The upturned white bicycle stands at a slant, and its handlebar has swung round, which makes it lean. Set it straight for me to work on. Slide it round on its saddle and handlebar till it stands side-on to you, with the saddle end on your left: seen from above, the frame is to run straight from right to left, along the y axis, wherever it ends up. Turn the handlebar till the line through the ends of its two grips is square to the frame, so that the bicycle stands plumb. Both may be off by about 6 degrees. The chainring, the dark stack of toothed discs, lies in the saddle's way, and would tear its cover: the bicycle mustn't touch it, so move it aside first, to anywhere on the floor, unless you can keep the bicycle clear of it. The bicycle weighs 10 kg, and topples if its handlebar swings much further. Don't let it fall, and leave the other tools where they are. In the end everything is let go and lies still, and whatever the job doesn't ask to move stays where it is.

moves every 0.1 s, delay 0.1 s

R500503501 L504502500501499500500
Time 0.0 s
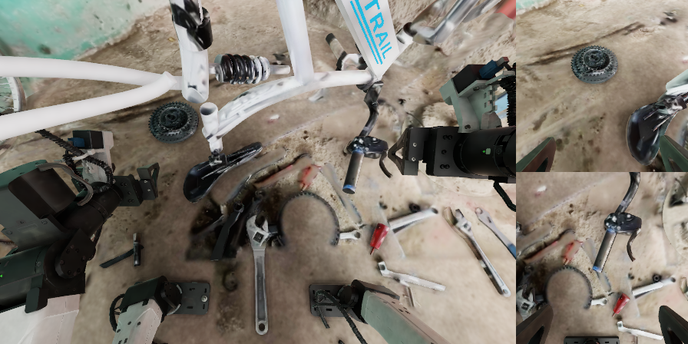C567 R570582293502590543600500497094 L431603298499556583600499501094

R499506502499502500500 L508503501502498501500
R498516505498504500500 L519507501506495501500
R498523509498507501500 L527505503512492502500
R497528512498509501492 L531501505517487503495
R499528513499511500492 L527497508520483502495
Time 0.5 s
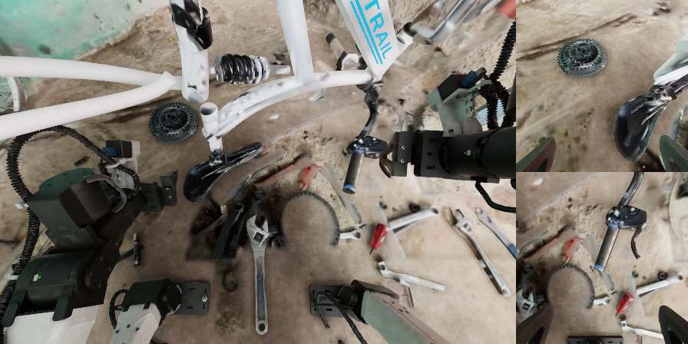C567 R568590294501592538600502494091 L444611297501556583600502497092

R501518512501510499495 L510489510519481501500
R501519512501510499495 L506487510520478500500
R501521513500511499500 L510486511522477499500
R501520511500509499500 L513489509519482499500
R501522511499510499500 L514493508519481498495
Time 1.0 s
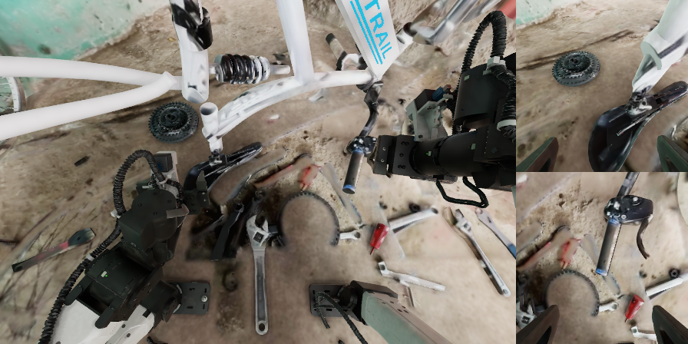C567 R567599297503594535599502484083 L458615298491543590600508506090

R501526512499511499500 L515492508521479498495
R501522511499509499500 L515489506519483497500
R501525511498510499492 L517489507521482495500
R502526512498511498492 L518491507522481495500
R501523509498509498500 L517491505519485495500
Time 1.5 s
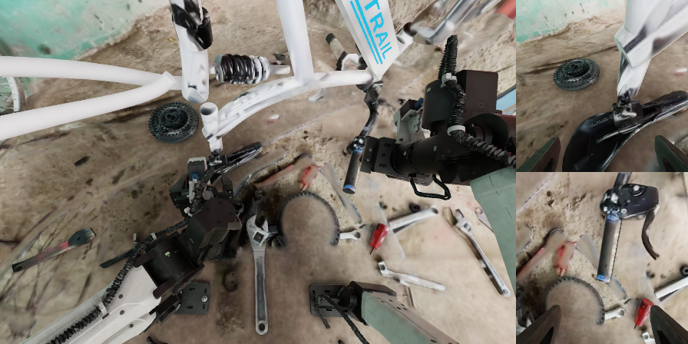C567 R566607300506595532597502476077 L466619300477531592597511520085

R501524508498509499495 L517491505519486495495
R502522507499509499495 L514484507519486493495
R502522507499509499500 L518489507517487494500
R501518506499507498500 L516485506515490493500
R502516505499506498500 L512482508515491492500
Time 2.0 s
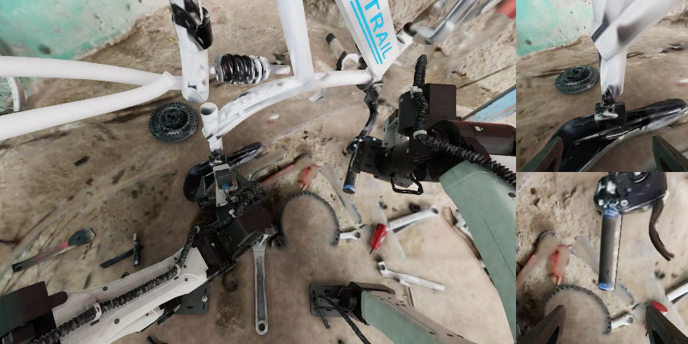C567 R566616302508596528595502467071 L474623302467518593594512531081

R502514504499506498500 L508484509513492493500
R502515503498506498500 L508487509510493495500
R502515502498505498500 L508488508509494496500
R501514501498505498500 L507488508508494497500
R502511500499504498500 L505490506507495498500
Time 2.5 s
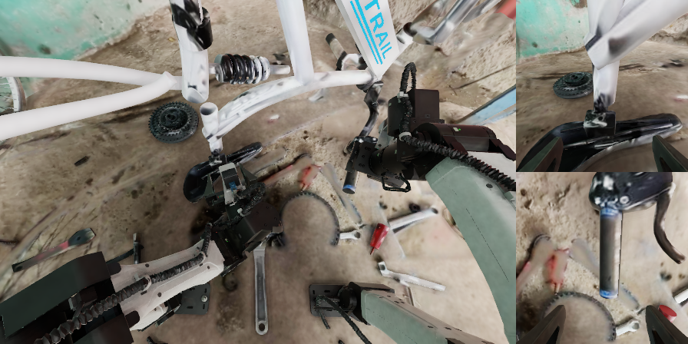C567 R566621303509596526593502462071 L477623305462510592593505537081

R502511501499504498495 L503490507506495498500
R502512500498504498495 L501490508506495498500
R502511500498503498500 L501491508505496498500
R502509499498503498500 L501491506504496498500
R502506499499502498500 L500491505504496498500
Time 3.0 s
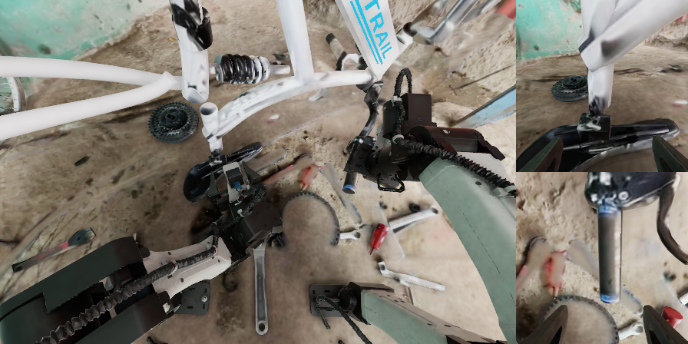C567 R566623303509596526592502460067 L479622307462507592592504538081

R502505499499502498500 L500492504503496498500
R502505499498502498500 L499493503503496499500
R501504498498502498500 L499493503502497499500
R501504498498501498500 L499494503502497499500
R502504498498501498500 L499495503502497499500
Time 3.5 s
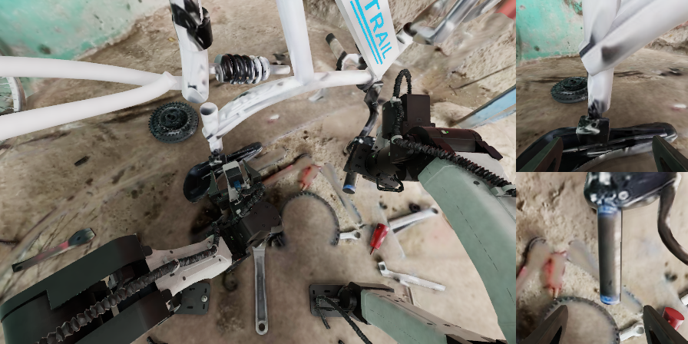C567 R566624304509596526591502459067 L479621307461506592592502539081

R502504498498501498500 L499495503502497500500
R502504498498501497500 L499495503502497500500
R502504498498501497500 L498496503501497500500
R501504498498501498500 L498497502501497500500
R501504498 L498497502501497500500
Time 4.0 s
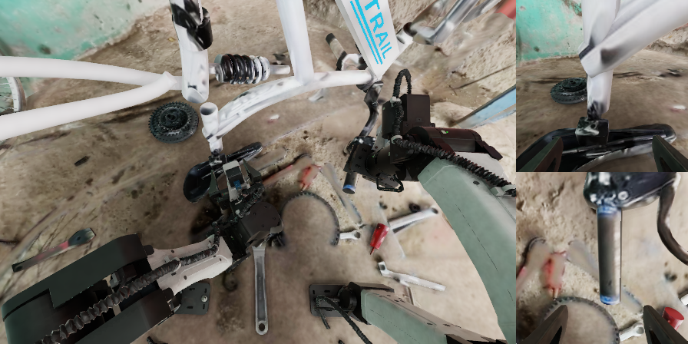C567 R566624304509596526591502459067 L479621307461506592592502539081

R501504498 L498497502501497500500
R501504499 L498497502501497500500
R501504498 L498497502501497500500
R501503498 L498497502501497500500
R501502498 L499497502501497500500
R502502498 L500497502
R502502498 L500498501
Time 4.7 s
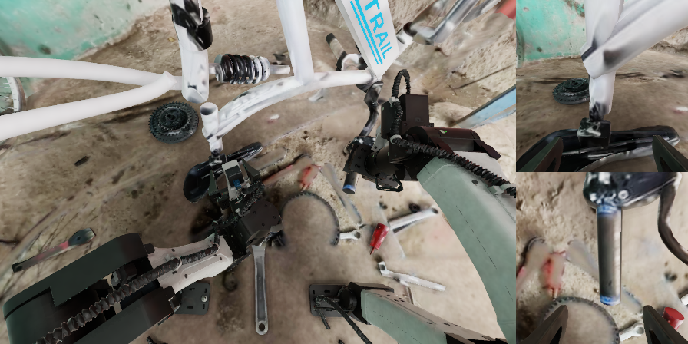C567 R566624304509596525591502459067 L479621307459505591591502541081

R502502498
R501503498
R501502498
R501503498
R501502498
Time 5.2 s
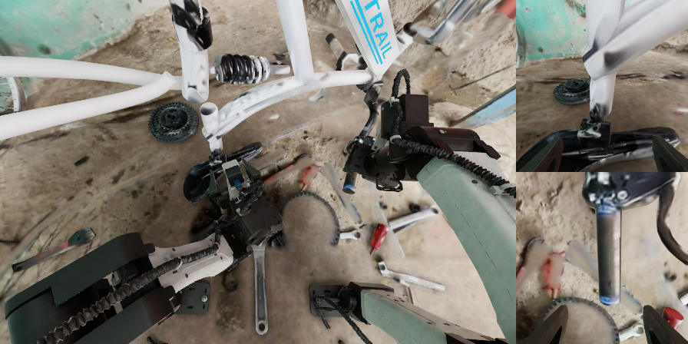C567 R566624304510596525591501459067 L478620307459505591591502541081

R501503498
R501503498
R502516498 L494502511
R503529498 L488505521
R504537500499500499500 L485506529
R505535505 L491504529500504499500
R505527510503499498500 L497500526501506498500
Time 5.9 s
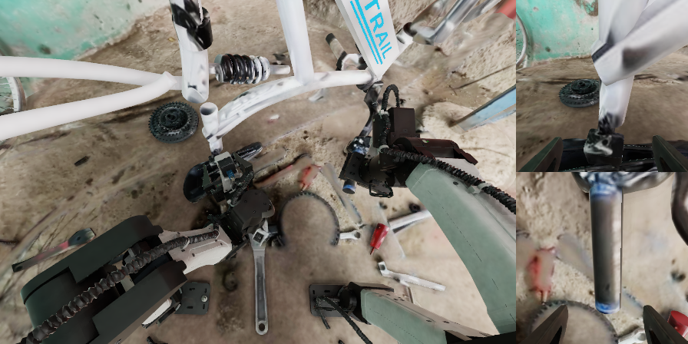C567 R566635301510597521591500459067 L471623314453505588588503547081

R504518511504499498500 L503499520501507498500
R505514510503498498500 L504499516501507498500
R505512509503498498500 L505500514500506499500
R505512506 L504500514500506499500
R506512504 L504501512500505499500
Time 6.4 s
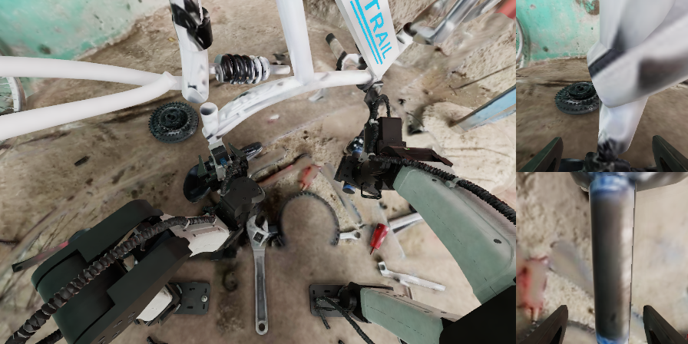C567 R566641304510597524592501460067 L469623321454505589589502546081

R506511504 L503502511500505499500
R506509503 L505501509500505499500
R505509502 L505500509500505499500
R505509502 L505500509501505499500
R505508502 L504500508500505499500
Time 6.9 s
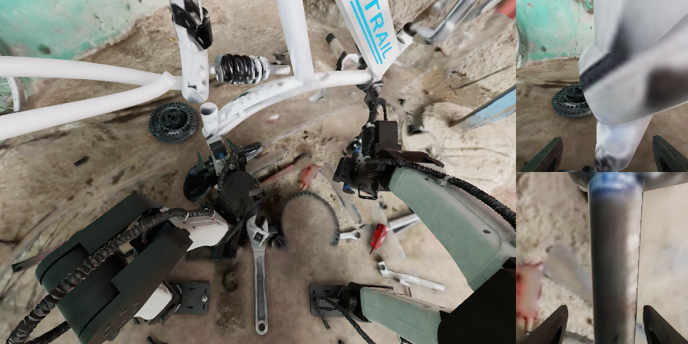C567 R566644305510596525592501460067 L468623323454505589589502546081

R505506501 L505501506500504499500
R505504500 L506499504500504499500
R505503499 L507500503500504499500
R505503498 L506501502500504500500
R505503498 L506501502500504500500
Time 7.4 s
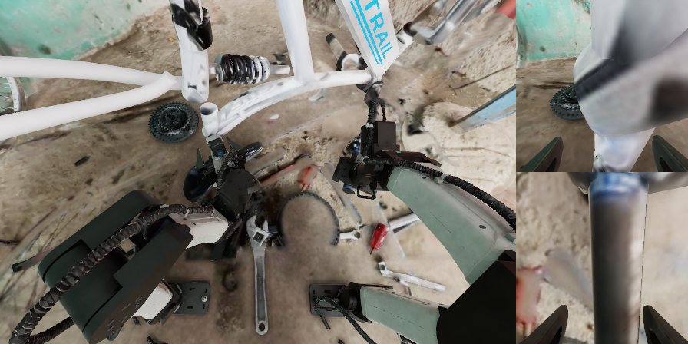C567 R566645306510596526592501460067 L467623324454505589589501546081

R505503498 L506501502500504500500
R504503498 L506500502500504499500
R504503498 L506500502500504499500
R504503498 L506500502500504499500
R504503498 L506500502500504499500
R504503498 L506500502500504499500
R504503498 L506500502500504499500
R503502499 L505500501500504499500
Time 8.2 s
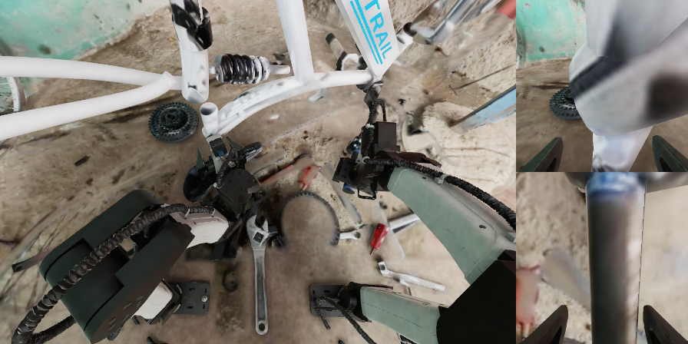C567 R567645306510596525592500461067 L468623325455505589589502545081

R502501499 L504500501
L502500500
hold
hold
hold
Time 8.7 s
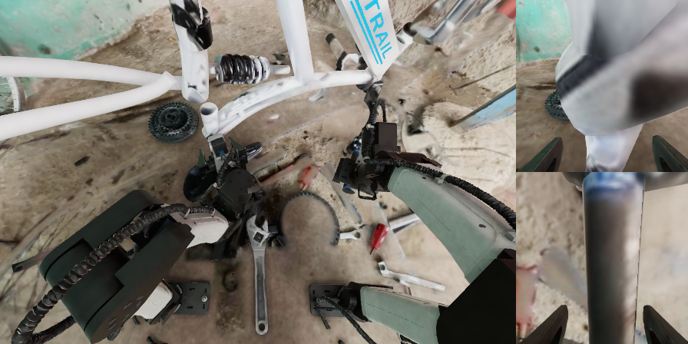C567 R567645306511596525592500461067 L469623325458505590591502542081

R501501500499500500460 L500500499500500500460
R501500500500500500460 L500500499500500500460
R500500500500500500460 L500500499500500500460
R497500502500499502466 L500499499500500500460
R497500502500499502466 L500499499500500500463
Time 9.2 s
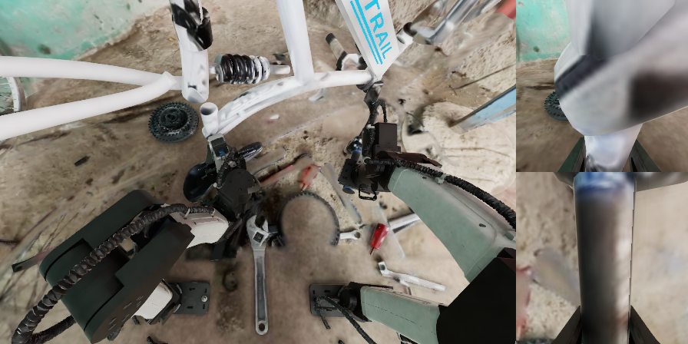C567 R568646305512596524592498461035 L469623325458505590591502542037

R497500502500499502466 L500500499500500500463
R497500502 L500500499500500500463
R497500502
R497500502
R497500502
R497500502
R497500502
R498500501
R498500502
R498500501
R498500501
R498500502
R498500502
R498500501
R498500501
R503496503501499498490 L498494505501500500490
R508493504502499496490 L497488510502500500490
R511490506503498494490 L495482515504500500490
R513487507504498493490 L493476519505500500490
R516486507504498492490 L493472522505501500490
R519486507504497491490 L492469525506501499490
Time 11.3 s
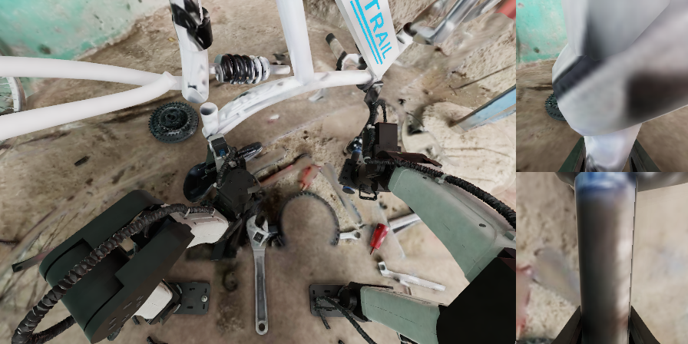C567 R568646305512596524592498461035 L469623325458505590591503542037

R523486506504496491490 L492468527507501498490
R526487505503496491490 L492467529507501497490
R529488504503495490490 L492466530508501496490
R531488504503496490490 L491465532508501496490
R533488503503496489490 L491464533508501495490
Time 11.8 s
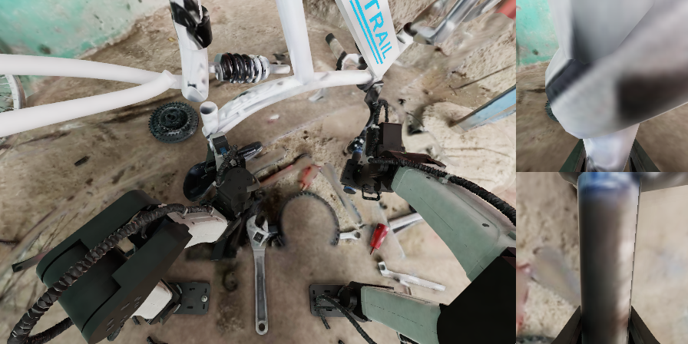C567 R570646305510597524594499465035 L469623326459506591591507541036

R534489503503496489490 L491463533509501495490
R500500500500500500490 L500500500500500500490
L500500500
L499502496
L498502497
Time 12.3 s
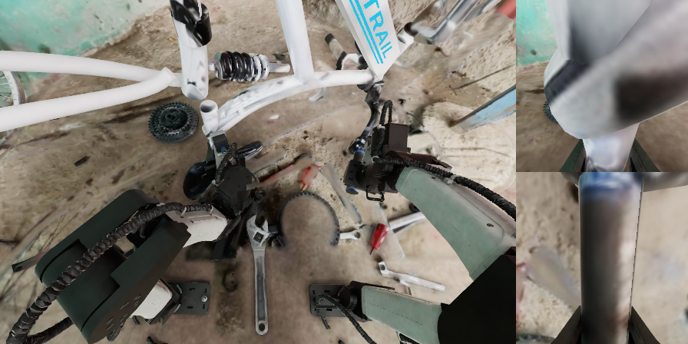C567 R571646305509597524594500466035 L469623327460507591591507540036

R509490506503501495490 L498498500
R518480512507502490490 L496495504501500501490
R525472516509502487490 L496492506
R532463519511503483490 L496489508502500502490
R533464519511502483490 L496488509
R535464518511502483490 L496486511
R538465517510501483490 L496486512
R541466517510500483490 L496485514
R544466516510499483490 L496484516502501502490
R547467515510498483490 L497483517
R550467515509497482490 L497482519502502502490
R549467515509497482490 L496481520
R548468515509498482490 L495480520
R547468515509498482490 L495479521
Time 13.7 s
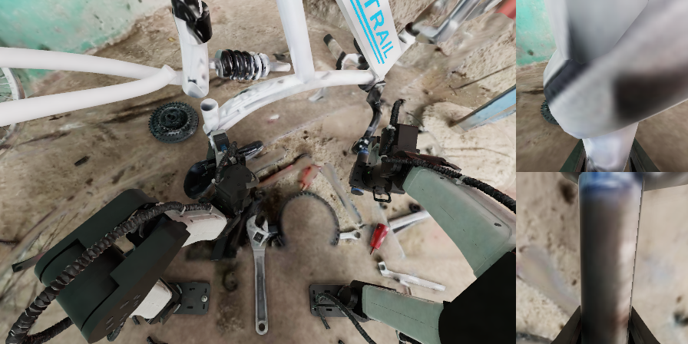C567 R574646304507597524595501469036 L469624328461507592592507538036

R547468515509498482490 L495478522
R548469515509497482490 L494477523503500501490
R548469515509497482490 L494476524503500501490
R548469515509497482490 L494475524503500502490
R547469516509497482490 L494475524503500502490
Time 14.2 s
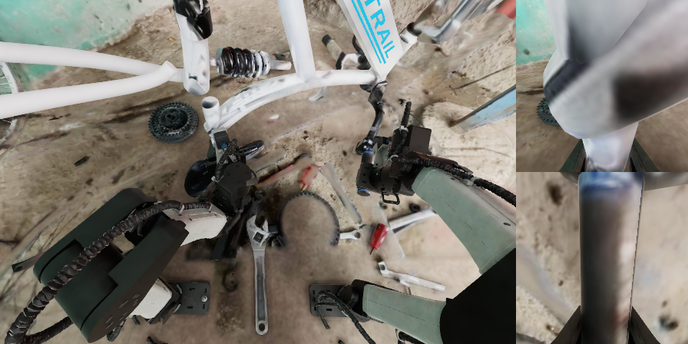C567 R579646303506597525596501473036 L470624329463508592593507537036

R547470516508497481490 L493475524503500502490
R547470516508497481490 L493474525503500502490
R547470516508497481490 L493474525503500502490
R548470516508497481490 L493474525504500502490
R548470516508496481490 L494474525504500502490
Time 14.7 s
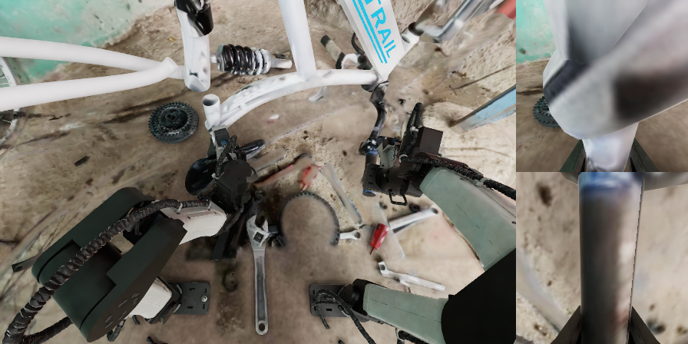C567 R582646303505597525597502476036 L470624331464510593593507535036

R549470516508496481490 L493473525504500502490
R549471516508496481490 L493473526504500502490
R549471516507496481490 L493473526504499502490
R549471516507496481490 L493473526504499502490
R549471516507496481490 L493472526504499502490
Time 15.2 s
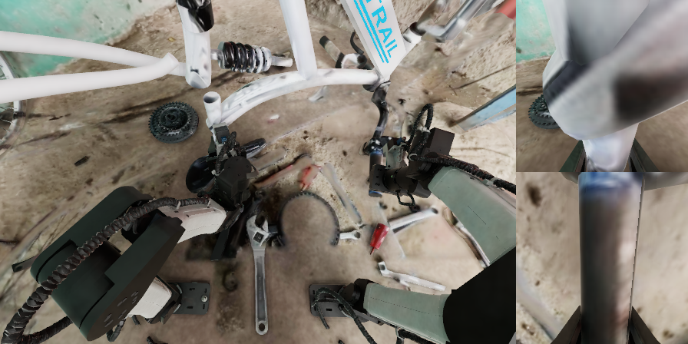C567 R586646303503597526598502480036 L471624332466511593594507534036

R549471516507496481490 L493472526505499502490
R548471516508496481490 L493472526505499502490
R549472516508495481490 L493472526505499502490
R549472516508495481490 L493471526505499502490
R550472516507495481490 L493471527505499502490
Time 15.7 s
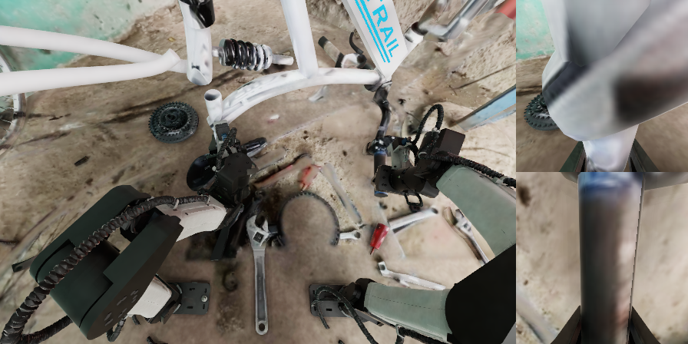C567 R590646303502597526598502483036 L471624334467513594594507532036

R550472517507495481490 L493471527505499502490
R500500500500500500490 L500500500500500500490
R500500500 L500500500
hold
hold
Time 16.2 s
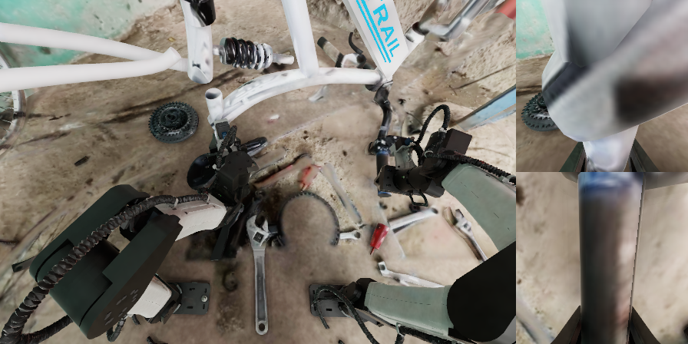C567 R592646303501597525599503484036 L472624334468513594595507532036

R493496503502501503490 L494495503501498501490
R484492506504501507490 L489490505502496502490
R479490508505501510490 L486486506503495502490
R474487510507501513490 L483483508503494503490
R471486510507502513490 L479480509504493503490
R467486510507503513490 L476478510505492504490
R463485510507504513490 L474476510505492504490
R458485511507505513490 L471475511506492504490
R453484511507506513490 L468474511506491505490
R449483512508506514490 L466472511507491505490
R447483512508506514490 L465471510507490505490
R500500500500500500490 L500500500500500500490
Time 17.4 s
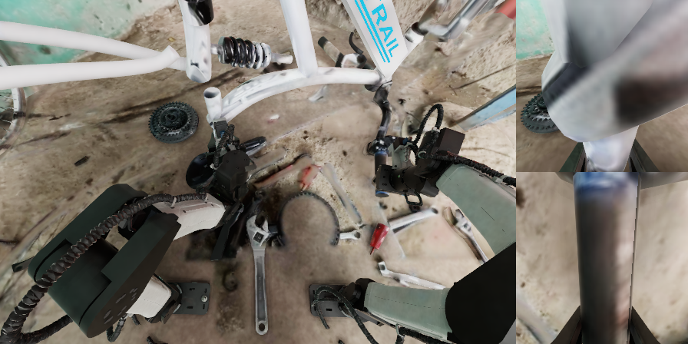C567 R590646303504597525598501480036 L471624335468513594595507531036

R500500500 L500500500500500500490
hold
R498499502 L497499500
R509490506502499496490 L498495503501499501490
R521481509504499490490 L497490506502500501490
R529474512506500486490 L497487508503500501490
R537466515508500482490 L496483510503500502490
R539467515507500483490 L496481512504499502490
R541467515507499483490 L496479514504500502490
R544467515507498483490 L496478515504500502490
R547467515508498482490 L497477517504500502490
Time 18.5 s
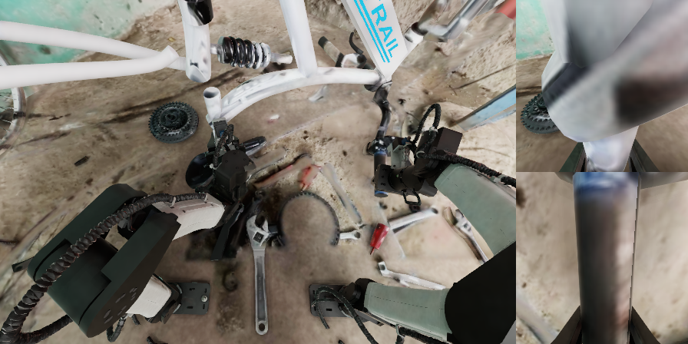C567 R590646303504597524598501480036 L471624335469513594595507531036

R549467515508497482490 L497476518504501502490
R551467515508497482490 L498476520504501502490
R552467515508497482490 L498474521504501502490
R553467515508497482490 L498473522505501502490
R553467516508498481490 L497472523505501502490
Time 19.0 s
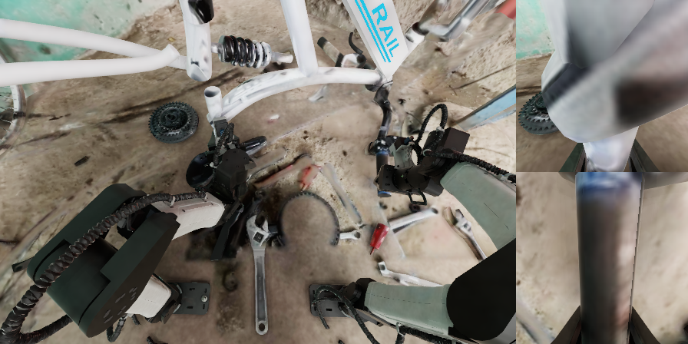C567 R592646303502597524599502484036 L471625336470514594595506530036

R552467516508498481490 L497471523505501502490
R552467516508498481490 L497470524506501503490
R553467516508498481490 L497470524506501503490
R553468516508498481490 L497469524506501503490
R552467517509498481490 L497469524506500503490
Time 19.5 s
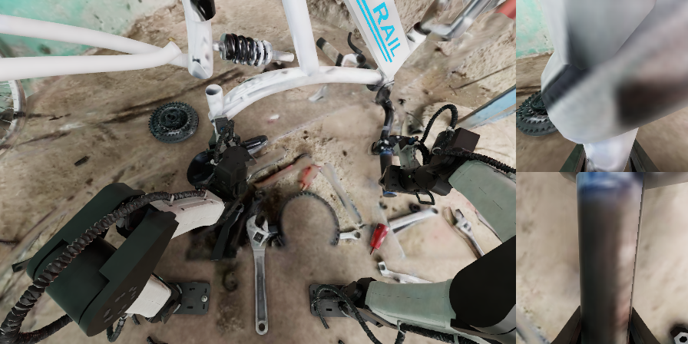C567 R596646303501597524599502487036 L472625337471516594596506528036

R546470516510499483490 L497471522506500503490
R541472516511499484490 L497474520506500502490
R533477515515500488490 L498479516505499502490
R527481514518500491490 L498484514504499502490
R526482513519500491490 L498485514504499502490
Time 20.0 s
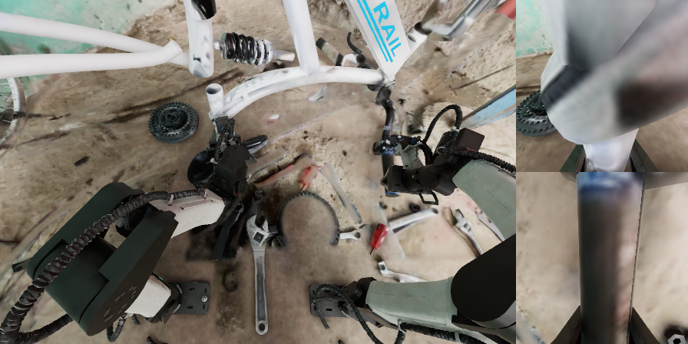C567 R597647303499597526599504489036 L472625338472516594596506528036

R521485512520500492490 L499488511503499501490
R518487511519501493490 L499490508503499501490
R515488510518501494490 L500492507
R513490509516501495490 L500494505502498501490
R511491508514501496490 L501495504
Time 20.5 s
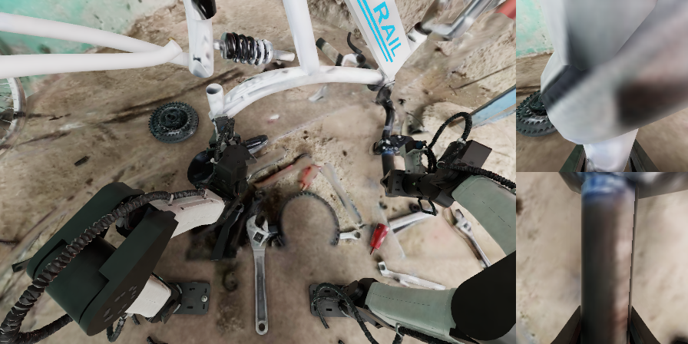C567 R597647303498592538599507489036 L472625338472516594596506528036

R509492507517502497490 L501497504
R507494506520502499490 L502499503501499500490
R506494506519502499490 L501500502
R506493506521502500490 L501500502
R506492506523503500490 L501499502
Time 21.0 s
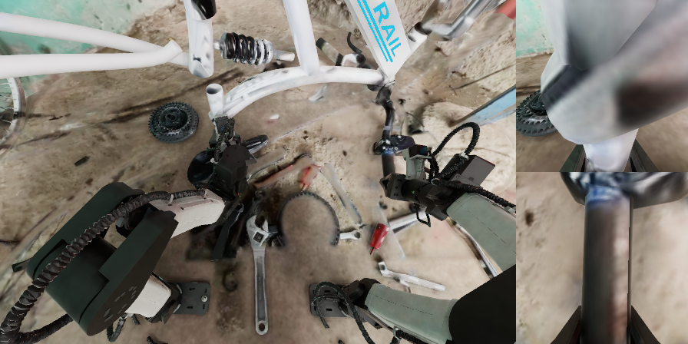C567 R597647304498584554599509489036 L472625338472516594596506528036

R506491507524503500490 L501500502
R506490507524503500490 L500500503
R506490506520503500490 L500500503
R506490505516503500490 L500500503
R506490505511502500490 L500499502
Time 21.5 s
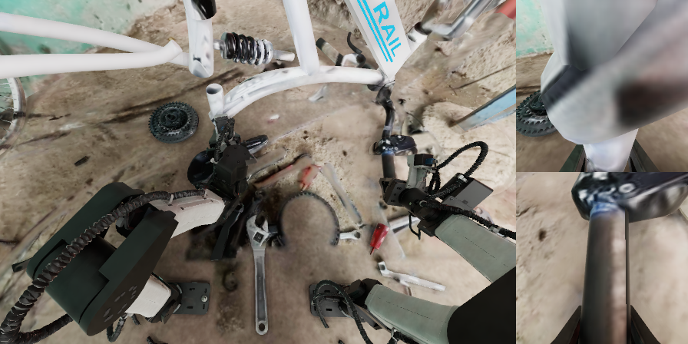C567 R597647305498570572599513490036 L472625338472516594596506528036

R507490504508502500490 L500500502
R506490504507502500490 L501500502
R506491504507502500490 L501500502
R506491504506502500490 L500500503
R506490504506502500490 L500500503
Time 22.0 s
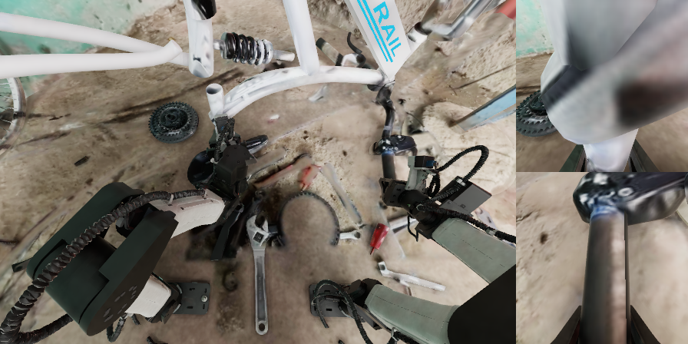C567 R597647305498568573599513490036 L472625338472516594596506528036

R506490504506502500490 L500500503
R506491504506502500490 L501500502
R506491503506502500490 L500500502
R506491504506502500490 L500499503
R506490504506502500490 L500500503
R506490504506502500490 L501499502
R507491504506502500490 L501500502
R504492502504500499490 L506497500501501499490
R501493501502499499490 L510494498502504497490
R502491501 L514492497503505496490
R503489500503499499490 L519490495503507495490
R504488499504500499490 L520490494504508495490
R505487499504500499490 L522489494504508494490
R504486498504499499490 L522489494504508494490
R504486497504499499490 L522489494504509494490
R504486497504499499490 L522489494504509494490
R504486496504499499490 L522489494504509494490
R505486495504500499490 L522489493504509494490
R505486494504500499490 L522489493504509494490
R505485493504500499490 L522489493504510494490
R505485491504500499490 L523489493504510494490
R506485490505500499490 L523489493504510494490
R506485489505500499490 L523489493504510494490
R506485488505500499490 L523489493504510494490
R506485487505500499490 L523489492504511494490
R507484486505500499490 L523490492503511494490
R507484485505501499490 L523489492503511494490
R506485485504501499490 L523490492503511494490
R500500500500500500490 L500500500500500500490
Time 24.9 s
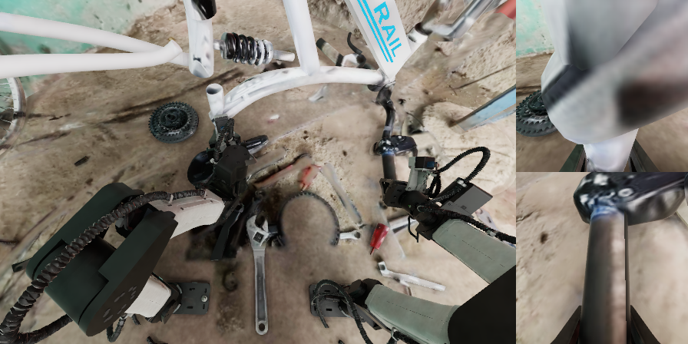C567 R597647305498568573599513491036 L472625337472516595596506527036

R500500500
R500499504
R500499504
R500499504 L502499500500501500519
R502499503 L502499500500501500519
R502499503 L502499500500501500517
R502499503 L501499499
R502499503
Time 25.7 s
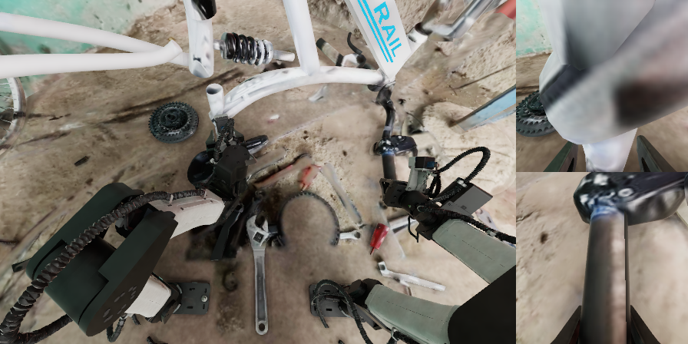C567 R597647305498568573599513491036 L473625338473516595596506527053

R501499503
R502499503 L501499499500500500521
R502499503 L500499499500500500521
R502499503 L500499499500500500511
R501499503
R501499503
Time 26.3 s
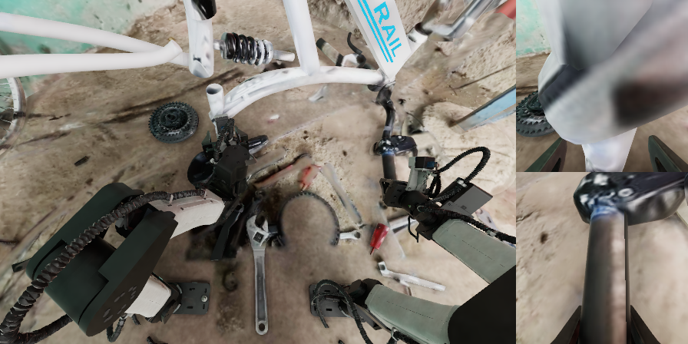C567 R597647305498568573599513491036 L473625338473516595596506527074

R502499503
R502499503 L502499493500500500505
R502499503 L504499486500500500505
R501499503 L508498474
R502499503 L508495465
R502499503 L507493467502499504500
R501499503 L504492473502499510500
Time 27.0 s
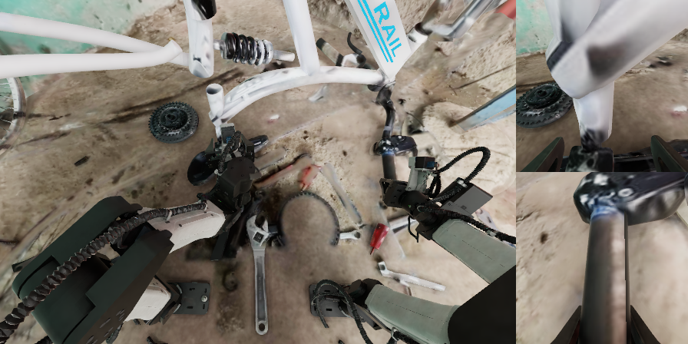C567 R597647305498568573599513491036 L477624329478516596597506522078

R502499503 L509491479502500517500
R502499503 L516485482504502522500
R501499503 L523478487505504524500
R502499503 L525478491505504525500
R502499503 L526480497505504527500
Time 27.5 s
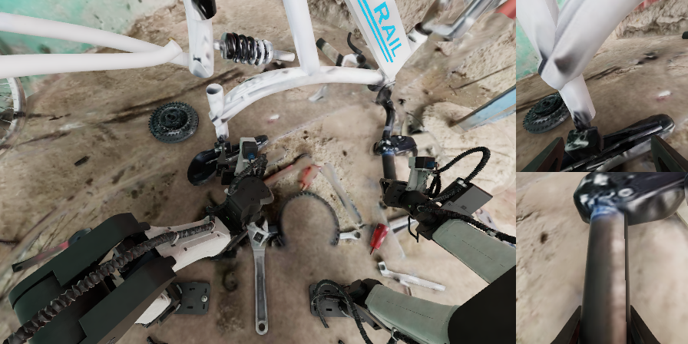C567 R597647305498568573599513491036 L487620320484509598595530513078

R502499503 L529481501505504527500
R502499503 L533481506505505527500
R501499503 L535481508505505527500
R501499503 L536481510505506527500
R502499503 L538483510504507528500
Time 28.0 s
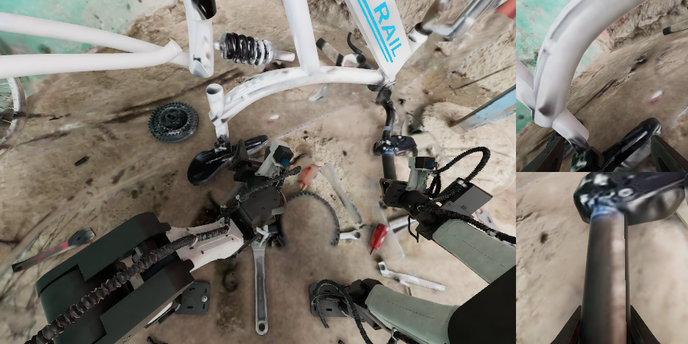C567 R597647305498568573599513491036 L499614321492501600580559506078

R502499503 L539484511504507528500
R502499503 L541486512503508528500
R501499503 L542488514503509528500
R502499503 L542490514502510529500
R502499503 L543494515501510531500
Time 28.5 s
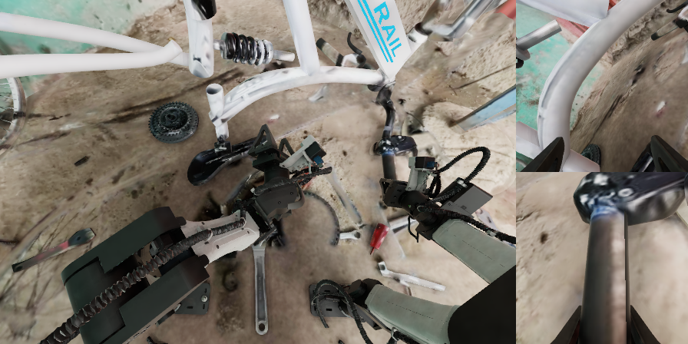C567 R597647305498568573599513491036 L511606325501495600559581504078

R501499503 L544497516501511532500
R501499503 L545499517500511533500
R502499503 L544501517500511533500
R502499503 L544502519500511533500
R501499503 L543503520500510533500
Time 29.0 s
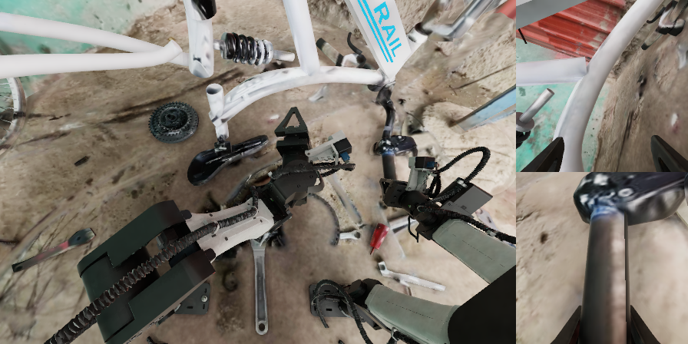C567 R597647305498568573599513491036 L525599330515494599530596501078

R501499503 L541505522500510533500
R502499503 L540506524500510533500
R502499503 L536507525500510532500
R501499503 L531510525499509529500
R502499503 L524512523499507525500
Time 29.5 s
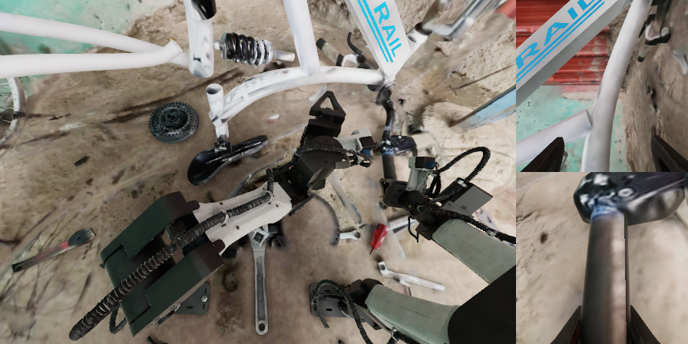C567 R597647305498568573599513491036 L538595336527498596500600502078

R502499503 L519514522499506522496
R502499503 L515515520499505519500
R501499503 L512515519499504516500
R502499503 L510513518499503513500
R501499503 L510512517499503511500
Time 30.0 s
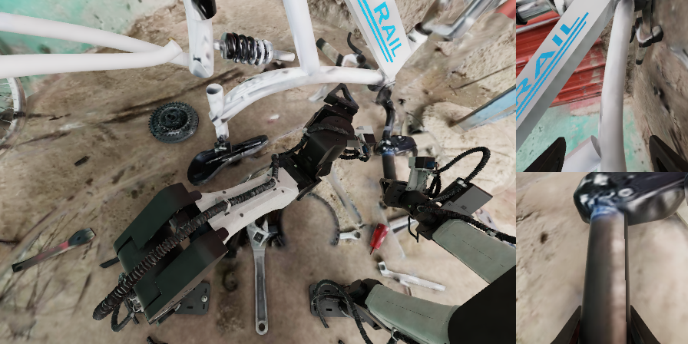C567 R597647305498568573599513491036 L544595342534505594477597503075

R501499503 L509511515499502509500
R502499503 L507511516499502508500
R502499503 L506512517499502508500
R502499503 L504511516499502507500
R502499503 L503512514499501505500
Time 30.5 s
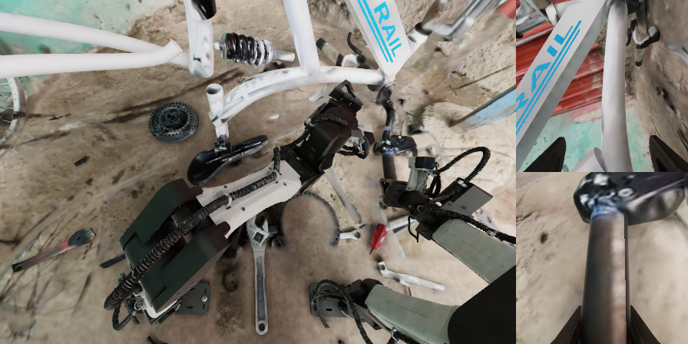C567 R597647305498568573599513491036 L545595344536508593470595504075

R501499503 L503511511499500504500
R502499503 L504510510
R502499503 L504509510
R501499503 L504509509
R502499503 L504509509
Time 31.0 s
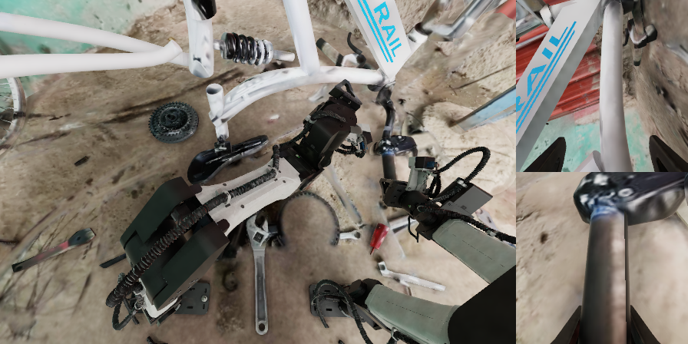C567 R597647305498568573599513491036 L545595345536509593468595503075

R502499503 L504509509
R502499503 L504509509
R502499503 L504509509
R501499503 L504509509
R501499503 L502508508
R502499503 L500505505
R502499503 L499500503
R501499503 L500497502
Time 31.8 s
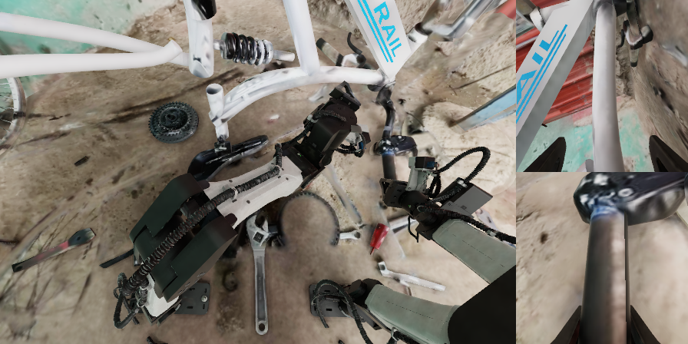C567 R597647305498568573599513491036 L546598347536511593466594502075

R501499503 L500497502
R502499503 L500497502
R501499503 L500498502
R502499503 L500498501
R502499503
R502499503
R501499503
R501499503 L505502514
R501499503 L510505528
R502499503 L512507536
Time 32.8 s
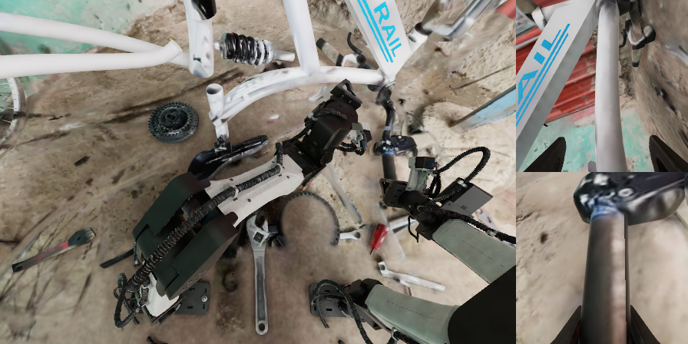C567 R597647305498568573599513491036 L548597350536509593468595504075

R502499503 L510511534
R502499503 L509511527
R502499503 L509508517
R501499503 L509506513
R502499503 L508506511
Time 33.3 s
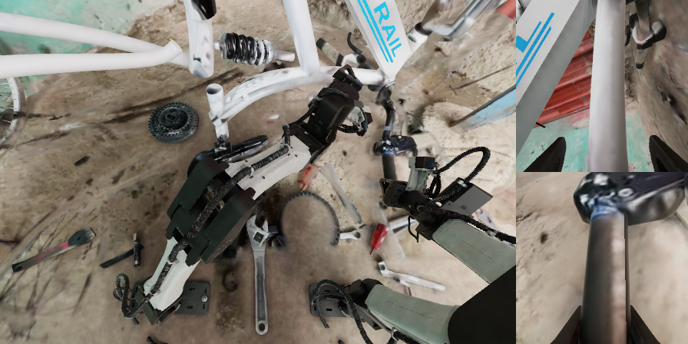C567 R597647305498568573599513491036 L551599362535509593467594503075

R502499503 L506506512
R501499503 L504508511
R501499503 L503508510
R502499503 L503507507
R502499503 L503506507
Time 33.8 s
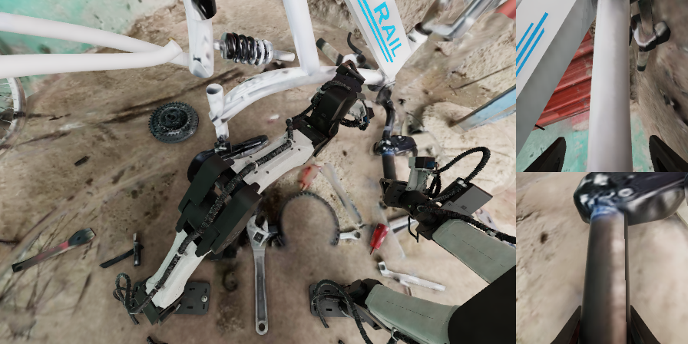C567 R597647305498568573599513491036 L553600366535509593467594503075

R502499503 L503506507
R502499503 L503505507
R502499503 L501506505
R502499503 L501507502
R502499503 L501506501
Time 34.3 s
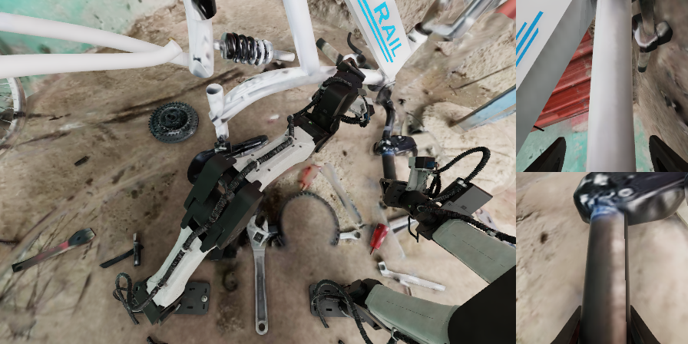C567 R597647305498568573599513491036 L554600368536509593467594503075

R502499503 L501505500
R502499503 L501505501
R502499503 L501505501
R501499503 L501505500
R502499503 L501505500
R502499503 L501505500
R501499503 L501504500
R501499503 L501505501
R502499503 L501505501
R502499503 L501504500
R501499503 L500503500
R502499503 L500502500
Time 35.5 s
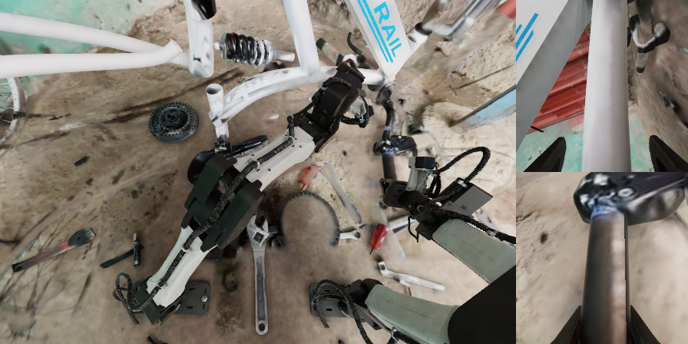C567 R597647305498568573599513491036 L554601368536510593467594503075

R502499503 L500502500
R502499503 L500502500
R501499503 L500502500
R502499503 L500502500
R502499503 L500502500
R502499503 L500502500
R502499503 L500502500
R502499503 L500502500
R501499503
R502499503 L500502500500500500460
R502499503 L500502500500500500460
R502499503 L500502500500500500460
R502499503 L500502500500500500460
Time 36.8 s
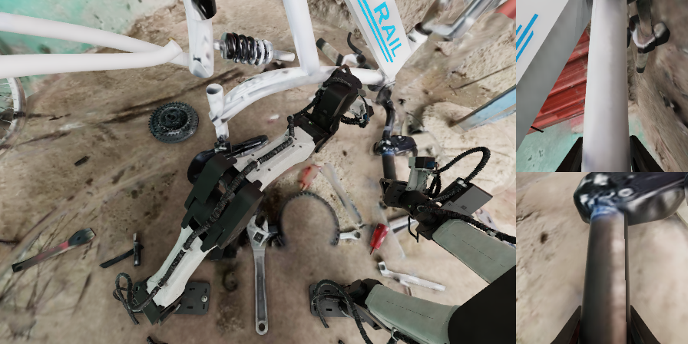C567 R597647305498568573599513491036 L554601368536510593467594503040

R501499503 L500502500500500500460
R502499503 L500502500500500500460
R502499503
R502499503
R502499503
R502499503
R502499503
R501499503
R502499503
R501499503
R502499503
R502499503
R501499503
R501499503
R502499503
R503495503501501499490 L508494493500502499490
R504492503502501499490 L515487485501503499490
R506489502503502499490 L521481478501505498490
R507485501504502498490 L523475475502505497490
R508484500504502498490 L524474473502506497490
R508484498504502498490 L525473471502506497490
R508484497504502498490 L525473471502506497490
R509484496504502498490 L525473470502506497490
R509484495504502498490 L526473470502507497490
R509484494504502498490 L526473469502507497490
R509484493504502498490 L526473468502507497490
R509484492504502498490 L526473467502507497490
R510484490504502498490 L527473467502507497490
R510484489504502498490 L527473466502508497490
R510484488504502498490 L527473465502508497490
R510484487504502498490 L527473465502508497490
R510485486504502498490 L527474464502508497490
R510485485504503498490 L527473463502508497490
R510485484504503498490 L528474463502509497490
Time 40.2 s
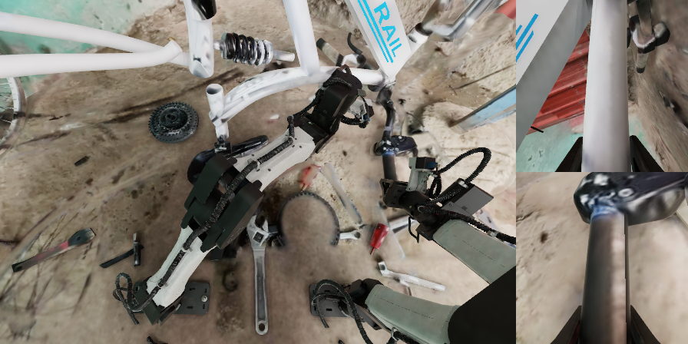C567 R597647305497568574599514491036 L554601368536510593467594503040

R510485484504503498490 L527473463502509497490
R510485484504503498490 L528474463502509497490
R510485484503503498490 L527474463502509497490
R510485483503503498490 L527474463502509497490
R510485483503503498490 L527474463501509497490
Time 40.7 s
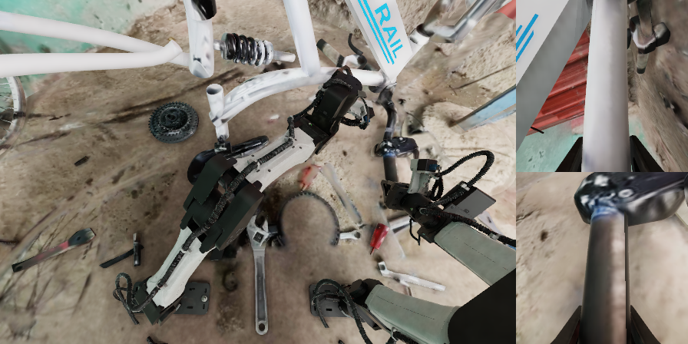C567 R598647303497567574599514491036 L555601367537510592467594503040

R510485483503503498490 L527474462501509497490
R500500500500500500490 L500500500500500500490
R500500500
R500499504 L502499498
R500499504 L503498497
R510493505500503506490 L506489491501501499490
R520487505500505512490 L510480485502501498490
R519480506502503519490 L510472481503501497490
R521472507505501523490 L512464476504501496490
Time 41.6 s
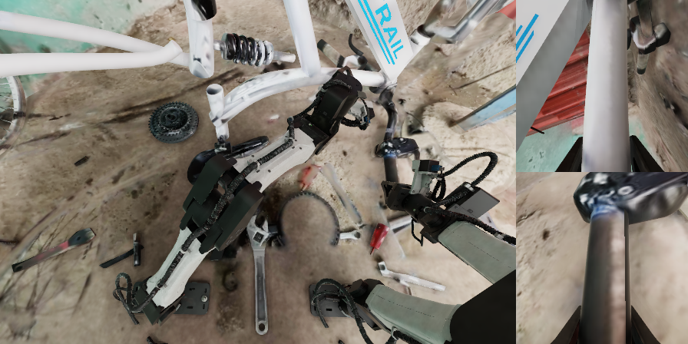C567 R597647303488568573596525492035 L555601367537510592467594503040

R522468507508500519490 L514462474504501496490
R523465506510500515490 L515460472504502495490
R525464506511502508490 L515460471504502495490
R526464505511503503490 L515460471504503495490
R527464504510504499490 L515461471504503496490
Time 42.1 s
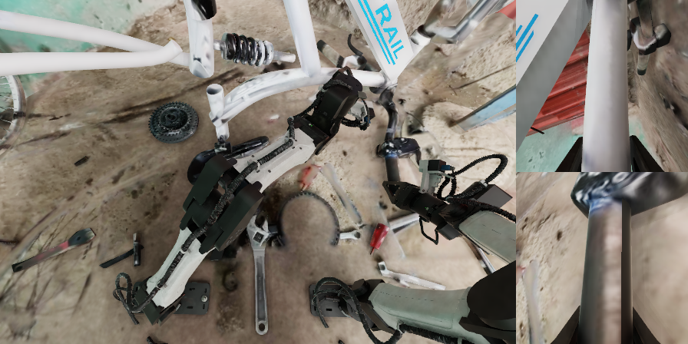C567 R597647303474566570591541494036 L555601367537510592467594503040

R529464503510504497490 L516460470504503495490
R530464502509504496490 L516461470504504496490
R530464502509504494490 L516461469504504496490
R531465501509504493490 L517461469504504495490
R532465500509504492490 L517461468504505496490
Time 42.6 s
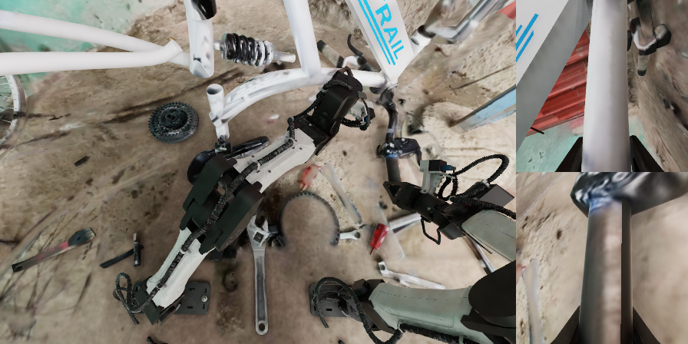C567 R598647302474567570591542495036 L555601366537510592467594503040

R533465499509504491490 L517461468504505496490
R534465499508504490490 L518461467503505495490
R534466499508504488490 L518461468503505495490
R535466498508504487490 L518461467503505496490
R536466498508504486490 L518462467503505496490
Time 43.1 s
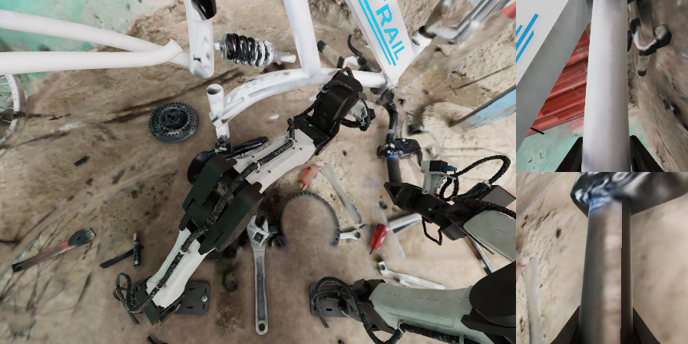C567 R598647302473567569591541495036 L555601366538510592467594503040

R538467496507504485490 L518462466503506496490
R538467496507504484490 L518462466503506496490
R539467495507504483490 L519462466503506496490
R540467495506504481490 L519462466503506496490
R541467495506504480490 L519462465503506496490
R542468494506504479490 L519463465503507496490
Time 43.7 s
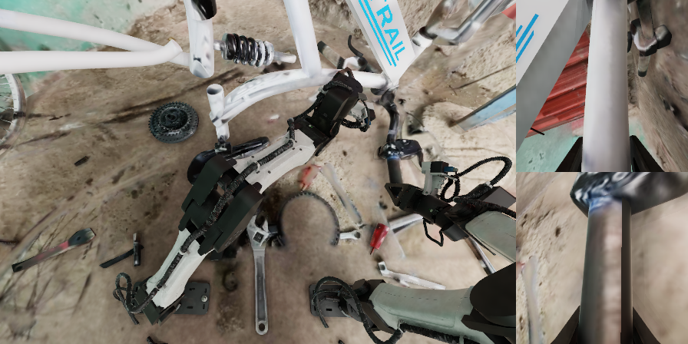C567 R599647301473567569591541495036 L555601365539510592467594504040

R542468493506504478490 L520463465502507496490
R543468493505504477490 L520463464502507496490
R544468492505504476490 L520463464502507496490
R545468491505504474490 L521463463502507496490
R545468491504504473490 L521463463502508496490
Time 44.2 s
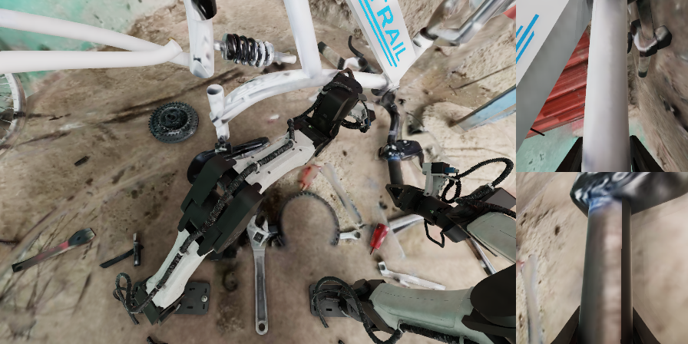C567 R599647300474568569591541495036 L556601365539510591467594504040

R546469491504504472490 L521463463502508495490
R547469490504504471490 L521463463502508496490
R548469490504504470490 L522464463502508496490
R548469490504504469490 L522463463502508496490
R549469489504504468490 L522464462502508496490
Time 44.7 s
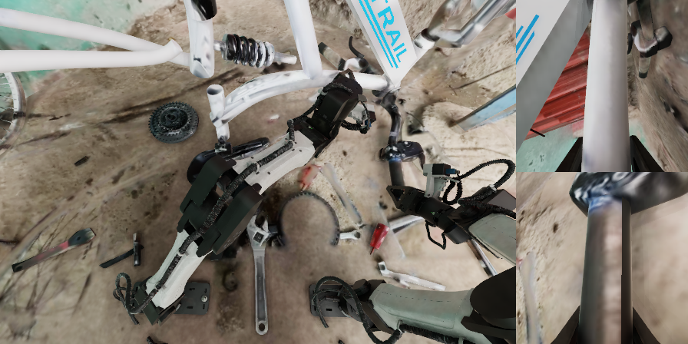C567 R600647299475569568592539495036 L556601364540510591467594504040

R550470488503504468490 L522464462501509496490
R550470488503504467490 L523464461501509496490
R550470488503504466490 L523464461501509496490
R551470488503504466490 L523464461501509496490
R551471487503504466490 L523464461501509496490
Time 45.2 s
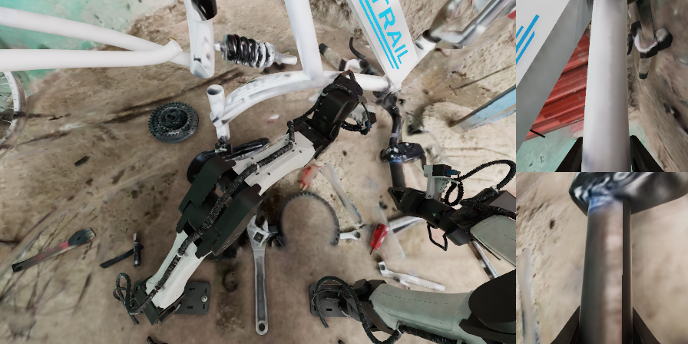C567 R601647297478571567594535494035 L556601363541510590467594504040

R551471488503504467490 L523464461501509496490
R551471487503504466490 L523465461501510496490
R551471487503504466490 L524464461501510496490
R552471486503505465490 L524465460501510496490
R552472486502505465490 L524465460501510496490
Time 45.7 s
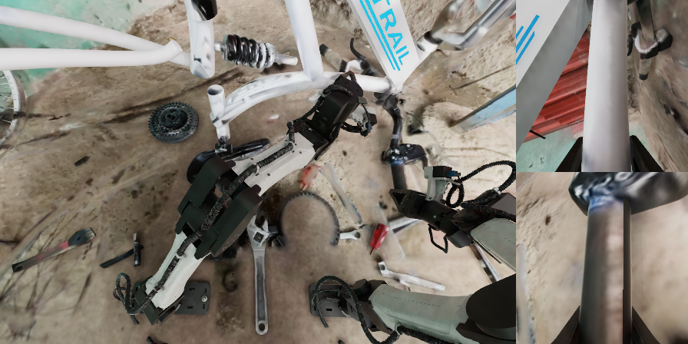C567 R601647296480572567595532494035 L557601362542510590467594505040

R553472486502504464490 L524465460501510496490
R554472486502504464490 L524465460501510496490
R554472485501504463490 L525465460501511496490
R555472485501504462490 L525465459501511496490
R555472484501504462490 L525466459501511496490
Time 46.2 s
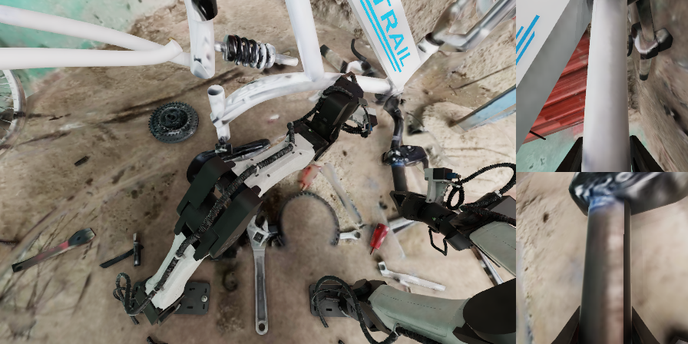C567 R602647295483572567596529494035 L557601362543510590467594505040

R500500500500500500490 L500500500500500500490
R500500500500500500490
R502499499 L500497502
R503500499 L501497501
R507490501502500496490 L504488495501501498490
R510481502505500494490 L507479489501501496490
R513472503507500491490 L508471485501501494490
R516464504509500489490 L506463483501500492490
R516461503510500488490 L506461481501501492490
R517459502511500488490 L507459479501501491490
R517459501511500487490 L508458478501502491490
R517458500511500487490 L508457477501502491490
R518457499511501487490 L509457475501503491490
R518457498512501487490 L509456474501503491490
R518457497511501487490 L509456473501503491490
R518457496511501487490 L509456473501503491490
R518457495511501487490 L509456472501504491490
R518458495511501487490 L509456472501504491490
R518458494511501487490 L509456472501504491490
R500500500500500500490 L500500500500500500490
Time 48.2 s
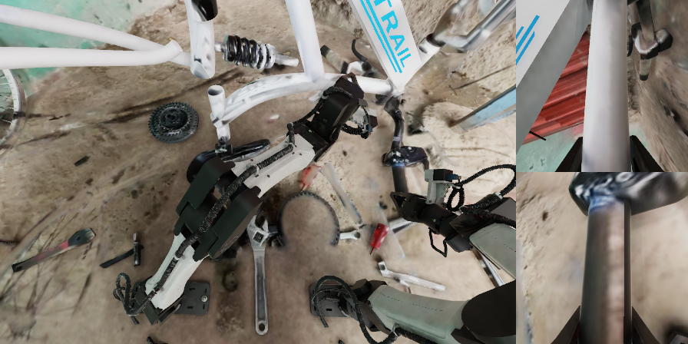C567 R602647294483572567596528493035 L557601361544510589467594505040

R500500500
R501498505 L501498499
R501498505 L503498497
R501495502501501500490 L508493489499503498490
R502492499502501500490 L514489482498505495490
R501490497503501500490 L516485477496507494490
R500488496503501500490 L519482472495509492490
R500487495504501500490 L521481470495510492490
R500486493504501500490 L522480467494511491490
R499486492505502500490 L522480466494512491490
R500486491505502500490 L523480464493513491490
R500486490505502500490 L523479463493513491490
R500486489505502500490 L524479461493514491490
R500486488505502500490 L524479461492514491490
R501485487505502500490 L524479460492514491490
R501485487505502500490 L525480459492514491490
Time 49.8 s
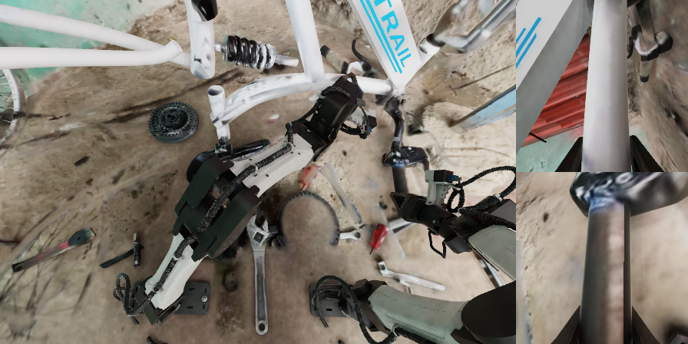C567 R601647294483571568596529493035 L557601361546510588468594506040

R501485486505502500490 L525480459492514491490
R501485486505502499490 L525480458491514492490
R502485486505503499490 L525480458491514492490
R502486486504503499490 L525480458491514492490
R502486485504503499490 L525480458491514492490
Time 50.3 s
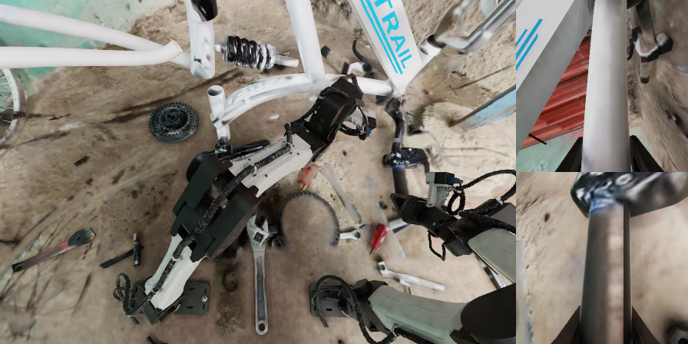C567 R601647293484570570595529493035 L558601360547510587468594506040

R502486485504503499490 L525480457490515492490
R502486485504503499490 L525480457490515492490
R503486485504503499490 L525481457490515492490
R503486485504503499490 L525481457490515492490
R503486485504503499490 L525481456490515492490
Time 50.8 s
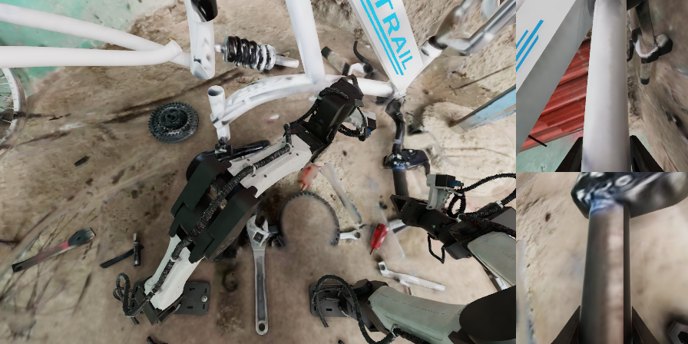C567 R601647292484569571595530493035 L558601359549511587468594507040

R503486485504503498490 L525481456489516492490
R503486485504503498490 L525481456489516492490
R504486485504503498490 L525481456489516492490
R504486486504503498490 L525481456489516492490
R500500500500500500490 L500500500500500500490
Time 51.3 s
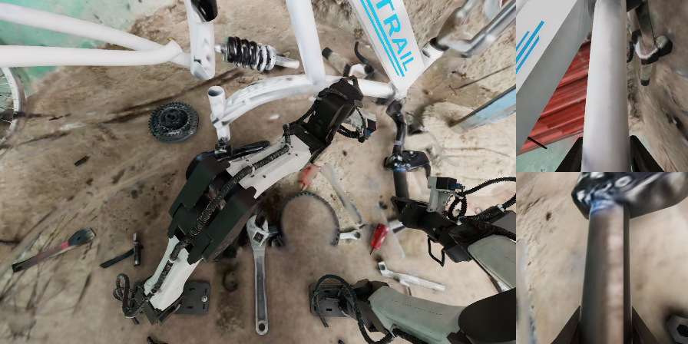C567 R601647291484568571595530492035 L558601359551511586468594507040

R500500500
L501498503
L502498501
R503497499501502499490 L510496492498504498490
R505495498501503499490 L516495485497507496490
R506493498501505499490 L521494479495510494490
R508491498502506498490 L522493475494511492490
R508491496502506498490 L524493473493513492490
R508490495502507498490 L525493470492514492490
R508490494502508498490 L526493469492515491490
R508490493502508498490 L526493467492515491490
R507490492502508498490 L527493466492516491490
R507490491502508499490 L527493465491517491490
R507490490502508499490 L527493464491517491490
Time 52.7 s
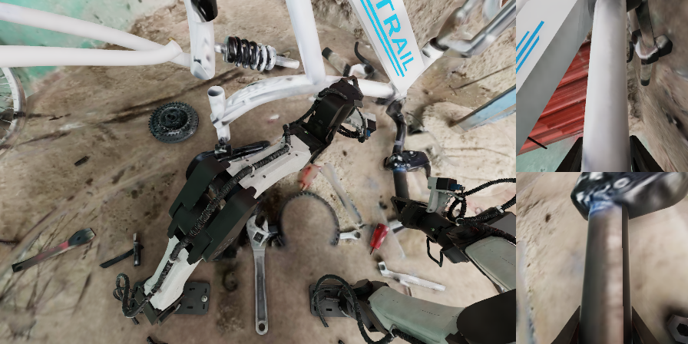C567 R601647291486567573595530491035 L558601359551511586468594507040

R506490489501508499490 L528493463491518491490
R506490488501508499490 L528493462491518491490
R506490486501508499490 L528493461491519492490
R506490486501508499490 L528493461490519492490
R505491485501508499490 L528492460490520492490
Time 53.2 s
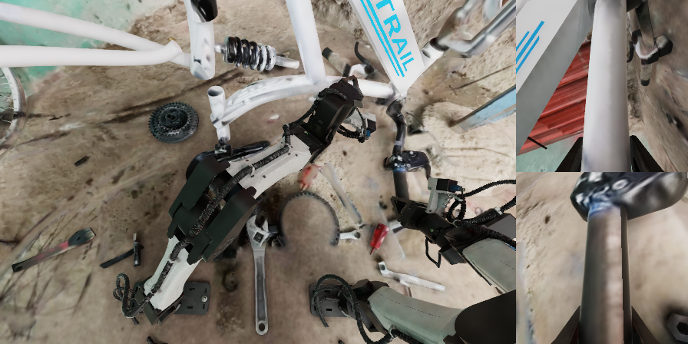C567 R601647291487567573595529490035 L558601358551511585468594507040

R505491485501508500490 L528493460490520492490
R505491484501508500490 L528492459490520492490
R505491484501508500490 L528492459490521492490
R505491484500508500490 L528492459489521492490
R505491484500508500490 L528492459489521492490
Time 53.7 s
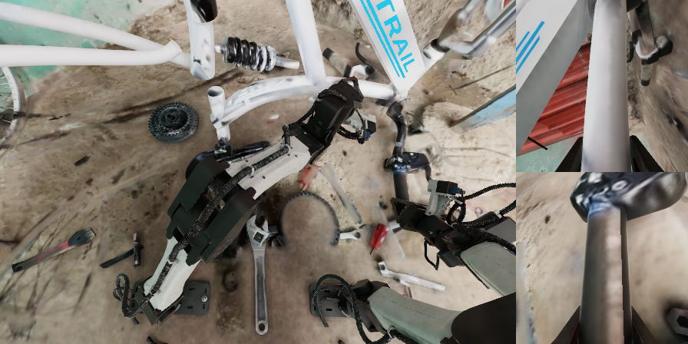C567 R601647290489566574595529489035 L558601358552511585468594508040

R506491484500508500490 L528493459489521492490
R506491484501508500490 L529492458489522492490
R506491484501508499490 L529492458489522492490
R506491484501508500490 L528492458489522493490
R506491484501508500490 L528492458488523493490
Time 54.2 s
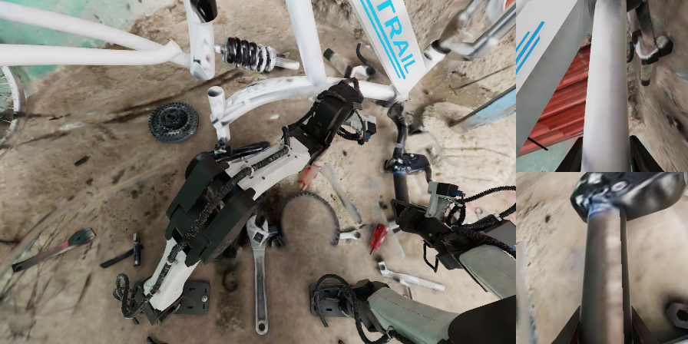C567 R601647289489566575595529488035 L558601357552511585468594508040

R506491484501508500490 L528492458488523493490
R506491483501509500490 L528492457488523493490
R500500500500500500490 L500500500500500500490
R500500500500500500490
L501499503
L503499501
R505496496500502499490 L504491496499502498490
R508493493499503497490 L503482491498502496490
R511490490499504496490 L502475488498501495490
R514487487499505495490 L501468484497501493490
R515486486499505494490 L500467484496501493490
R516485485499506494490 L498466483496501492490
R516485484499506494490 L499465482496502492490
R517485483499506494490 L499465481495502492490
R517484483499506493490 L499465480495503492490
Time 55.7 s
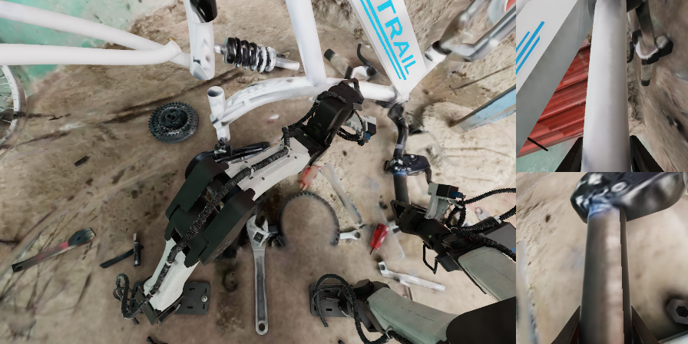C567 R600647288490565575595529488035 L559601356553511584468594508040

R517484482499506493490 L499465480495503492490
R517484483499506493490 L500466480495503493490
R517484483499506493490 L500466480495504493490
R500500500500500500490 L500500500500500500490
R500500500
R500499504 L500498499
R500500504 L503498497
R502496504501501499490 L509496489499503497490
R506493504502502498490 L515493482498506495490
R508490505502502497490 L518491477496508493490
R510487506503502496490 L521489472495510492490
R511486505503503496490 L523488470495511491490
R512485505504503496490 L524488467494512491490
R512485504504502496490 L524487466494512490490
R512484504504502496490 L525487465494513490490
R513484503504502496490 L525486464493514490490
R513484502504502495490 L525485463493514490490
R514483501504502495490 L526485462493515490490
R514483501504502496490 L525485461493515490490
R515483500504502496490 L525485461493515490490
R515483499504502495490 L525484460493516490490
R515483498504502495490 L525484460492516490490
R516483497504502495490 L525484459492517490490
R516483496504502495490 L525483458492517490490
R516483495504502495490 L525483458492517490490
R517483495504502495490 L525483457492518490490
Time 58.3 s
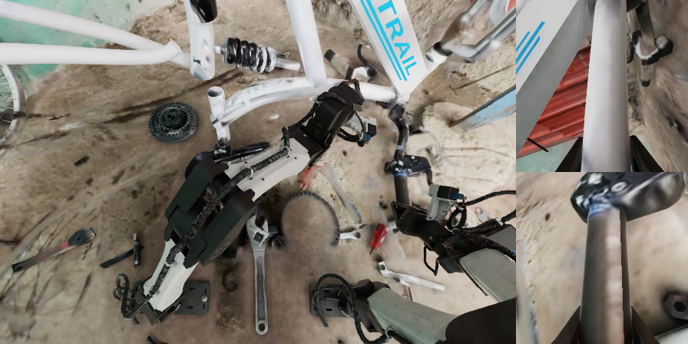C567 R601647287490565575595529488035 L559601356553511584468594508040

R517483495504503495490 L525482457492518490490
R517483495504503495490 L525482457492518490490
R518483495504503495490 L525482457491519490490
R518483494504503495490 L525482457491519491490
R518483494503503495490 L525481457491519491490
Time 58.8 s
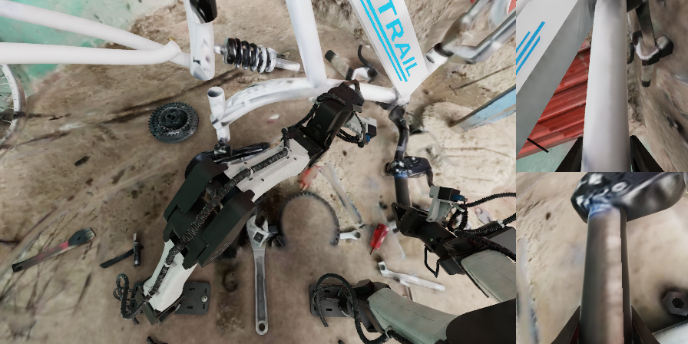C567 R601647286490565575595529488035 L559601355554511584468594509040

R519483494503503495490 L525481457491519491490
R519482493503503495490 L525481456491520491490
R519482493503503495490 L524480456491520491490
R519482493503503495490 L524480456491520491490
R519482494503503495490 L524480457490520491490
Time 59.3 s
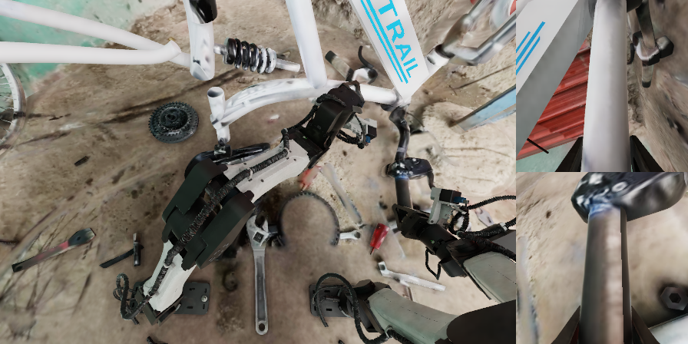C567 R601647285489565575595529488035 L559601354555511583468594509040

R519482494503504495490 L524479457490520491490
R520482494504504494490 L524479457490521491490
R520482493504504494490 L524479456490521491490
R520482493503504494490 L524479456490521491490
R520482493503504494490 L524478455490522491490
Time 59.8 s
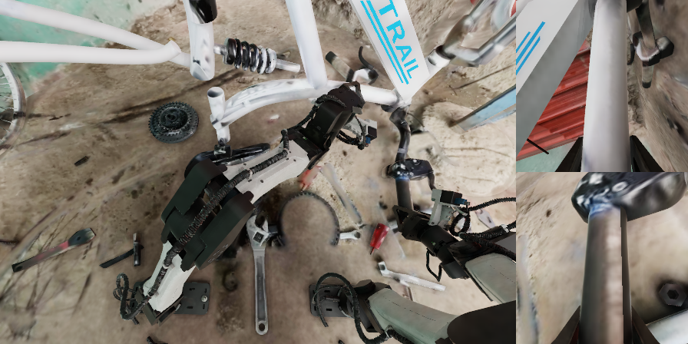C567 R601647284489565575595529488035 L559601354555511583469595509040

R521482493503504494490 L523478456490522491490
R521482492503504494490 L523478455490522491490
R521482492503504494490 L523477455490522491490
R500500500500500500490 L500500500500500500490
R500500500 L500500500500500500490
R499500505 L501499500
R499500504 L504498497
R504495506502500497490 L509493491500504498490
R510490507504501494490 L514489485501507496490
R514485508505500492490 L517484480501510495490
R518481509507500489490 L518480477502511494490
R519479508507500488490 L519478475502512493490
R520478508508500488490 L520477473502513493490
R521478507508500488490 L521476471502514493490
R521478505508500488490 L521476470502514493490
R522478504508500487490 L522475468502515492490
R522478503508500487490 L523475467502516492490
R523478501508500487490 L523475466502516492490
R523478500509500488490 L523474465502516492490
R523478498509500488490 L523474464502516492490
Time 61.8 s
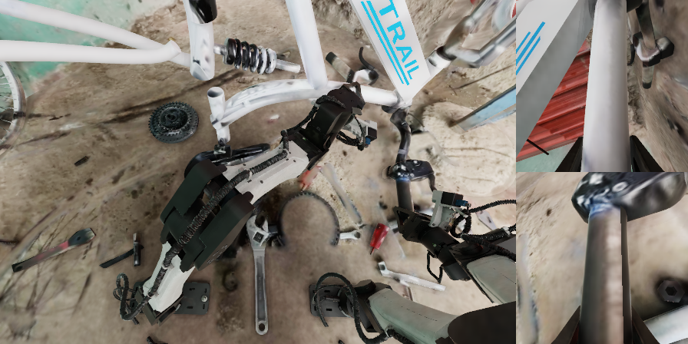C567 R601647283489565575595530489035 L559601353556510582469595509040

R523478497509500488490 L523474464501516492490
R523479496508501488490 L523474463501516492490
R523479495508501488490 L523474462501516492490
R523479494508501488490 L523474462500516492490
R523479494508501488490 L523474462500516492490
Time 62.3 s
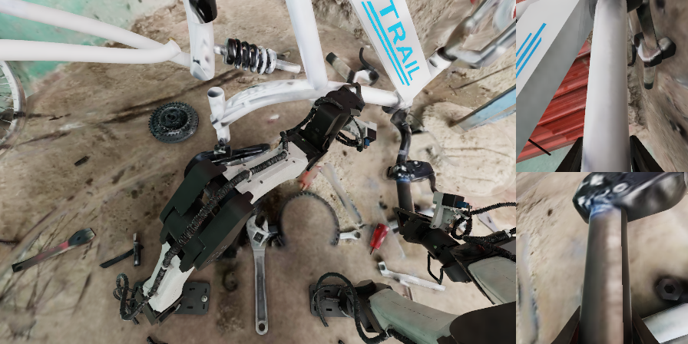C567 R601647283488564576595530489035 L560601353557509582469594511040

R500500500500500500490 L500500500500500500490
R500500500
L501500503
L502499501
R506498498500502498490 L509497492500504500490
R511496496500504495490 L514494485500506500490
R515495494500505494490 L517492478499508500490
R519493492500507492490 L518491475499509500490
R521492490501508491490 L519490471499510500490
R522491488501509489490 L521489467499512500490
R522490484502510488490 L522488463499513500490
R522488481502510488490 L523488460499514500490
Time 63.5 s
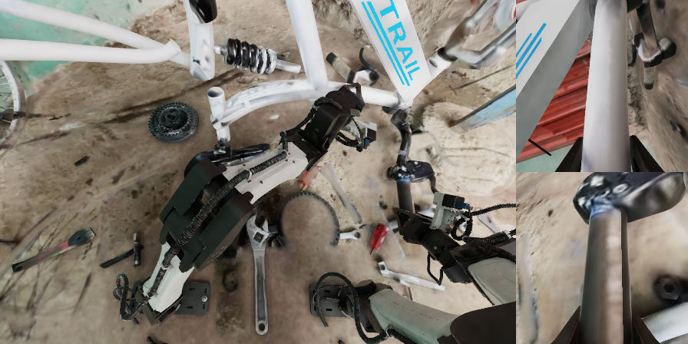C567 R601647283489563577595530489035 L560601353557509582469594511040

R522487478502511487490 L524487456499515500490
R500500500500500500490 L500500500500500500490
R500500500500500500490 L500500500
L500500503
L502500501
R503501498498502500490 L510493491499506497490
R506503494495505499490 L518487481498511493490
R509504491493507498490 L524481473497516491490
R513504488492509498490 L528476466496520488490
R513504487492510497490 L528474464496521488490
R514504486491511497490 L529472461495522487490
R514504485491512497490 L530472460495523487490
R514504484491512497490 L530471459495524487490
R514504483491512497490 L531470457495525486490
R514503482491513496490 L531470456495526486490
R514503482491513496490 L531470455494526486490
R514503482491513496490 L531470455494526487490
R514503481492513496490 L531470454494526487490
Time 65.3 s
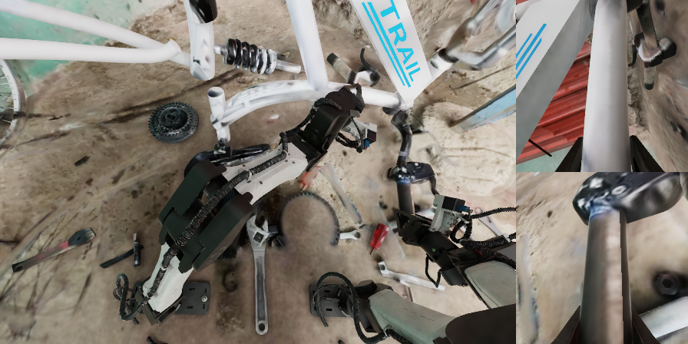C567 R601647282491562578595529487035 L560601352558509581469594512040

R514503481492513496490 L531470454494527487490
R514502481492513496490 L530470453494527487490
R513502481493513496490 L530470453494527487490
R513502481493512496490 L530470453494528487490
R514502481493512497490 L530469453494528487490
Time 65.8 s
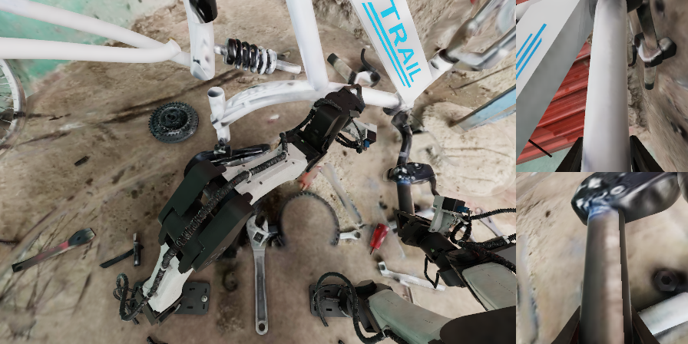C567 R601647281493563578595529486035 L560601352558509581469594512040

R514502481493512496490 L530469452493528487490
R513501481494512496490 L530469452493528487490
R514501480494512496490 L530469451493529487490
R514501481494512496490 L530469451493529487490
R514501481494512496490 L529469452493529487490
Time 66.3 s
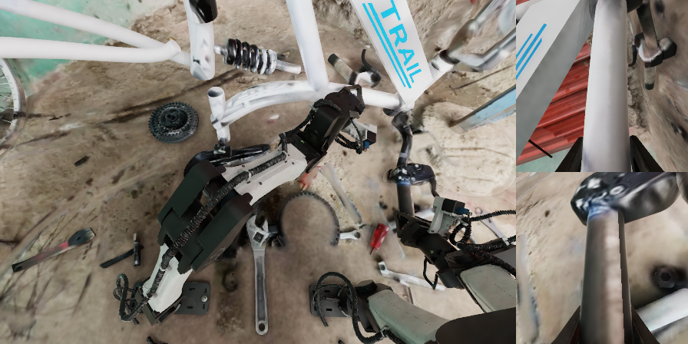C567 R601647281494563578595528485035 L560601351559509580469594512040

R514500481494512496490 L529469451493529488490
R514500481494512496490 L529469451493529488490
R514500482494512496490 L529469451492529488490
R515500482494512496490 L529469451492530488490
R515500482495512496490 L529469451492530488490
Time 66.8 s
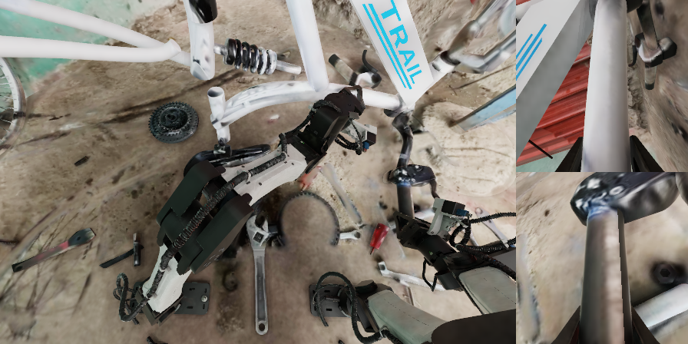C567 R600647280495563578595528484035 L560601351559509580469594513040

R515499482495512496490 L529469451492530488490
R515499481495512496490 L529469450492530488490
R515499482495512495490 L528469450492531488490
R515499482495512495490 L528468450492531488490
R516498482495512495490 L528468450491531488490
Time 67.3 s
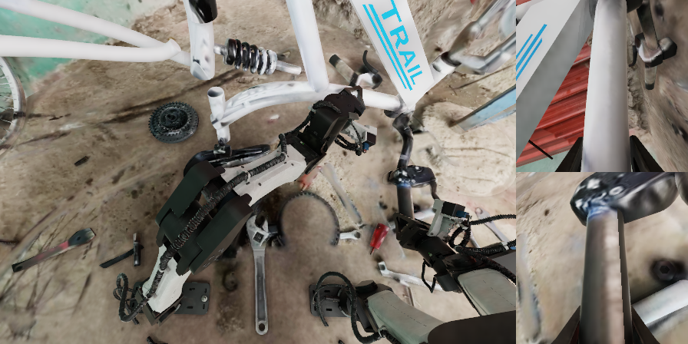C567 R600647279496563578594528483035 L560601350560509579469594513040

R516498483495512495490 L528468450491531488490
R516498483495512495490 L528468450491531488490
R516498483496512495490 L528468450491531489490
R516498483496512495490 L527468450491532489490
R517497483496512495490 L527468450491532489490
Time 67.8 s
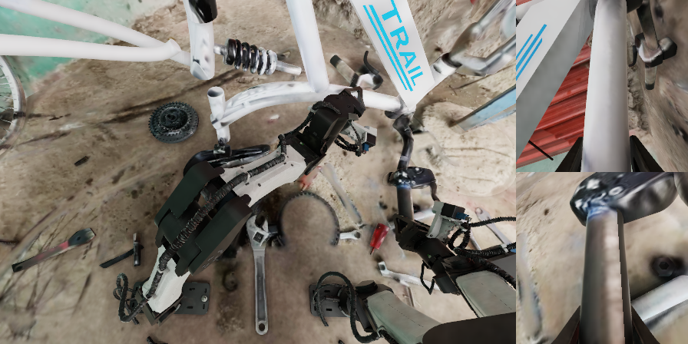C567 R600647278497563578594528482035 L560601349561509579469594513040

R517497483496512495490 L527468449491532489490
R517497483496512495490 L527468449491532489490
R517497483496512494490 L527468449490532489490
R518496484496512494490 L527468449490533489490
R518496484496512494490 L526468449490533489490
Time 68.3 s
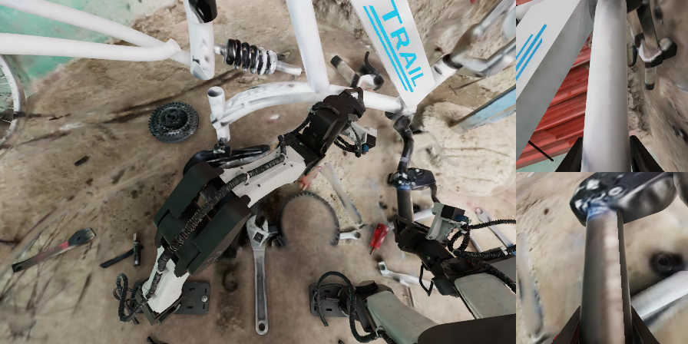C567 R599647277498562578594528481035 L560601349561509578469594513040

R518496484496512494490 L526468449490533489490
R518496484496512494490 L527467448490533489490
R519496484496512494490 L527468448490533489490
R519495484497511494490 L527468448490534489490
R519495484497511494490 L527468448490534490490
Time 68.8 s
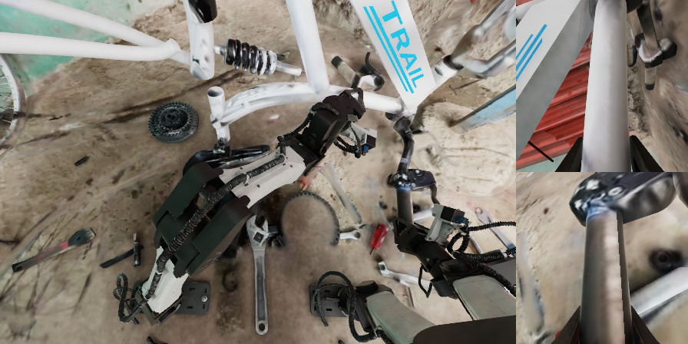C567 R599647276498562578594528480035 L560601348562509578469594514040

R519495484497512494490 L527468446489534490490
R519495484497512493490 L528467445489535490490
R519495484497512493490 L528468445489535490490
R520495485497512493490 L527467446489535490490
R520494485497511493490 L528467445489535490490
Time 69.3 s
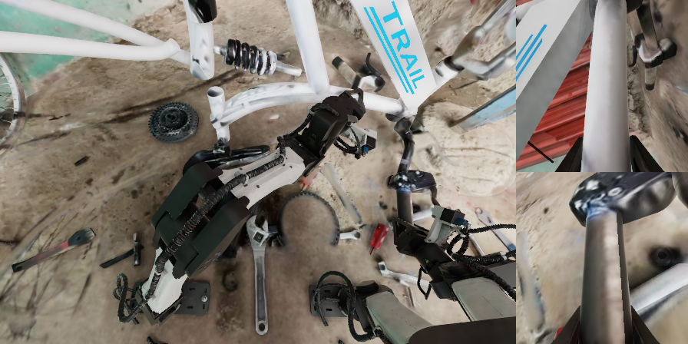C567 R599647276499562578594527479035 L560601348563509577469594514040

R520494485497511493490 L528467445489536490490
R520494485497512493490 L528467444489536490490
R520494484497512493490 L528467444489536490490
R521494484497512493490 L527467444489536490490
R521493485497511493490 L527467444489536491490
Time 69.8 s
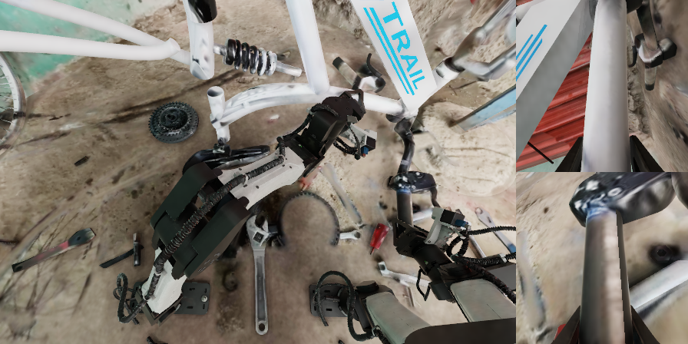C567 R598647275500562578594527479035 L561601347563509577470594514040

R521493485497511493490 L527467444489536491490
R521493485497511492490 L527467444488537491490
R521493485497512492490 L527467444488537491490
R521493485497512492490 L526467444488537491490
R500500500500500500490 L500500500500500500490
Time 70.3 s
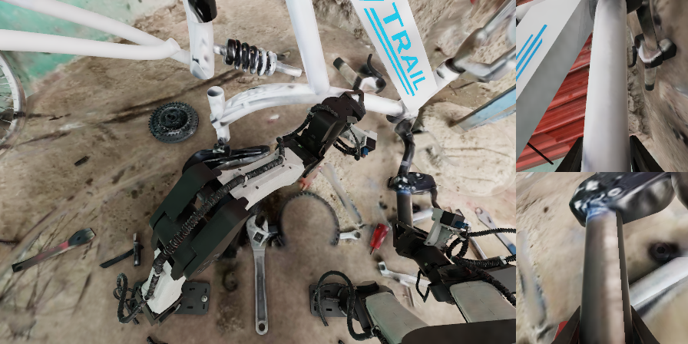C567 R598647274500562579594527478035 L561601347564509577470594514040

R500500500
L501498498
L501498498
R507499497498504498490 L509492488498506496490
R513499495496506496490 L516487478497510492490
R518498493494509494490 L522482469496513489490
R523497491494511492490 L525477462494516485490
R524496490493512491490 L526476460494517485490
R525496489493513491490 L527474457493519484490
R525496488493514491490 L527474455493519484490
R526496487494514491490 L528473454493520483490
R526496487494514490490 L528473453492520483490
R526496486494514490490 L529472451492521483490
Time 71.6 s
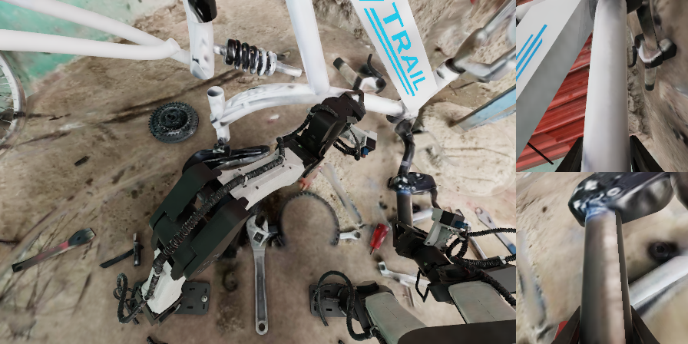C567 R598647274501562578594527477035 L561601347564509577470594514040

R526496486495514490490 L528472451492521483490
R525495485495514491490 L528472451492521483490
R525496485495514491490 L528471450492522483490
R525496485495514491490 L528471450492522483490
R525496485495514491490 L528471450492522483490
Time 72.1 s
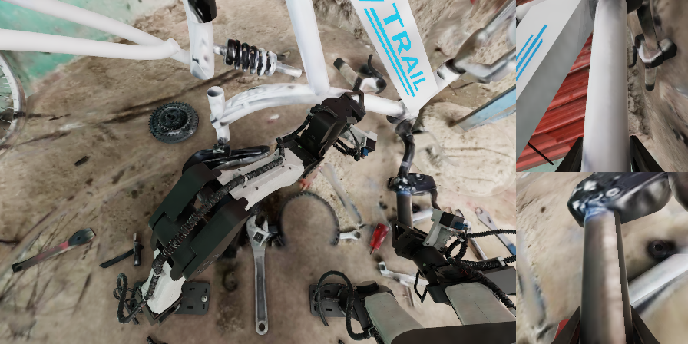C567 R598647274503562578593526475035 L561601346564509576470594514040

R525496485496513491490 L528471450492522483490
R525496485496513491490 L528471450492522483490
R524496485496513491490 L528470450492523483490
R524496485496514491490 L527470449491523484490
R524496485496514491490 L527470449491523484490
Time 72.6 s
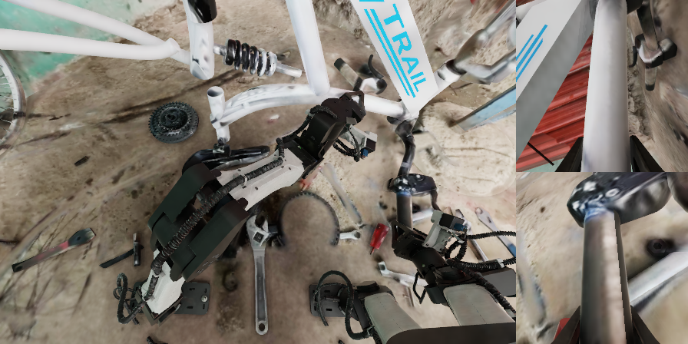C567 R598647273504562578593526475035 L561601346564509576470594514040

R524496485496514492490 L527470449491523484490
R524496485496513492490 L527470449491523484490
R524496485496513492490 L527470449491523484490
R524496485496514492490 L527469449491523484490
R524496484496514492490 L527469449491524484490
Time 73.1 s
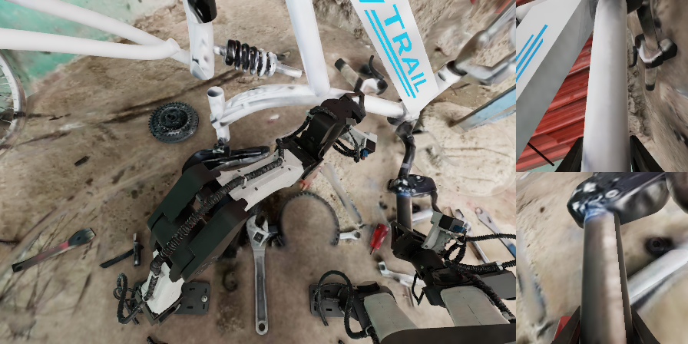C567 R597647272506561579593525474035 L561601345565509576470594515040

R524496484496514492490 L526469449491524484490
R524496484496514492490 L526469449491524484490
R524496485497514493490 L526469449491524484490
R524496485497514493490 L526469449491524484490
R524496485497514493490 L526469449490524484490
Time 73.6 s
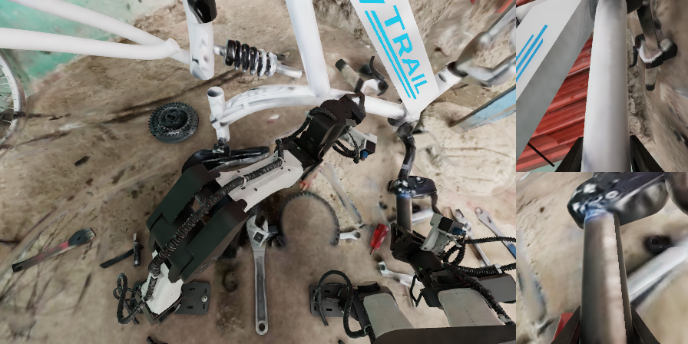C567 R597647272507561579593524473035 L561601345565509575470594515040

R523496485497514493490 L526468448490525484490
R523496484497514493490 L526468448490525485490
R523496484497514493490 L525468448490525485490
R523496485497514493490 L525468448490525485490
R523496485497514493490 L525468448490525485490
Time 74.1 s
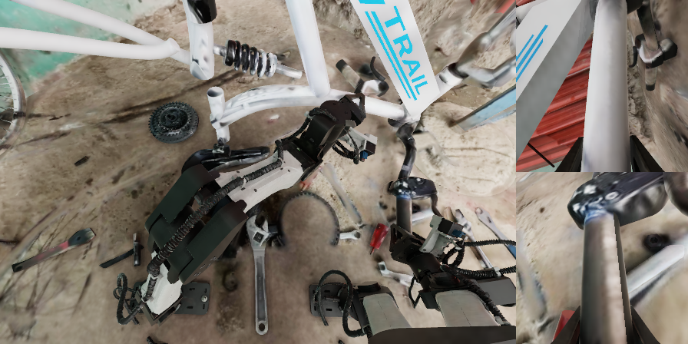C567 R597647271508560579593524472036 L561601344566509575470594515040

R523496485497514493490 L525468448490525485490
R523496485497514494490 L525468448490526485490
R523496485497514494490 L525467448490526485490
R523496485497514494490 L525467448490526485490
R523496484497514494490 L525467448490526485490
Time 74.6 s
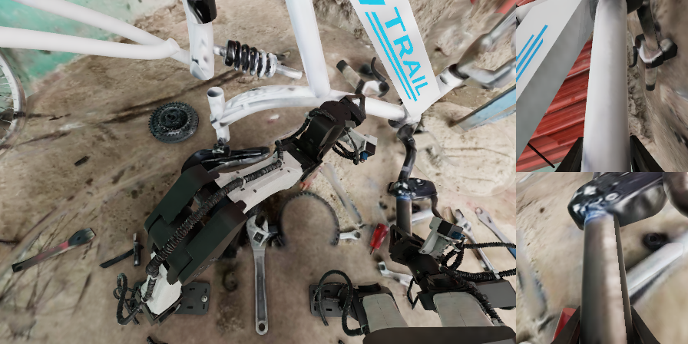C567 R596647270509559580593523472036 L561601344566509574470594515040

R523496484497514494490 L524467448490526485490
R522496484497514494490 L524467447490526485490
R523496484497515494490 L524467447490527485490
R523496485497515494490 L524467448489527485490
R523496485497514494490 L524467448489527486490
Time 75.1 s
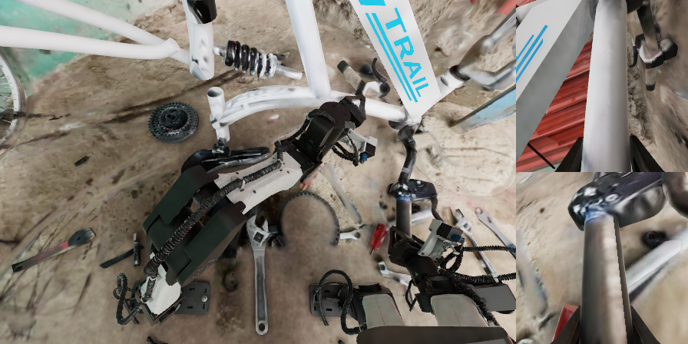C567 R596647269511559580593523471036 L561601343567509574471594516040

R523496485497514495490 L524466448489527486490
R522496485497514495490 L523466447489527486490
R522496484497515495490 L523466447489527486490
R522496484497515495490 L523466447489527486490
R522496484497515495490 L523466447489528486490
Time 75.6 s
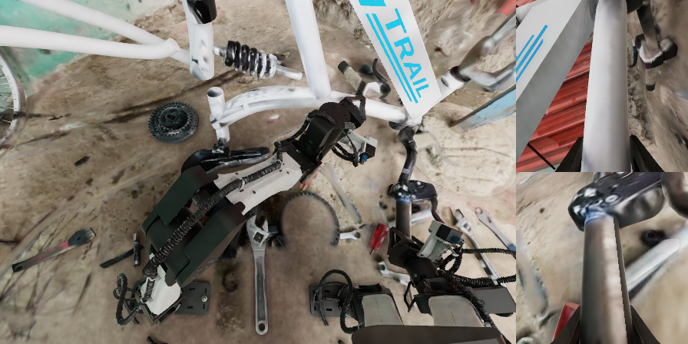C567 R596647269512558581593522470036 L561601343567509574471594516040

R522496485497515495490 L523466447489528486490
R522496484497515495490 L523466447489528486490
R522496484497515496490 L523466447489528486490
R522496485497514496490 L523465447489528486490
R522496485497515496490 L522465447489528486490
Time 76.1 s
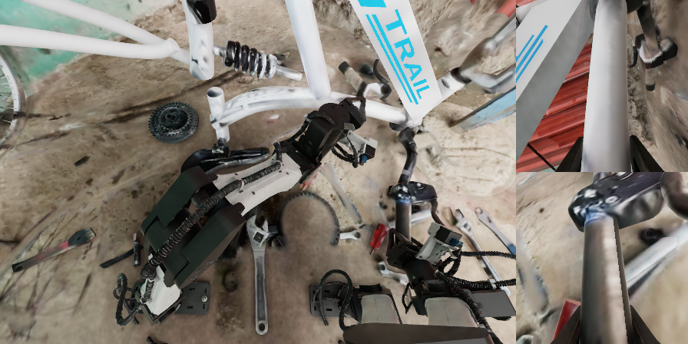C567 R595647268513558581593521470036 L561601342568509573471594516040

R522496484497515496490 L522465447488528486490
R522496484497515496490 L522465446488529486490
R522496484497515496490 L522465447488529487490
R522496484497515497490 L522465446488529487490
R521496484497515497490 L522465446488529487490
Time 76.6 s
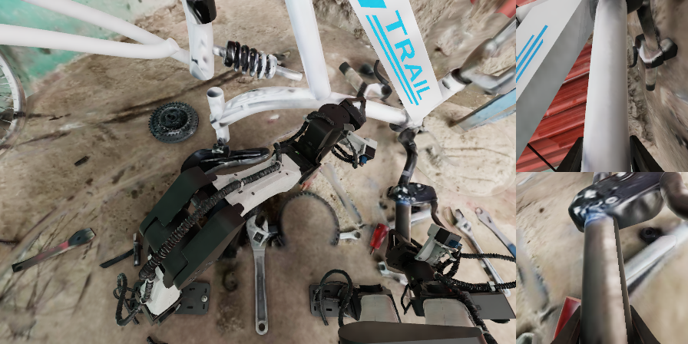C567 R595647267514557581593521469036 L561601341568509573471594516040

R521496484497515497490 L522465446488529487490
R521496484497515497490 L522465446488529487490
R521496484497515497490 L521465446488529487490
R521497484498515497490 L521464446488530487490
R521497484498515497490 L521464446488530487490
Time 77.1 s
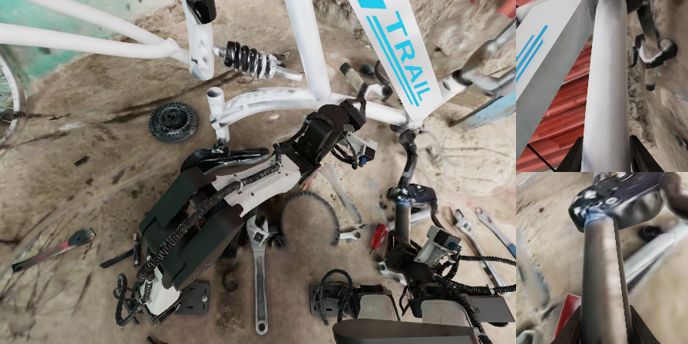C567 R594647266515557581593520468036 L561601341569509572471594516040

R521497484498515497490 L521464446488530487490
R519497485498514498490 L520466449488529488490
R518497487498513499490 L519468453489527489490
R513497491500510501490 L517474463490524492490
R509498494501508502490 L514479471492521494490
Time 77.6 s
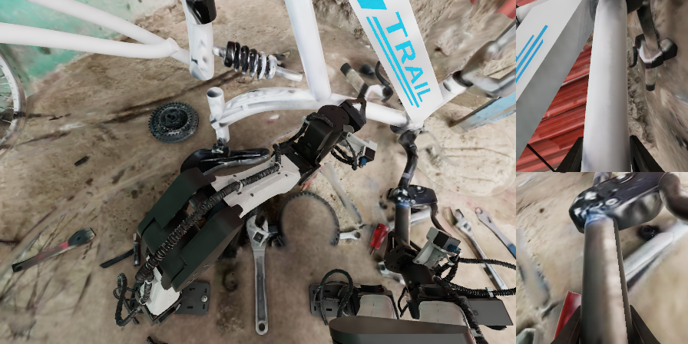C567 R594647266516556581593520468036 L561601340569509572471594517040

R506498495502507503490 L513483476493520495490
R504498496502506503490 L514486478493519497490
R502498498503505504490 L513488481494518498490
R501498498504504505490 L512490484494517499490
R500498499504504505490 L511492486495516499490
R499497500504503504490 L510493488495515500490
R498497500504503505490 L509495491495514501490
R496497501505503506490 L508496493496513502490
R496497502505502506490 L508498495496513502490
R496497502505502506490 L508498495496513502490
R496497502505502505490 L508498495496513502490
R496497502505502505490 L508498495496513502490
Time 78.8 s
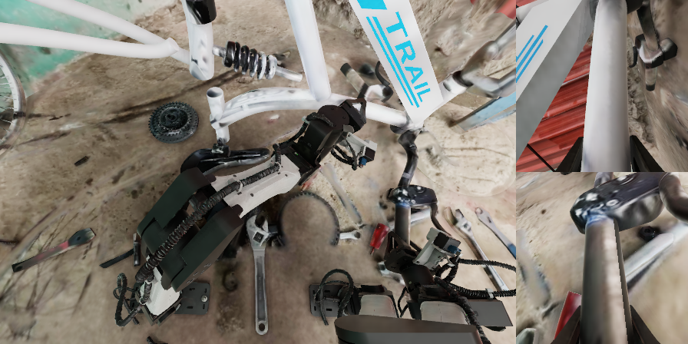C567 R594647266516555582593521469036 L561601340569509572471594517040

R496497502504502505490 L508498495496513502490
R496497502504502505490 L508498495496513502490
R496497502504502505490 L508498495496513502490
R496497502504502505490 L508498495496513502490
R496497502504502505490 L508498495496513502490
R496497502504502506490 L508498495496513502490
R495498502504502506490 L508498495496513502490
R495498502504502506490 L508498495496513502490
R495498502504502506490 L508498495496513502490
R495498502504502506490 L508498495496513502490
R495498502504502506490 L508498495496513502490
R499498500502501503514 L504498497498507501514
R502497499500501500513 L501498498500502500511
R503495499499500499514 L501498499499502500529
R502494500498497495500 L499497501500499500519
R503491499497496494500 L496497497500499500510
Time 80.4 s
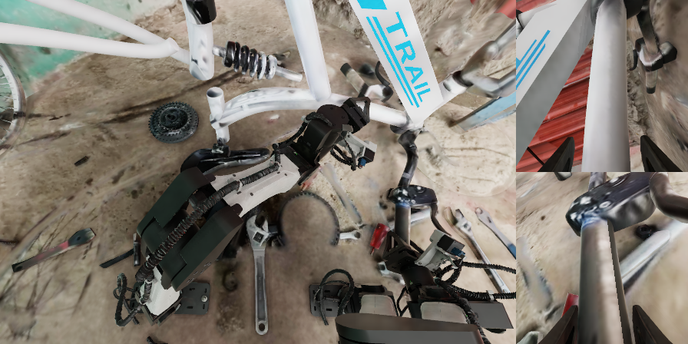C567 R594646265516554583590526465049 L562601340571509570471594517064

R504487499497496493500 L493496494
R507476497497496492500 L484494485
R509467496497495491500 L477486477
R509460495497495491500 L469475469
R506460495497494492500 L466473466
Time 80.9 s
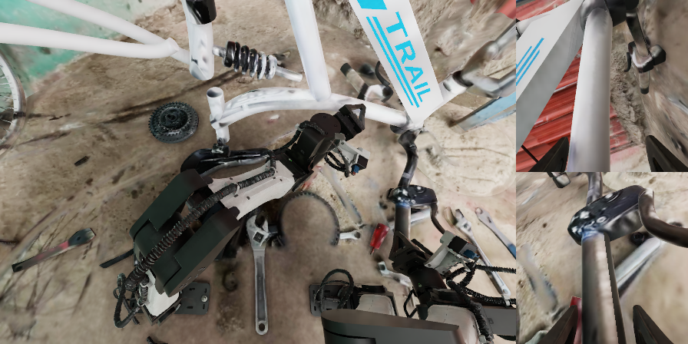C567 R597640264518554582589527463049 L558605336571511569470594516070

R500468496497493493500 L473468472502499496500
R498472497497492494500 L477457476504498494500
R497475498497492494500 L480453479505498493500
R499475499497493493500 L480455480505498493500
R499478499497493492500 L482457482504498494500
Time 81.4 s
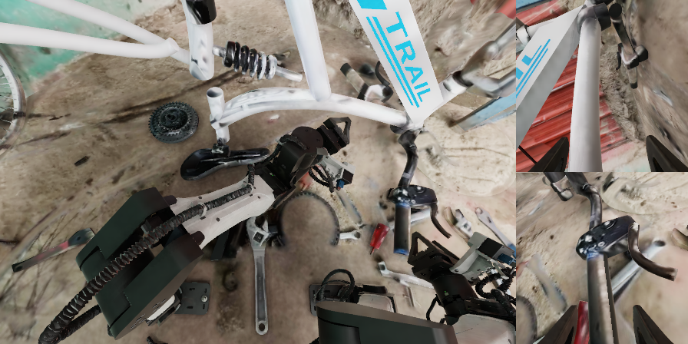C567 R599629262518554582589527463049 L548605327571515569467593513070

R499481499497493492500 L485461484504498494500
R499483499497493492500 L487464486503498495500
R500484499497493491500 L488468487503498495500
R500485500497493491500 L489470487502498496500
R500486500497493491500 L489472486502498496500
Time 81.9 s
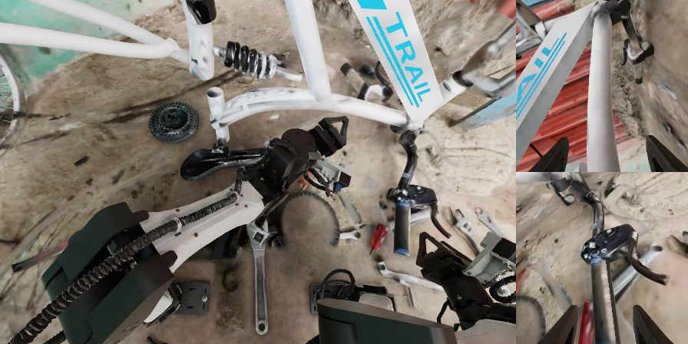C567 R599624262517554582589528463049 L544599324571513569469594515070

R501485500497493491500 L489471486502498496500
R501486500497494491500 L490473486502499496500
R501489500497494491500 L492475489502499497500
R500491500497494492500 L494477490501499497500
R500492500497494491500 L495478491501499497500
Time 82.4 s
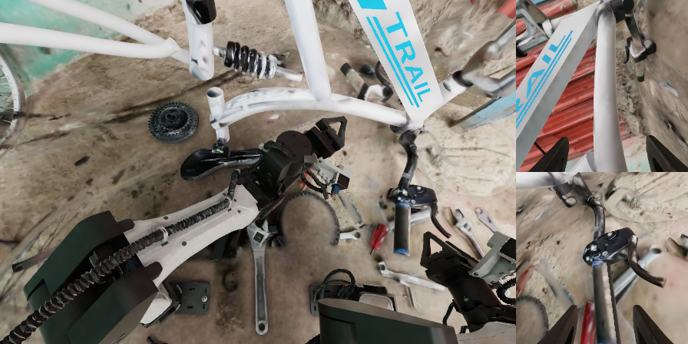C567 R599622262517554582589528463049 L542597322571511570469594516070

R501492500497494491500 L495478491501499497500
R501492500497493491500 L495478491501499497500
R501492500497493491500 L495478491501499497500
R501492500497493490500 L495478491501499497500
R501492501497494490500 L495478491501499497500
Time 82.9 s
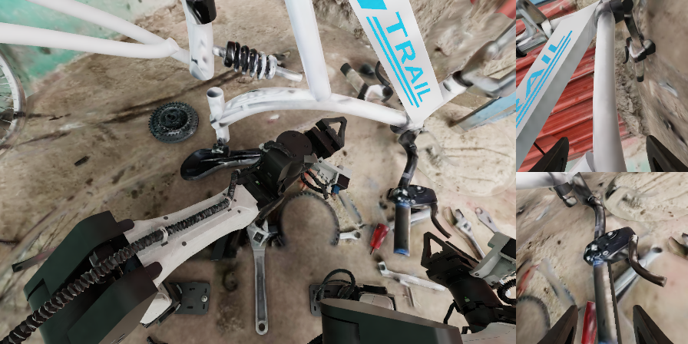C567 R599622262516554582588529463049 L542598322571512570469594516070

R501492501497494490500 L495477491501499497500
R501492501497494490500 L495479493502499497500
R501492501497494490500 L496486496501499497500
R501492501497494490500 L497495498
R501492501497494490500 L497496499
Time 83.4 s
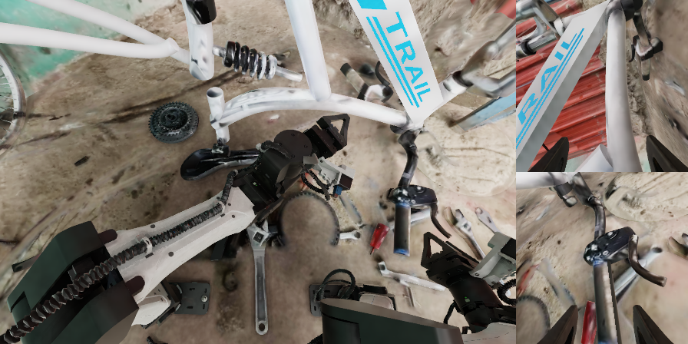C567 R599621262517554582589529463049 L542593320571509570471594517070

R500493500498494490500 L497496499
R499496500498495492500 L498495499
R498499500498496495500 L498495499
R498500501498497496500 L498495499
R499500500499497496500 L498495499
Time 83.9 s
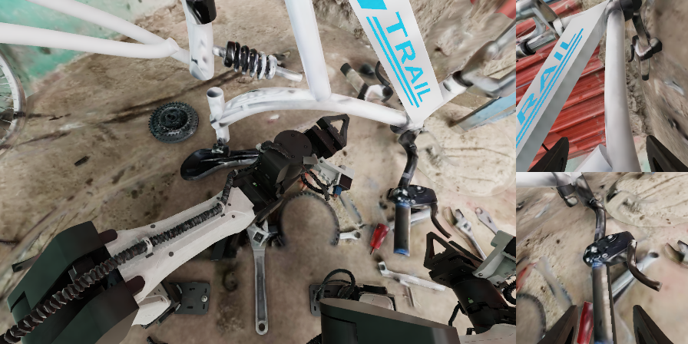C567 R600620262517554582591524465049 L542593320571509570471594517070

R499500500499497496500 L498495499
R499500500499497497500 L498495499
R499500500499497497500 L498495498
R499500500499498498500 L499496498
R500500500499498498500 L499498498
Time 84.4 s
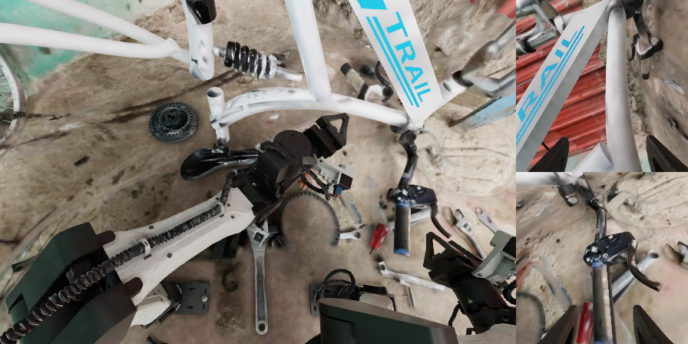C567 R600620262517554582591523466049 L541592320570509570472594517070

R500500501499498498500
R500500500499498497500
R500500500499498498500
R500500500499498498500
R500500500499498498500
R500500500499498498500
R500500500499498498500
R500500500499498498500
R500500500499498498500
R500500500499498498500
R500500500499498498500
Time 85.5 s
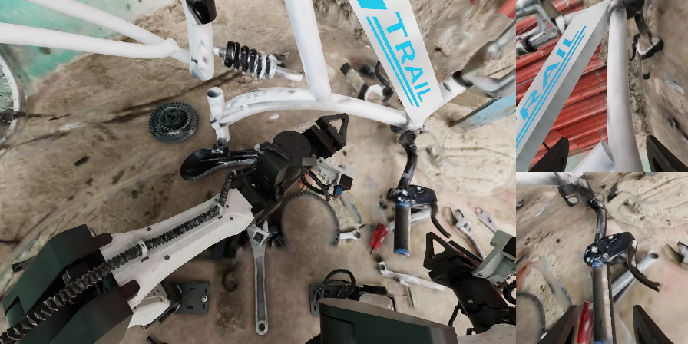C567 R600620262517554582591522466049 L541592320570509570472594517070

hold
hold
hold
hold
hold
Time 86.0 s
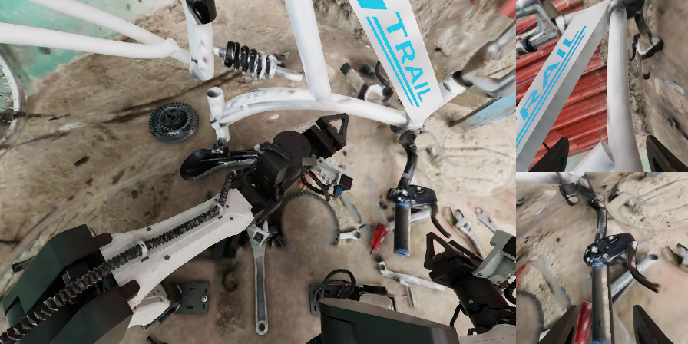C567 R600619262517554582592521467049 L541592320570509570472594517070

done
